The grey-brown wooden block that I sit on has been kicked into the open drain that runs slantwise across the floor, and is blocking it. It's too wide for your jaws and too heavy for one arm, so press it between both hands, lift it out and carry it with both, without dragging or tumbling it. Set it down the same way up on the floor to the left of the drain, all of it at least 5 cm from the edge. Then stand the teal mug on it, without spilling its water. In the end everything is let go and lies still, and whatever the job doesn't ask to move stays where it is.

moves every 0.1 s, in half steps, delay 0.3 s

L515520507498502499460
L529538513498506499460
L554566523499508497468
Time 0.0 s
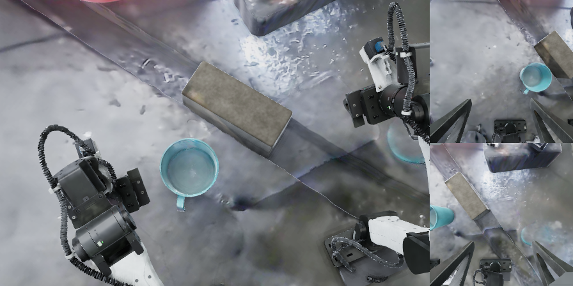C575 R579733336484589542593500536094 L450733288481588543593502536094

L568574531503510499487
L571584538506508501494
L565590544506506501500
L549590543509504501500
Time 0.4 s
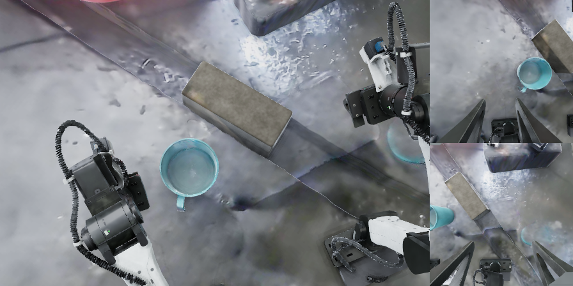C575 R579733336484589542593500536094 L457743290488591539595500530046

L538586542511504502500
L517564534512500503500
L507546530514500504500
L496514526516498505500
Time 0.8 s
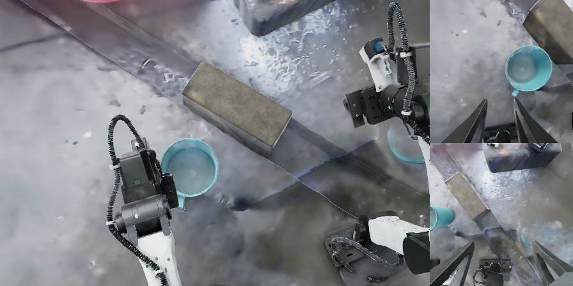C575 R579733336484589542593500536094 L470762293494593535598498521043

L495498520514498504500
L498488515512498503500
L499488509508498502500
L500490504506498501500
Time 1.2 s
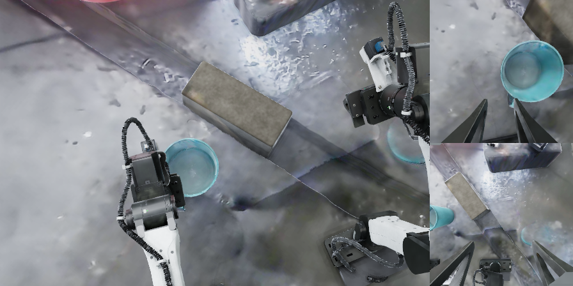C575 R579733336484589542593500536094 L472772296495593537598498520043

L501492503
L502492501
L500496500
hold
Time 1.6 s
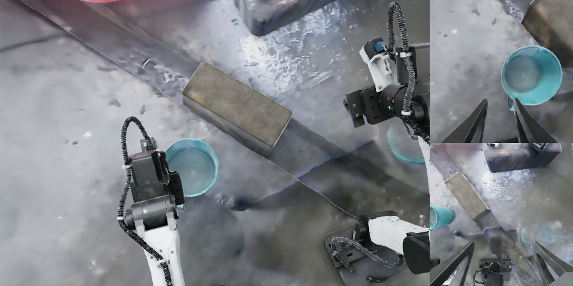C575 R579733336484589542593500536094 L471771297494592539598498520043

hold
hold
hold
hold
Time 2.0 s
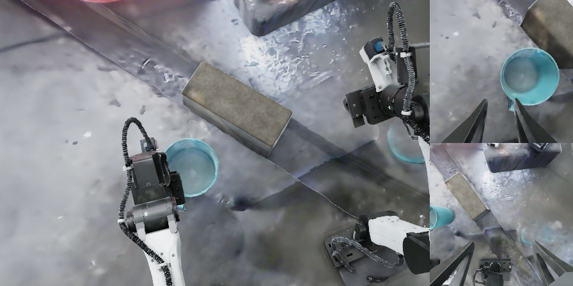C575 R579733336484589542593500536094 L471770298494591541598498520043

L500516507
L500530512
L501550522
L500562531
L498572538
L495572544502502501500
L492562544
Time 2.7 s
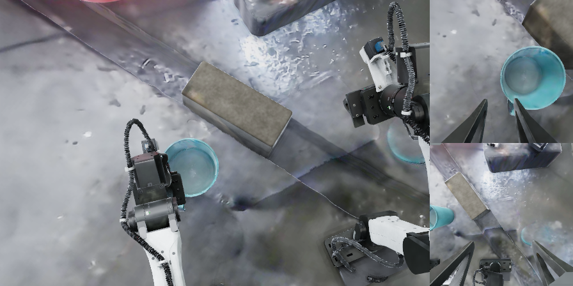C575 R579733336484589542593500536094 L472775298493591541598498520043

L493554543
L493542538
L496536530
L498522522
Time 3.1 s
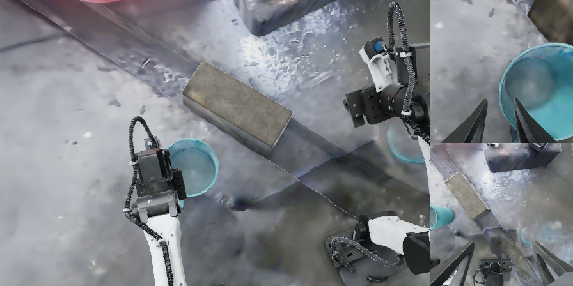C575 R579733336484589542593500536094 L471786302494592539598498520043

L499514513
L499510509
L500510504
L501512503
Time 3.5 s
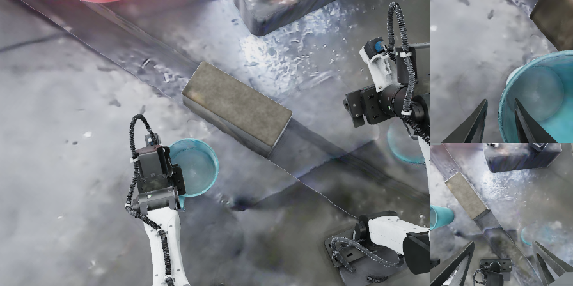C575 R579733336484589542593500536094 L471790306493591542598498520043

L502512501
L500510500
L500504500
hold
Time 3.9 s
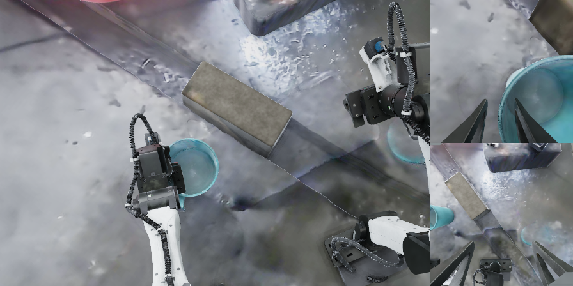C575 R579733336484589542593500536094 L470791307493590542598498520043

hold
hold
L502500501500502500460
L502500501500502500460
L498500499499500502481
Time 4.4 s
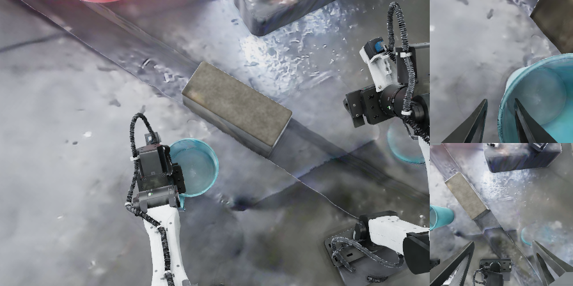C575 R579733336484589542593500536094 L471792307493591541598498520043

L491504495497498505492
L491502495498498503492
L491504495498498503492
L491490495
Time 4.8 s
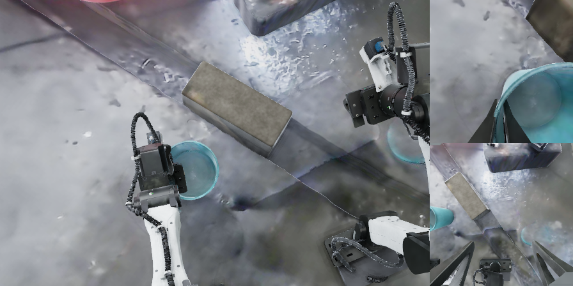C575 R579733336484589542593500536094 L472791307495591542598496519008

L491476495
L489454496
L484430495
L460412504498496503492
L441402513502492504493
L407416523506486501493
L392438533509484501493
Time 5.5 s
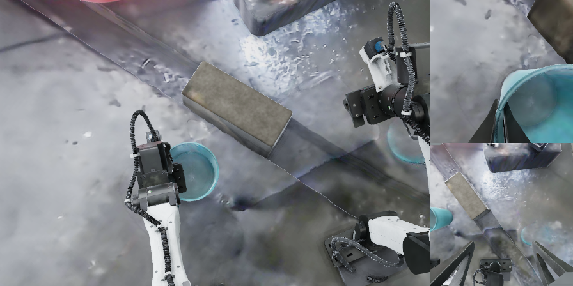C575 R579733336484589542593500536094 L471789307494592539598498519008

L383458535508484498493
L387464537509486496493
L387460544511488497493
L387452549515488498493
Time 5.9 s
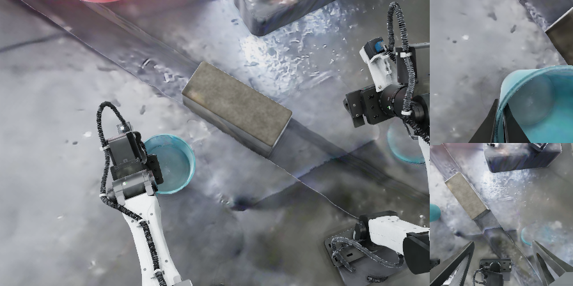C575 R579733336484589542593500536094 L455782308487593535595502530008

L387450551518488497493
L387452549518488497493
L392456547516490496493
L398458546516490496493
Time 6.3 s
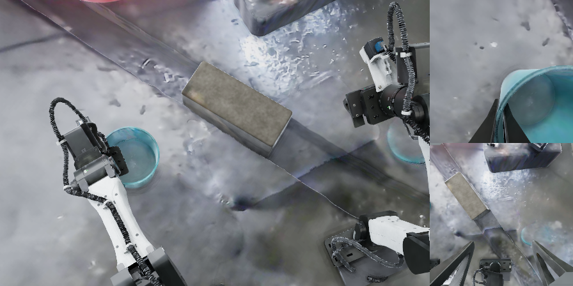C575 R579733336484589542593500536094 L434783312483594531591504541008

L420472540516496496493
L438488533516502496493
L468498525518506494493
L483502527518508494493
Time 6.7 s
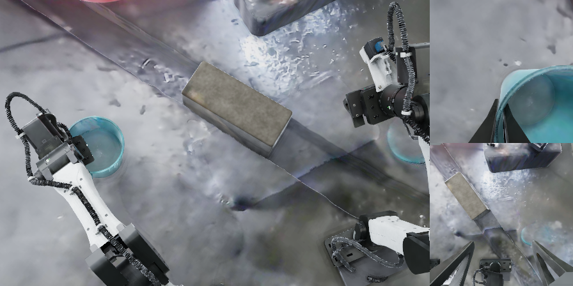C575 R579733336484589542593500536094 L415784317478593529587504550008

L489496533519508500493
L490502532518506501493
L490508532518506501493
L491516530516504500493
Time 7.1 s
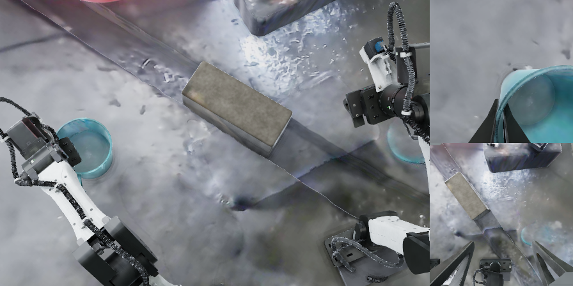C575 R579733336484589542593500536094 L409788316481594529586502551008

L493520531515504502493
L493522531514504504493
L495524532513502506493
L497526533511502504493
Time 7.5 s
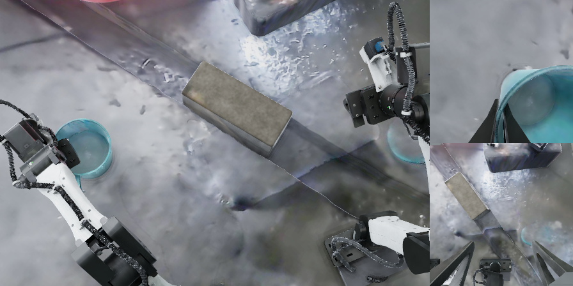C575 R579733336484589542593500536094 L408788316482593531587500550008

L497524536511504504493
L497524536510504503493
L495524535510502503493
L495524535509502505493
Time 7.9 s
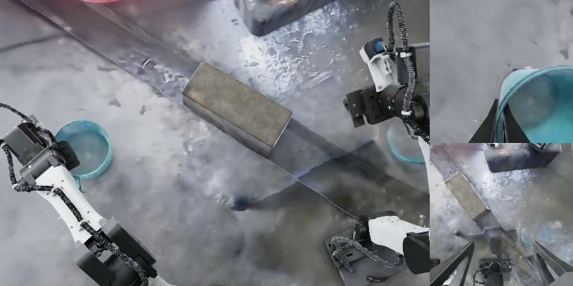C575 R579733336484589542593500536094 L408789315483593532587499550008

L495524535509502505493
L495524535510502503493
L497524536510502503493
L497524536510502503493
L495524535510502503493
L495524535510502503493
L495524535510502503493
L495524535509502505493
L495524535509502505493
L500500500500500500493
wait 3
R500500500500500500470 L501502503500500500540
R500500500500500500470 L501502503500500500540
R500500500500500500485 L501502503500500500540
L503502502501502498519
L503502502501500498511
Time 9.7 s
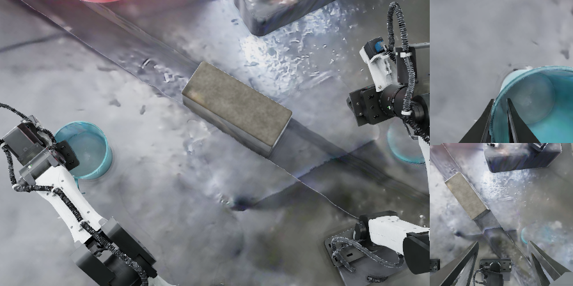C575 R579733336484589542593500536072 L408789315482593532586499550033

hold
hold
hold
hold
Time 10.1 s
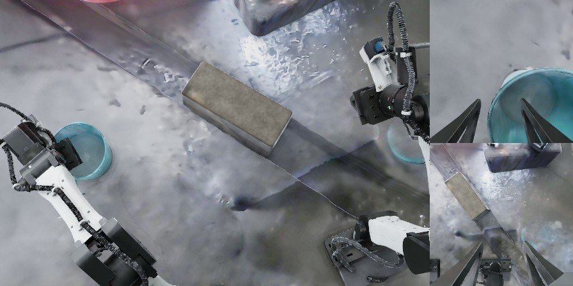C575 R579733336484589542593500536065 L408789316482593532587500550064

R492512505500488500500 L507484492
R484526507500478500500 L510466487
R473544514500462500500 L513430482
R461552518502448501500 L516394477
R455552524504438505500 L540368499503518499500
R450552528506434506500 L564356518506536501500
R449554527506432506500 L602392536507558500500
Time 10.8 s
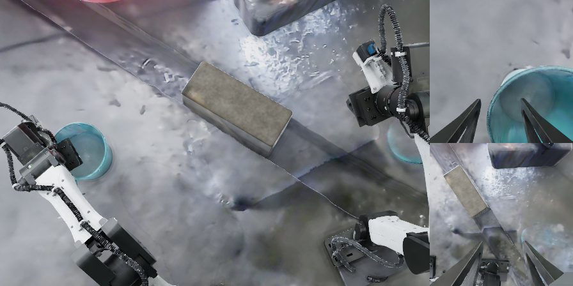C575 R578738336481591538590500544065 L408788315483594531587499550064

R449554527506432506500 L630434548505574496500
R448554525506430506500 L640464551503582495500
R446556524506430506500 L634470557503584495500
R446558519505430508500 L626468562507586497500
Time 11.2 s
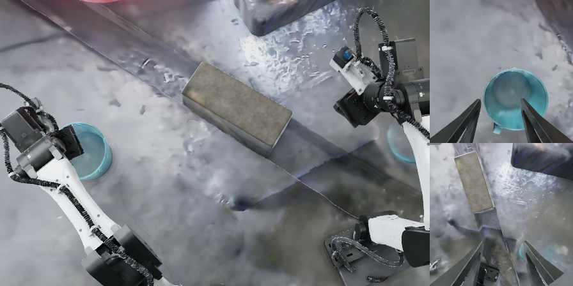C575 R572748340471591530574501567065 L415773321486592537593500536064

R447558517505430508500 L622476564508586495500
R445558514504428509500 L624494558504586493500
R444560511504426509500 L626502555500586493500
R445560506502428508500 L627506553500588493500
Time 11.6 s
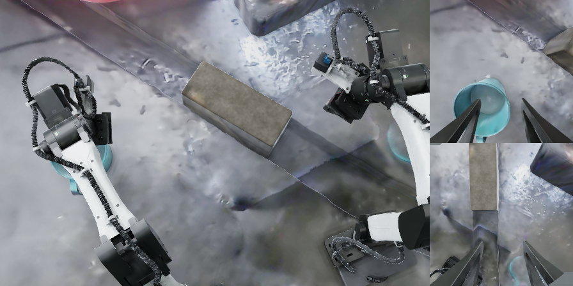C575 R567758344464591520551501586065 L435770333501591542600500496064

R446560505501428510500 L626510550501588494500
R448556506501428510500 L624528542500588493500
R451552508503430511500 L619544535498586492500
R453546512504430512500 L607556527498582492500
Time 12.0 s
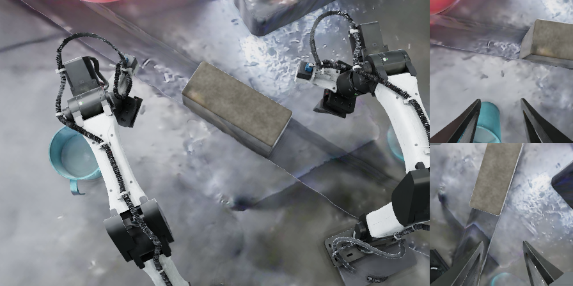C575 R561769348459591507521502598065 L452771347518590540590502455064

R455546508504430512500 L598562519496578491500
R464540502503438511500 L573554499495556490500
R472534492500446512500 L553548483492534490500
R479514488498464511500 L533524461487518490500
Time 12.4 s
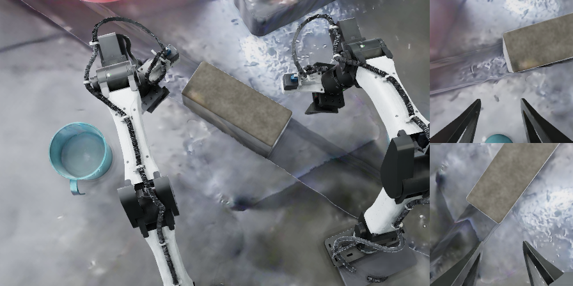C575 R556781351459591493490503599065 L469780359532589532564505423064

R482498487497476510500 L516492477498510492500
R482488487495486509500 L509458496509508493500
R483488485495490509500 L510450499510506495500
R484490484491492507500 L509450496510506495500
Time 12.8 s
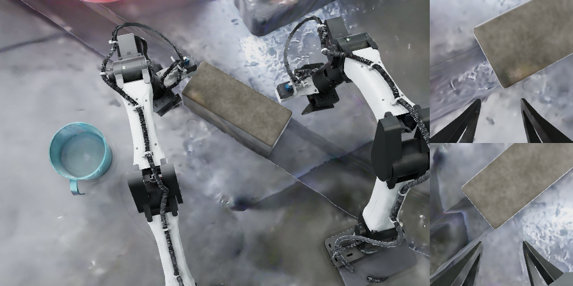C575 R554788352460591486468501595065 L476794359538591519551496414064

R485492482490494508500 L509452496509506493500
R487494483490496505500 L508454495508504495500
R492496481491498504500 L506466494505502496500
R498498485492498502500 L502478492
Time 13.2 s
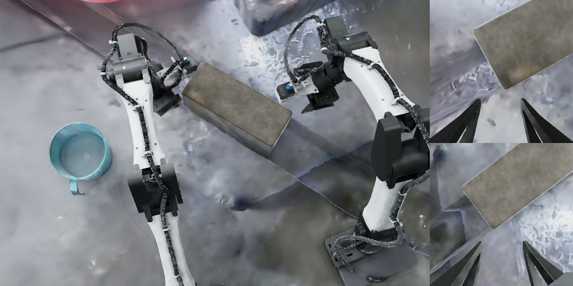C575 R553787353459590486465498594065 L476793359539590520549498413064

R501498491 L501492491
R502500497 L500506488494500499500
L501512491494500499500
L500512496
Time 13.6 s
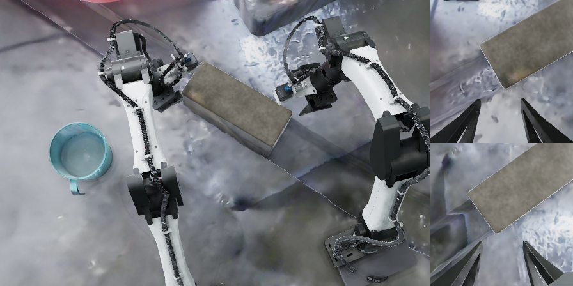C575 R552786351457589482463501593065 L477787360541588524548502412064

L499510497
L498510499
L500510500
L500510500
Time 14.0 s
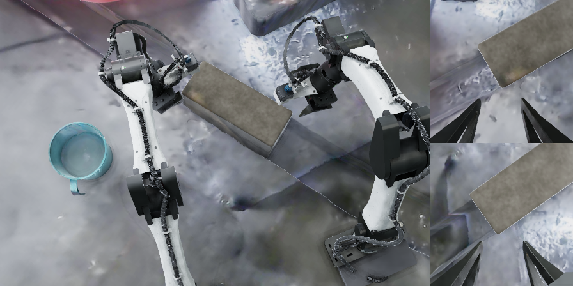C575 R552786350457588481463501593065 L478786359541588523547501412064

L499510502
L499510502
L499508502
L500508500
L499508502
L499508502
L500508500
L500508500
L500506500
L499506502
L500506500
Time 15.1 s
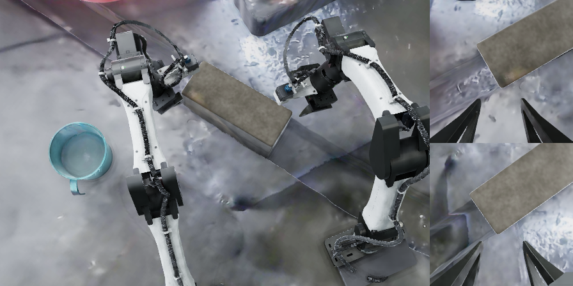C575 R552786350457588481463502593065 L478787359541588522547500412064

L500506500
hold
hold
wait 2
L500496504
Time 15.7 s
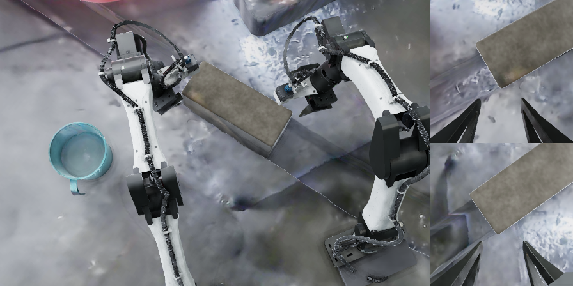C575 R552786350457588481463502593065 L478788358542588522547499412064

L500494504
L500494504
R500516500 L500512504
R501532498 L502528504
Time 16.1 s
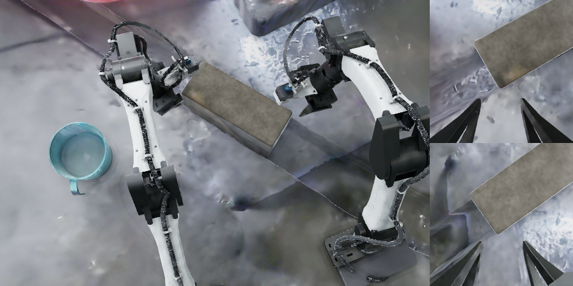C575 R552786350457588481463502593065 L478788358542588521547499412064

R501550498502500501500 L503542502
R505564496 L502528508506500501500
R505568496 L500514516513500501500
R503568499505500503500 L499510521515500502500
R498564499507500504500 L505512515513502501500
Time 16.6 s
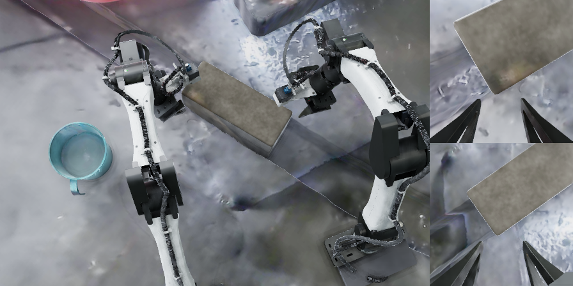C575 R552790350457588481463502593065 L479799356543589516547492412064

R496560502507500504500 L510508518513502501500
R484548504507500504500 L524498519512502500500
R472538504505500503500 L535500512506502501500
R465522500 L543494507
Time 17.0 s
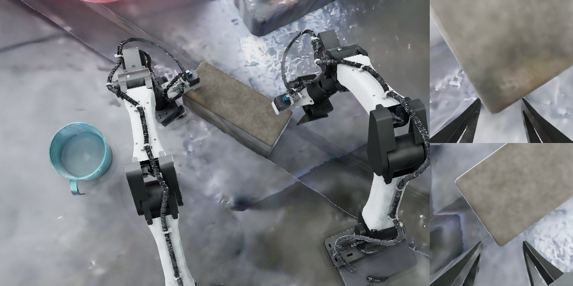C575 R552800348457588481463502593065 L479807356543589517547493412064

R460514497502502504500 L549494504
R462508493 L549494504
R465506493498506503500 L544494501
R470504491496506502500 L535494500
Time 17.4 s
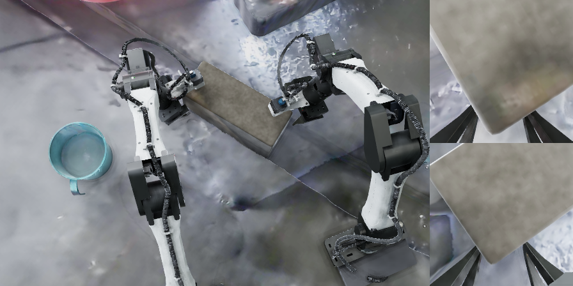C575 R550804350457589484461498592065 L482808358544588520546497411064

R469504493498506503500 L527494498498496503500
R469502493 L524494498
R471502494499502506500 L523494497
R471502494500502507500 L523494497
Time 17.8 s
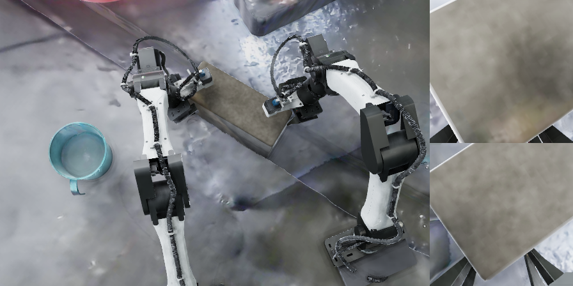C575 R547805350457589484462498593065 L487808359545587520545497411064

R470500496499502509500 L524494496
R471502494499502509500 L522494495
R470500496499502509500 L522494495
R473500495499500509500 L521494496
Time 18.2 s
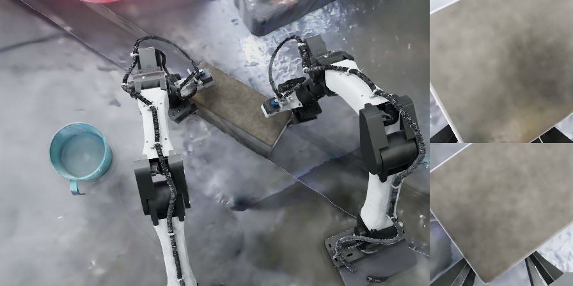C575 R547805350458589484463499593065 L487808359545587520546497411064

R472500492498500508500 L521494496
R472500492499500509500 L521494496
R474500493499500509500 L521494496
R474500493499500509500 L520494498499504495500
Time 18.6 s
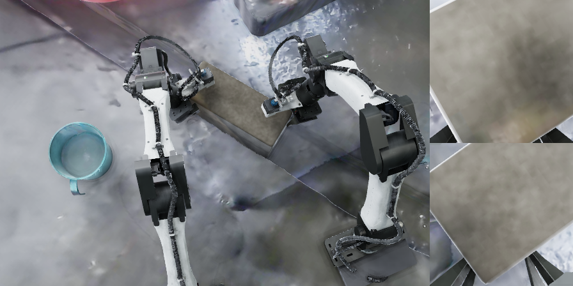C575 R547805349458589484463499593065 L487808359542588521547498412064

R476498497499500509500 L520496498499504495500
R477498500501500510500 L520494498499504495500
R477498500501500510500 L518496497499504495500
R477498500501500510500 L518494497499504495500
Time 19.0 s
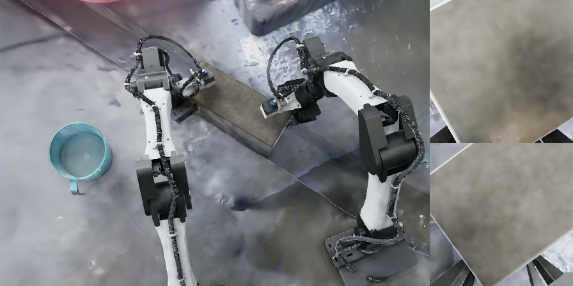C575 R547805349459590484464500593065 L487808359541589521548499412064

R477496500502498508500 L518496497499504495500
R478496501502498508500 L518494497499504495500
R480496502502498508500 L518496497499504495500
R480496502502498508500 L520496498499504495500
R480496502502498508500 L518496497499504495500
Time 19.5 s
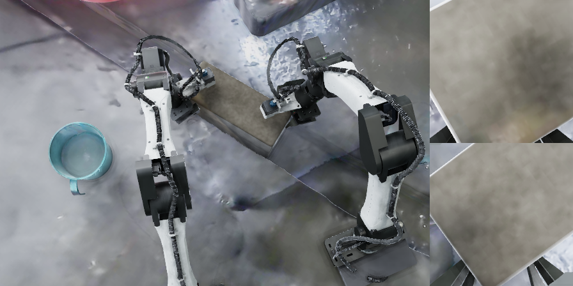C575 R546805348458589483464501593065 L487808359541589521548499412064

R480496502502498508500 L518496497499504495500
R480496502502498508500 L518496497499504495500
R480496502502498508495 L518496497499504495495
R478496501502498508495 L518496497499504495495
R479496504502498508495 L518496497499504495495
R478496505504498509495 L518494497499504495508
R477496507504498509495 L518494497499504495500
R476494509505498510495 L518496497499504495500
R476494509505498510495 L518496497499504495500
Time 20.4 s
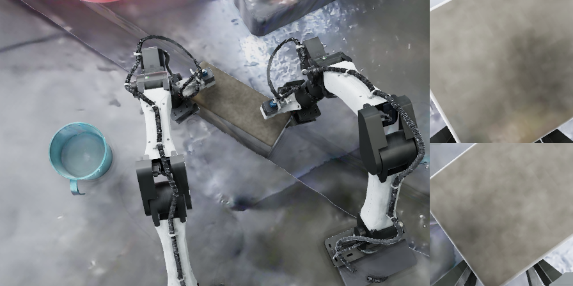C575 R547806348459589482464502593059 L487808359541589521548499412064

R476494509505498510495 L518494497499504495500
R476494509505498510495 L518496497499504495500
R476494509505498510508 L518496497499504495500
R476494509505498510500 L518496497499504495500
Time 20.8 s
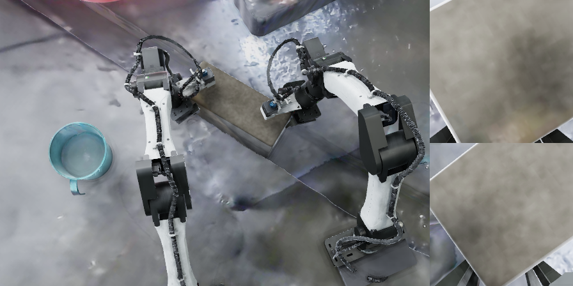C575 R547806347459589482464503593057 L487808359541589521548499412064

R476494509505498510500 L518494497499504495500
R476494509505498510500 L518494497499504495500
R476494509505498510500 L518496497499504495500
R476494509505498510500 L518496497499504495500
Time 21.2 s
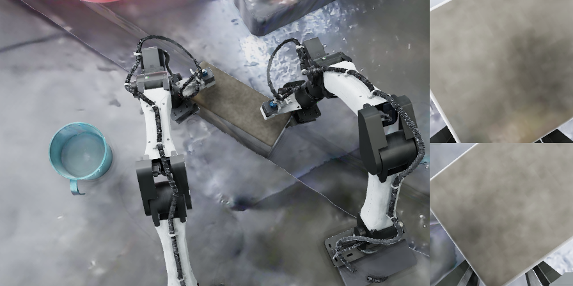C575 R547806347459589482464503593057 L487808359541589521548499412064

R476494509505498510500 L518496497499504495500
R476494509505498510500 L518496497499504495500
R476494509505498510500 L518496497499504495500
R476494509505498510500 L518496497499504495500
R476494509505498510500 L518494497499504495500
R476494509505498510500 L518496497499504495500
R476494509505498510500 L518496497499504495500
R450474528517496526505 L559490475491510480505
R425456551527494540500 L601484453483518466500
R403432561535492554500 L629466445480522455500
R381408573541488567500 L655448437479526445500
R375392572544488571500 L656424447488526442500
R371376571543488575500 L659400458497528440500
R364362570545486581500 L661380466505530438500
R360348570546486586500 L664358473511532435500
R357336568547486589500 L667340479517532433500
R352326567546484593500 L671322484523534430500
R349308565547484596500 L672300487526536429500
R348292562548484599500 L673278488532536428500
R349280561549484597500 L674266486532536428500
R350270559549484597500 L674254483532536428500
R356256553547484596500 L678240479532536428500
R361246549545484595500 L681230474530538427500
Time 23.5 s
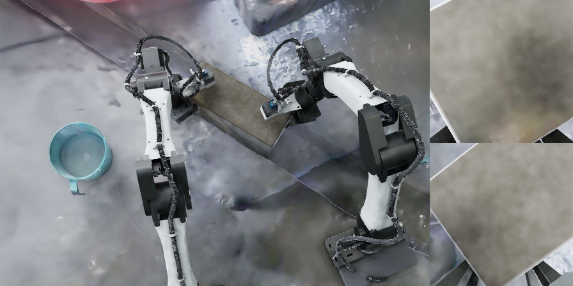C575 R547806347459589482464502593057 L487808359541589521548499412064

R369240540544484594500 L687222465528538426500
R377238533542482593500 L694220458528538426500
R386240530540482592500 L700220450528538426500
R394242525540482589500 L707222447527538425500
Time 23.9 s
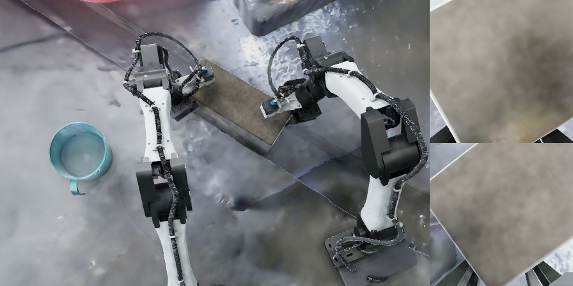C575 R546802348458589484465500594057 L486803360540589523547501412064

R402246523538484588500 L712224446528538423500
R409250520538486588500 L716226443529540424500
R410254518538486588500 L717226442529540424500
R409256515536486587500 L716226441529540424500
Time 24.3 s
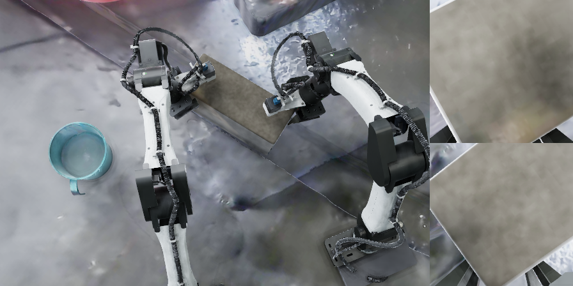C575 R547793346457589484465500594057 L487794358539589523547502412064

R405258515536486587500 L709226439529540424500
R403260514536486587500 L704226436531540425500
R392262505536484587500 L690230428531538425500
R382264494536484587500 L681234417531536425500
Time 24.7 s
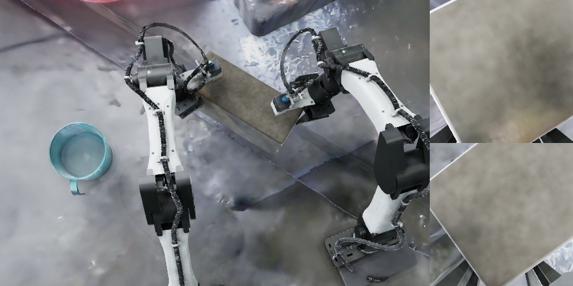C575 R551785344457589484465500594057 L491786356540589523547501412064

R371274478534480586500 L661250403530534427500
R357286465533478588500 L646268389528532426500
R345300455529476588500 L631292380526530427500
R339312454531476589500 L622312387528528426500
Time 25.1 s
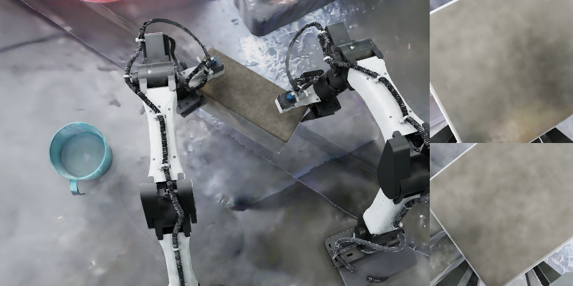C575 R552777343456589484464499593056 L491777354539588525548503413064

R337322456531476591500 L621328396531528425500
R337328456530476593500 L622340403531528425500
R338330459529476595500 L619346411533528426500
R333330463531476596500 L613350417534526427500
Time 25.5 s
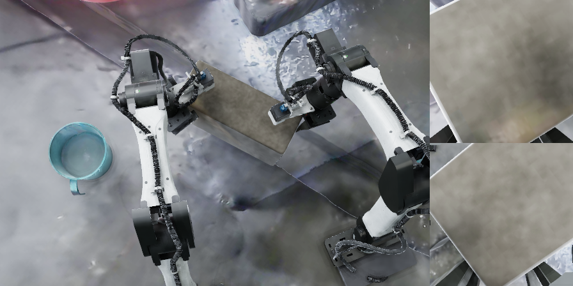C575 R546772334458589480457500590056 L485771341537589526555502416064

R331326463532476598500 L610350422537524427500
R328324464531476600500 L606352424539522428500
R326322463529474604500 L605356426539520428500
R324320462528474605500 L603360426539520428500
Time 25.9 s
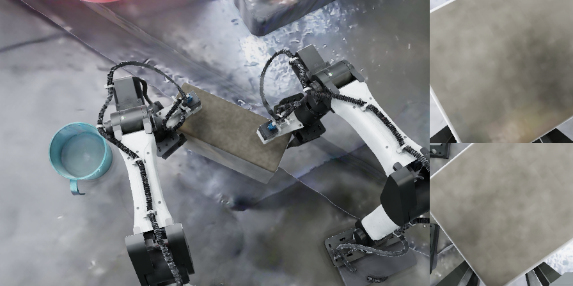C575 R540772324461589476452502588056 L478772327535590526559500419064

R322318458527474607500 L601366430538518429500
R320316457526474609500 L600372432536516428500
R320318457523472609500 L601380433536514428500
R320320457522472611500 L603390434534512427500
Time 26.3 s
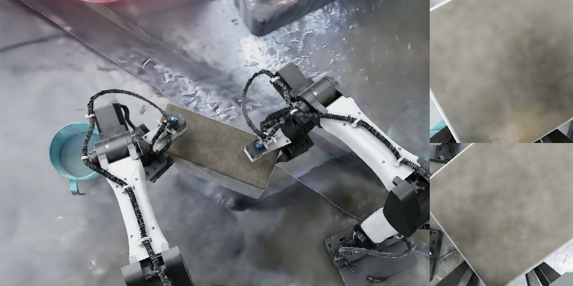C575 R533772315462589475447502585056 L471772315533590528564500423064

R323328464521472613500 L607404446535512426500
R325334472521474613500 L612414458535514426500
R331340489520476615500 L620424479535514426500
R333342507523478617500 L621428496537514427500
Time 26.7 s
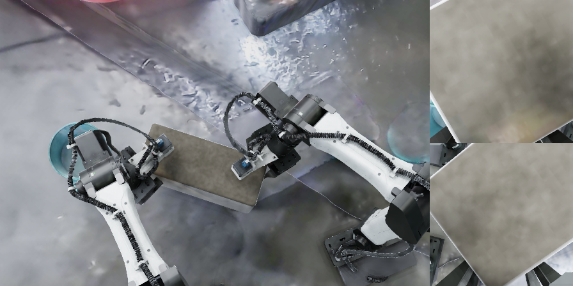C575 R526773307464589473443501582056 L465773303530591529568501427064

R334344519524478619500 L625428510541514429500
R332342527526478620500 L625428517541514429500
R330338531526478620500 L624426519542514427500
R327336531526478620500 L623424520540514426500
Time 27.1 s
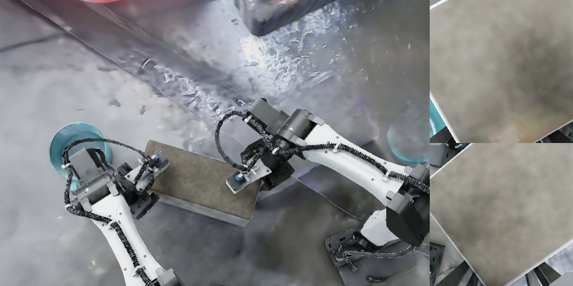C575 R524779301466589471442504581056 L463780296531591527569498428064

R326332533526478620500 L623420520539514428500
R325330535525478618500 L623420520538516425500
R329332535523478612500 L623420516533514426500
R333336537523480609500 L623422509527514425500
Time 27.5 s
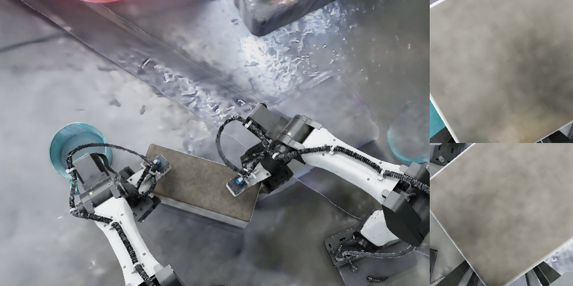C575 R524784301465589472442503581056 L463786296530591528569500428064

R339350538522482602500 L625430503521514426500
R344362542523484598500 L624438495514514427500
R356382542522486588500 L618450487509512431500
R368400542521488578500 L611458483504510435500
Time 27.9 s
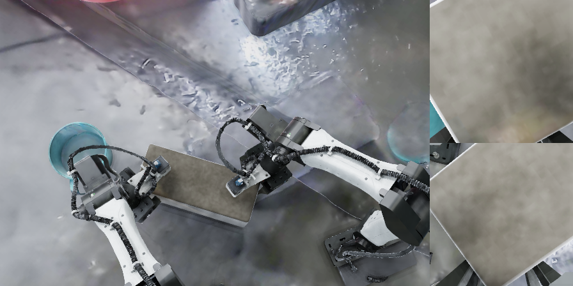C575 R524786301464589473442501581056 L463788296530591530569501428064

R395416539520492563500 L596460483504510444500
R424438533515494549500 L584464485503508453500
R452458525513496533500 L563470492504506463500
R478478517508498519500 L539478498506504475500
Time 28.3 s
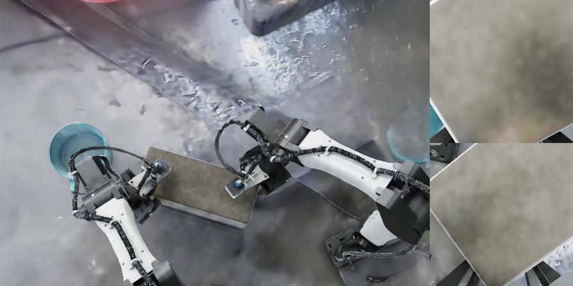C575 R524788300465589472441503581056 L462790296529592528569500428064

R491484511504498512500 L527478505509502482500
R504490505501498505500 L514478511511502486500
R503490507503498507500 L517478510511502486500
R501490505503498507500 L517478510511502486500
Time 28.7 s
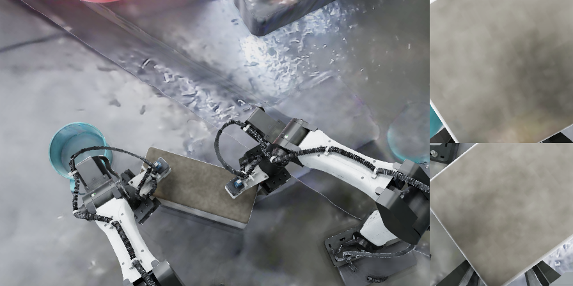C575 R524788300465589472442503581056 L462791295529592527569500428063

R501490505503498507500 L517478510511502486500
R501490505503498507500 L517478510511502486500
R501490505503498507500 L517478510511502486500
R501490505503498507500 L517478510511502486500
R501490505503498507500 L517478510511502486500
R501490505503498507500 L517478510511502486500
R501490505503498507500 L517478510511502486500
R501490505503498507500 L517478510511502486500
R501490505503498507500 L517478510511502486500
R501490505503498507500 L517478510511502486500
R501490505503498507500 L517478510511502486500
R518486513503498507514 L497478501511502486514
R532482521503498507512 L480478490511502486505
R557468537504498505507 L452458478510500487500
R580458553506498501500 L423442465505496491495
R601440565509498496500 L419420468500472496500
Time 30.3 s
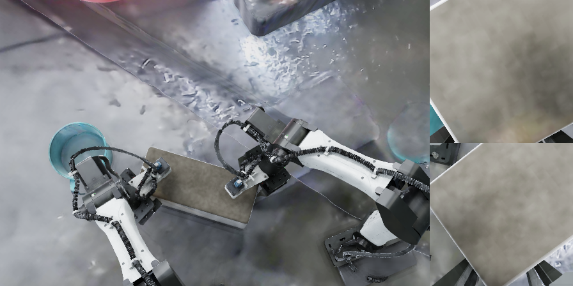C575 R523788300464588471441503581064 L463790296531591528569500427070

R608426565509496493500 L432412469496452495500
R606414564509492493500 L438412475491434495500
R611412555507492492500 L430404481493420496500
R615416546504490489500 L404418493494412499500
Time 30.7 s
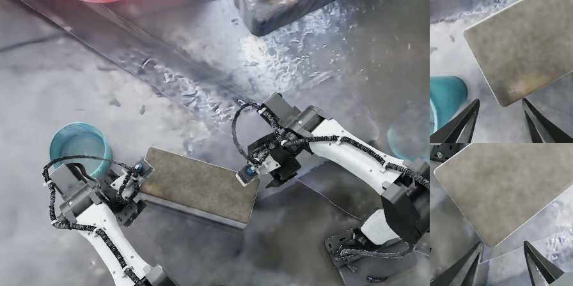C575 R529784307459586470443501582067 L455782295532588535573501431068

R617424538499490486500 L386438499491408499500
R612434530496490484500 L373466505488406500500
R610444522494490482500 L363486511486404501500
R600454509492490481500 L351502515485402502500
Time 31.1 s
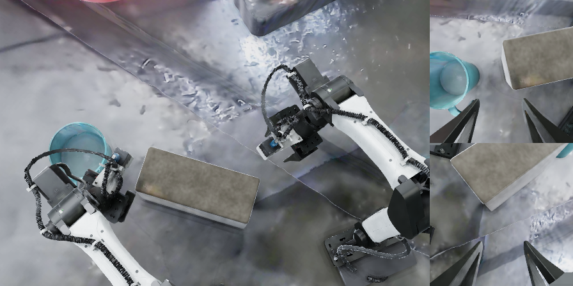C575 R539771320455586476444494583067 L448769296522587544590499457068

R592462499492490481500 L340502518489400507500
R575476487492490481500 L332494520490400513500
R565486481492492481500 L330490519492400516500
R559492480492494481500 L349504510494408517500
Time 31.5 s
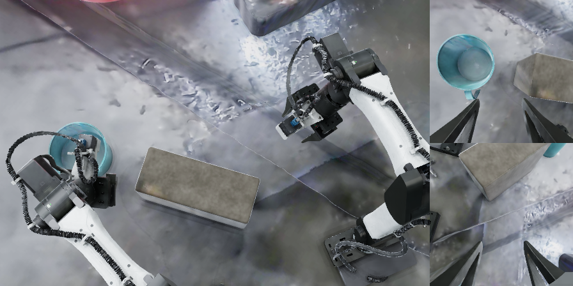C575 R547763328454586477443492582067 L437767300511589544599491494068

R557492483495496481500 L373520498494418517500
R555492486495496481500 L399516486495440516500
R557492487495498481500 L414510483497458517500
R550494486495498481500 L427506482495472516500
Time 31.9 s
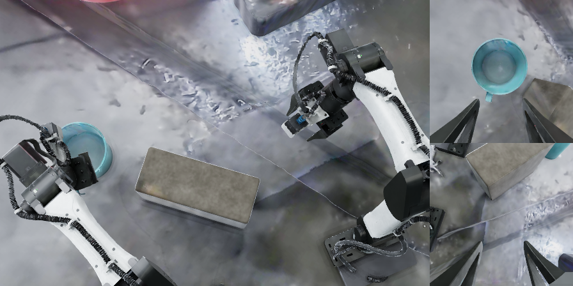C575 R549762328455585474441494581067 L423768305495591541594491533068

R539500482493496484500 L434506481495478516500
R528500477492496486500 L437506481495482516500
R521500477492498490500 L437506481495484516500
R514498476491500492500 L446504481494488513500
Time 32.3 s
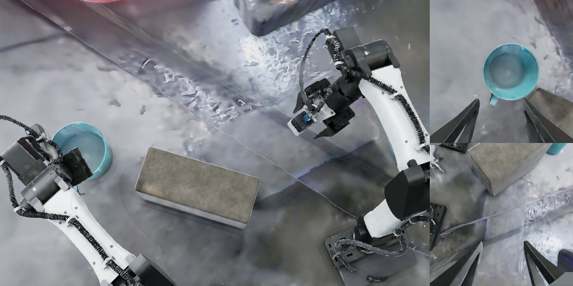C575 R553760329457587475441494581067 L419769306488591539588492546068

R510496476489502496500 L459500482497490510500
R507494476488502497500 L472494488498494508500
R506494475488502497500 L485490498501498505500
R506494475488502497500 L495490501
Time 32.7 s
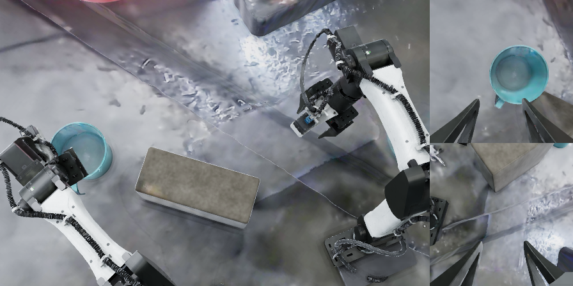C575 R555761329461589476439495579067 L415771305483592537586496550068

R506494475488502497500 L498490503
R506494475488502497500 L498492503
R506494475488500497500 L501492503
R506494475488500497500 L502494501
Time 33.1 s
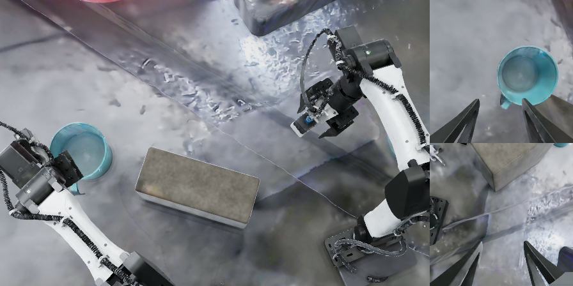C575 R555761329461589476440495580067 L413771304480591535585498552068

R506494475488502497500
R506494475488500497500
R506494475488500497500 L497512505500500500474
R506494475488500497500 L489528510500500500474
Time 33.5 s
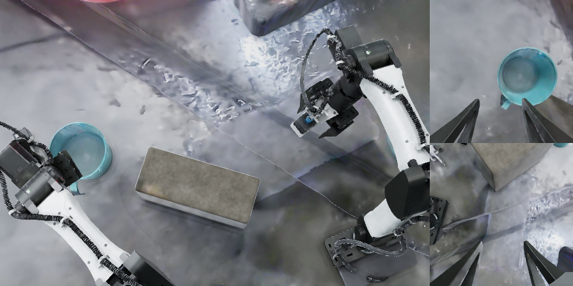C575 R555761329461589476440495580067 L412771304480591536585498552068

R506494475488500497500 L484550518500500500487
R506494475488500497500 L481572524
R507496474488500497500 L483586525
R507496474488500497500 L487594525497498498500
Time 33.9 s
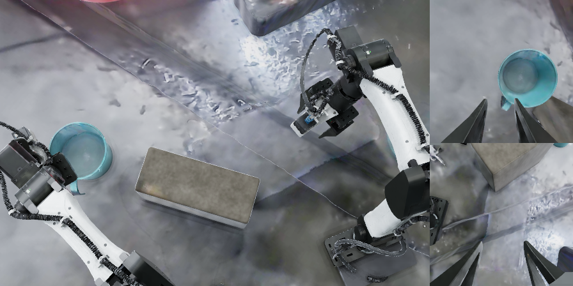C575 R555761329461589476440495580067 L411771305479591537585499552043

R507496474488500497500 L493588524
R507496474488500497500 L493582524
R507496474488500497500 L496568519
R507496474488500497500 L501558517
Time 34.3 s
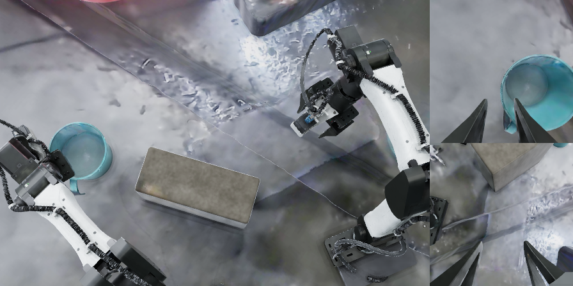C575 R555761329461589476440495580067 L407781309479591537585499552043

R507496474488500497500 L510544511
R507496474488500497500 L513536506
R507496474488500497500 L518532501496500495500
R507496474488500497500 L517532499494500494500
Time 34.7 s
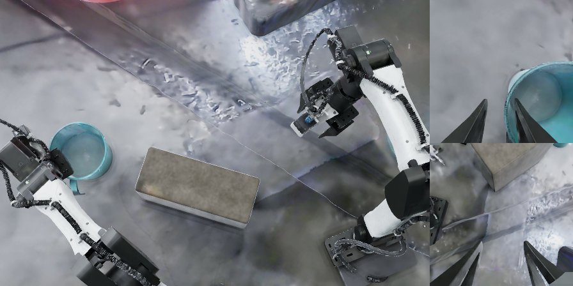C575 R555761329461589476440495580067 L404788311478590537585499553043

R507496474488500497500 L520534498495500492500
R507496474488500497500 L520534498495500492500
R508496475488500497500 L518528497494500494500
R508496475488500497500 L513518498
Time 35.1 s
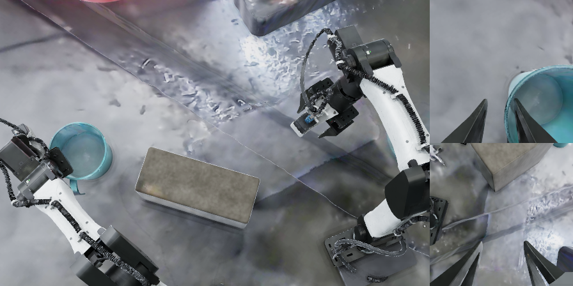C575 R555761329461589476440495580067 L404788312477590538585499553043

R508496475489500496500 L503506499
R508498475489500496500 L499500497
R508498475489500496500
R508498475489500496500
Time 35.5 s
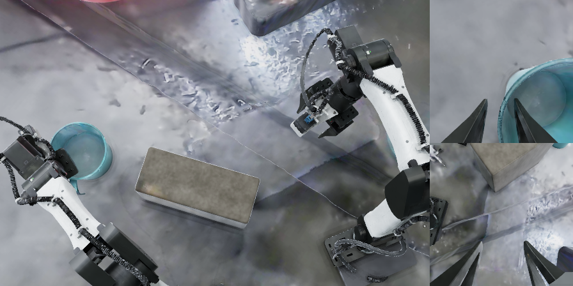C575 R555761329461589476440495580067 L406792312479591536585498553043

R508498475487500494500
R508500475487500494500
R507500476487500494500
R507500476487500494500 L501500498500500500460
R507498476487500494500 L504500498500500500460
R509498477489502496500 L505500496500500500480
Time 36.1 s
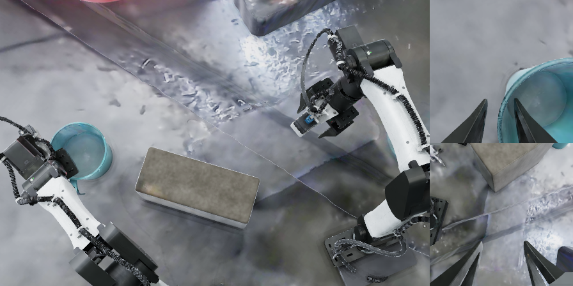C575 R555761329461589477440494580067 L406792312479591536585498553043

R509498477487502494500 L504500493496502502491
R509498477489500496500 L502500492496502502491
R509498477489500496500 L501500491496502502491
R509498477489500496500 L501488491
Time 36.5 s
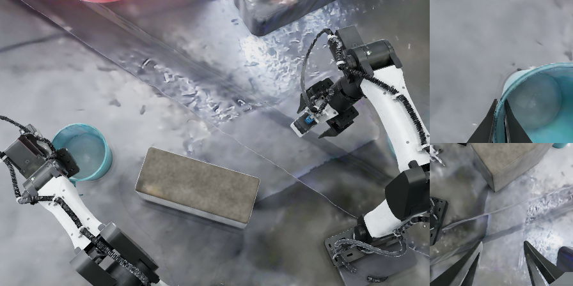C575 R555761329461589476440495580067 L407792313480591537585497553010

R509498477489500496500 L501476491
R507498476489500496500 L501454491
R509498477489500496500 L501434491
R509498477489500496500 L501404491
R509498477489500496500 L497382489497504505493
R507498476489500496500 L496352495503504507493
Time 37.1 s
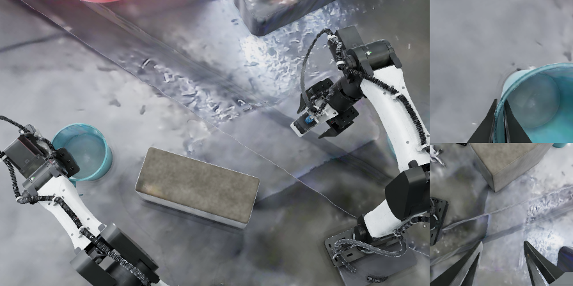C575 R555761329461589476440495580067 L408791313481591537584495554009

R507498476489500496500 L498326508510504506493
R508496479489500496500 L499314509513508506493
R508496479490500497500 L507316504511510504493
R508496479490500497500 L531334495509518501493
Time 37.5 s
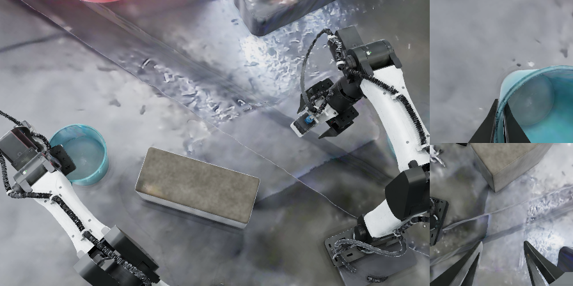C575 R555761329461589476440495580067 L407781311481594530584500555008

R508496479490500497500 L554356488505526496493
R508496479490500497500 L594390480502532492493
R508496479489500496500 L623410478503536490493
R506496478489500496500 L649434478506540490493
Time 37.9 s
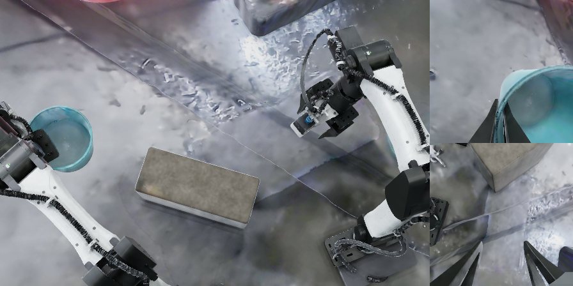C575 R555761329461589476440495580067 L405756313476591534585503552008

R506496478489500496500 L668428480513542494493
R508496479490500497500 L671418479520542498493
R508496479490500497500 L663416481525540501493
R508496479490500497500 L654426485525538501493
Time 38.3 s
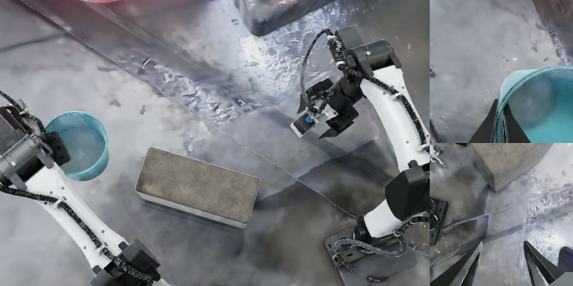C575 R555761329461589476440495580067 L417753309485595529591502542008

R506496478490500497500 L647438488524538498493
R506496478489500498500 L641448494524536498493
R506496478489500498500 L640456493524536496493
R506496478489500498500 L630462494525532497493
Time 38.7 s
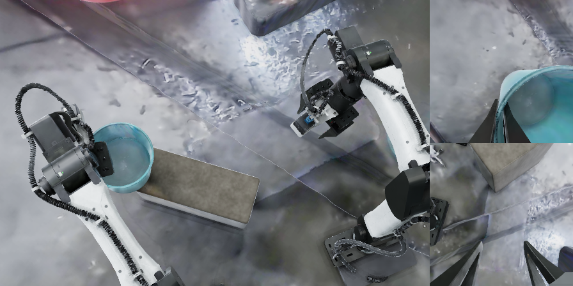C575 R555761329461589476440495580067 L440749305491595530597502525008

R506496478489500498500 L617466496525528497493
R506496478489500498500 L599470499526522495493
R506496478489500498500 L582472503526518495493
R506496478489500498500 L564470506526512495493
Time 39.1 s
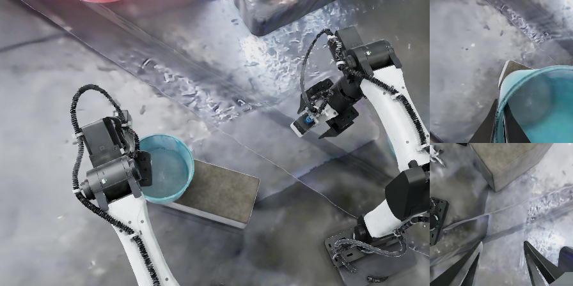C575 R555761329461589476440495580067 L461750302497595530600501506008

R506496478489500498500 L553466509526510495493
R506496478489500498500 L536458510526506495493
R506496478489500498500 L523454512525502497493
R506496478490500497500 L516452512524500496493
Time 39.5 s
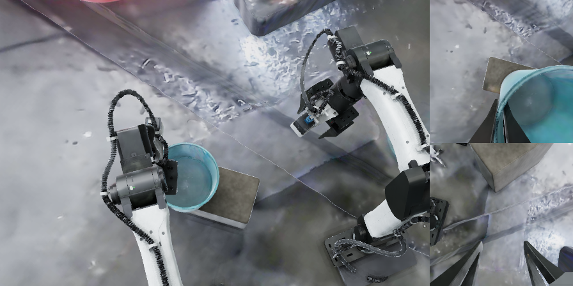C575 R555761329461589476440495580067 L472754300501595531600500496008

R506496478490500497500 L517452510524500496493
R506496478490500497500 L515452509524502496493
R505496480490500497500 L515452509524502496493
R505496480488500497500 L515458509521502496493
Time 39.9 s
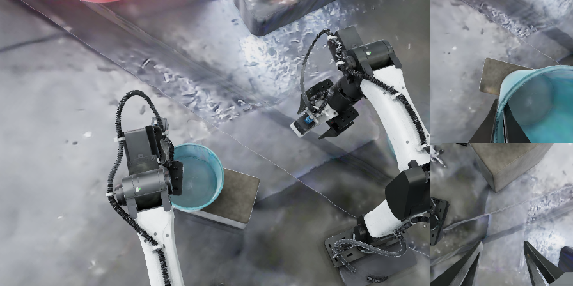C575 R555761329461589476440495580067 L474754300501595532600500495008

R505496480488500497500 L515470509515502495493
R505496480488500497500 L513482510509502493493
R505496480488500497500 L507488511506502494493
R505496480488500497500 L504490509
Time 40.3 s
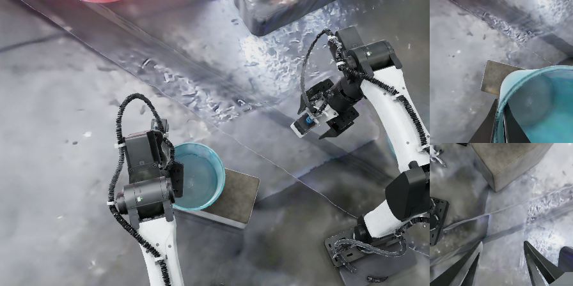C575 R555761329461589476440495580067 L475750300501592538600501496008

R505496480490500497500 L499490509
R505496480489500496500 L498492508
R505496480488500497500 L497494505
R505496480490500497500 L496500502
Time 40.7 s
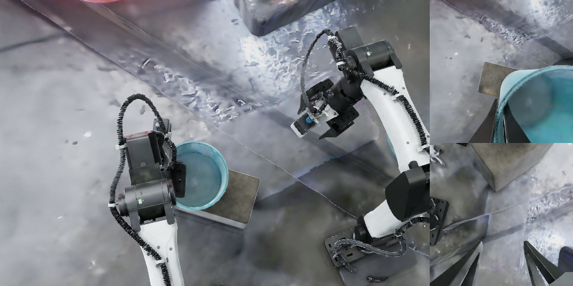C575 R555761329461589476440495580067 L476749301504592540600499495008

R505496480490500497500 L497504501
R505496480490500497500 L498504499
R505496480490500497500
R507496481490500497500
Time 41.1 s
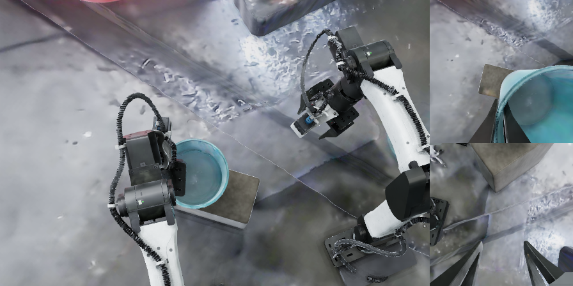C575 R555761329461589476440495580067 L476748301504591542600499494008

R507496481490500497500
R507496481489500496500
R507496481490500497500
R508498479488500497500
R509500477488500497500
R506500478488500497500
R506500478488500497500 L500512500
R506500478488500497500 L500522500
R506500478488500497500 L500532500
R507498476488500497500 L499542497
R507498476488500497500 L500542496
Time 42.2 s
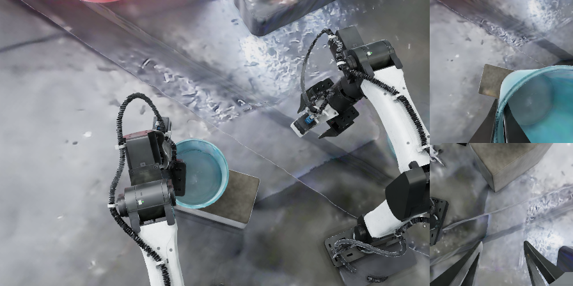C575 R555761329461589477440495580067 L476748302504591542600499494008

R507498476488500497500 L500538496
R507498476488500497500 L500530496
R507498476488500497500 L500526496
R507498476489500496500 L501520494
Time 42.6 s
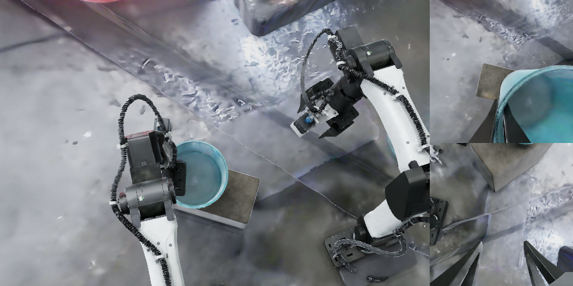C575 R555761329461589476440495580067 L476754302504592540600498494008

R507498476489500496500 L499524495
R507498476489500496500 L498526496
R507498476489500496500 L498526496
R507498476489500496500 L499526497
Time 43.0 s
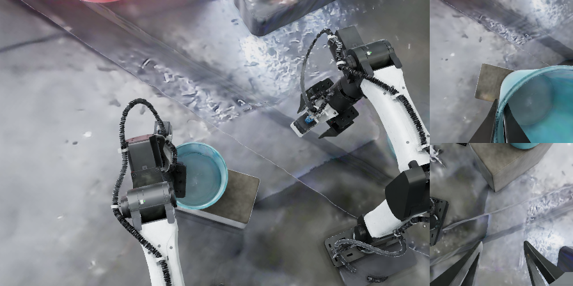C575 R555761329461589476440495580067 L476756302504591542600498495008

R507498476489498496500 L499526497
R507498476489500496500 L499526497
R507498476489500496500 L499526497
R507498476489500496500 L498526499
R507498476489500496500 L498526499495500501493
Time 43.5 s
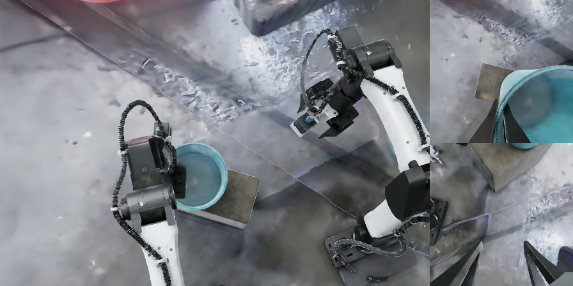C575 R555761329461589476440495580067 L476756302504590543600498495008

R507498476488500497500 L498526499495500501493
R507498476489500496500 L498526499495500501493
R507498476489500496500 L498526499495500501493
R507498476488500497500 L498526499495500501493
R509496477488500497500 L498526499495500501493
R507496476489500496500 L500514500495500501535
R506496478489500496500 L501500498495500501535
R506496478489500496500 L500490488492500502524
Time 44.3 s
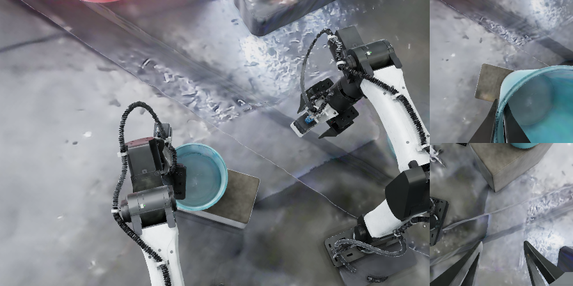C575 R555761329461589476440495580067 L476756301504590543600498495008

R509496477489500496500 L499480474487500502500
R509496477490500497500 L497466458486500503500
R507496476490500497500 L497460440480498502500
R507496476490500497500 L478458428485498502500
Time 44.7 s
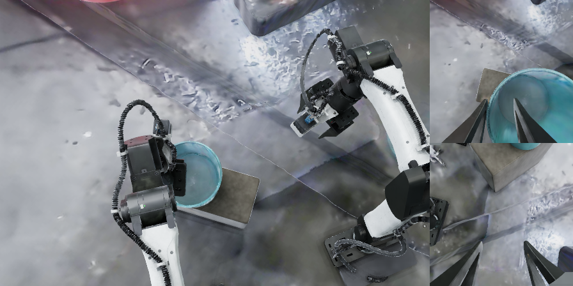C575 R555761329461589476440495580067 L476752304504587549600499494042

R507496476490500497500 L462456423489500503500
R509496477490500497500 L442466425492500505500
R508496479490500497500 L441470432495504504500
R508496479490500497500 L453482442493508503500
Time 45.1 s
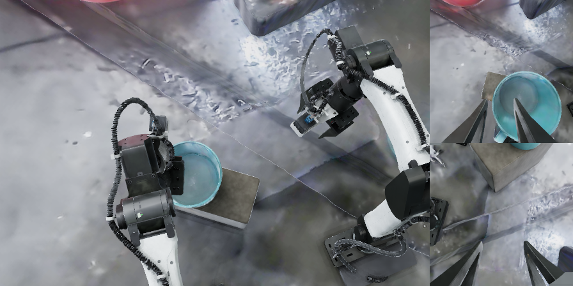C575 R555761329461589476440495580067 L474741303503584554600499495042

R506496478490500497500 L467490450492510502500
R506494478490500497500 L491506460487512499500
R506494478490500497500 L505518465483510497500
R508494479490500497500 L512528468480508495500
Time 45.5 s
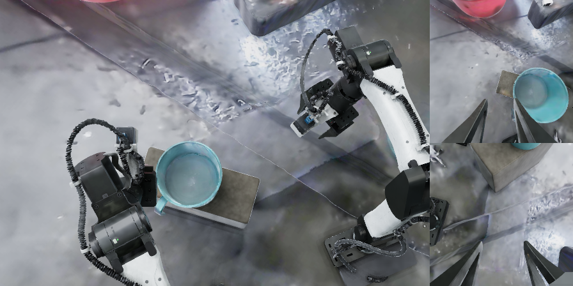C575 R555761329461589476440496580067 L462732298498580560600502499042

R508494479490500497500 L511530469479506497500
R508494479490500497500 L507530469479504497500
R506494478490500497500 L507530469479502497500
R508494479490500497500 L505528473481500496500
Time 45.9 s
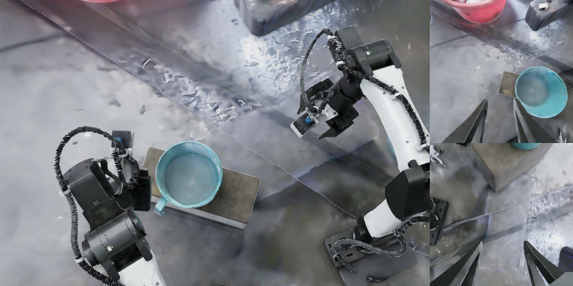C575 R555761329461589476440496580067 L461730297500578562600504496042

R508494479490500497500 L505522477483500497500
R508494479490500497500 L501516482488498497500
R506494478490500497500 L498512487491498499500
R506494478490500497500 L496506491495496501500
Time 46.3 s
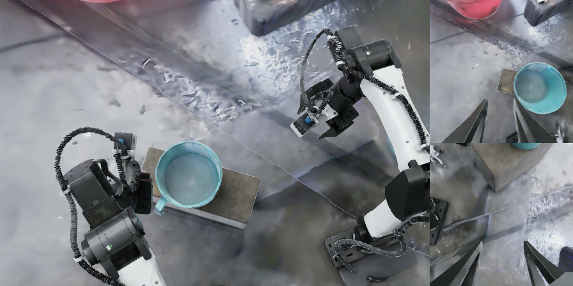C575 R555761329461589476440496580067 L462732295502581559600502493042

R508494479490500497500 L496502495
R508494479490500497500
R508494479490500497500
R506494478490500497500
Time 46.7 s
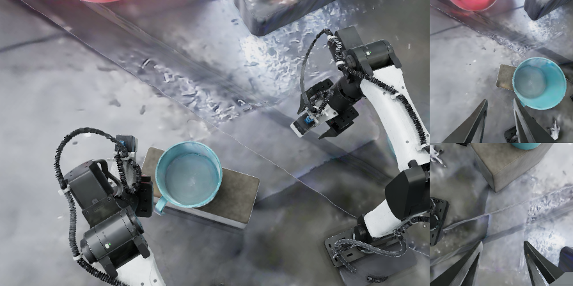C575 R555761329461589476440496580067 L462734293503583555600501494042

R506494478490500497500
R508494479490500497500
R508494479490500497500
R508496479490500497500
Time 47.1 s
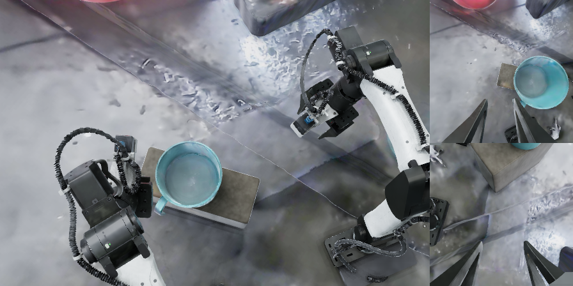C575 R555761329461589476440496580067 L462734293502584554600502494042

R506496478490500497500
R506496478490500497500
R508496479489500498500
R507498481488500497500
R505498480488500497500
R505498480488500497500
R506498478488500497500
R505498480488500497500
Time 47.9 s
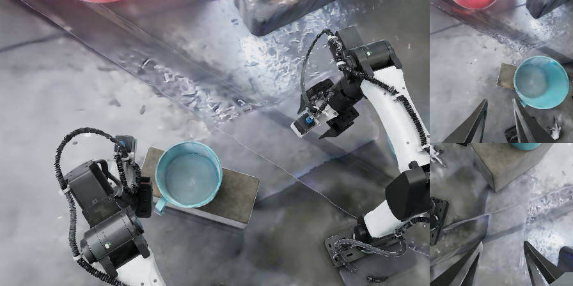C575 R555761329461589476440495580067 L462734293502584554600502494042

R505498480488500497500
R506498478488500497500
R506498478488500497500
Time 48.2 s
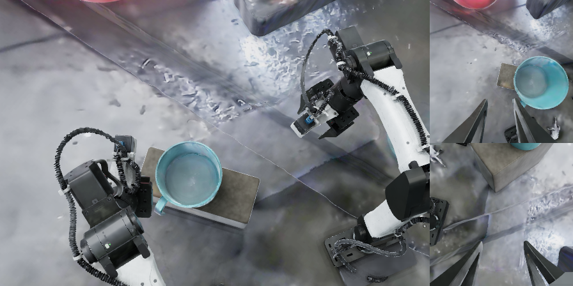C575 R555761329461589476440495580067 L462734293502584554600501495042

done
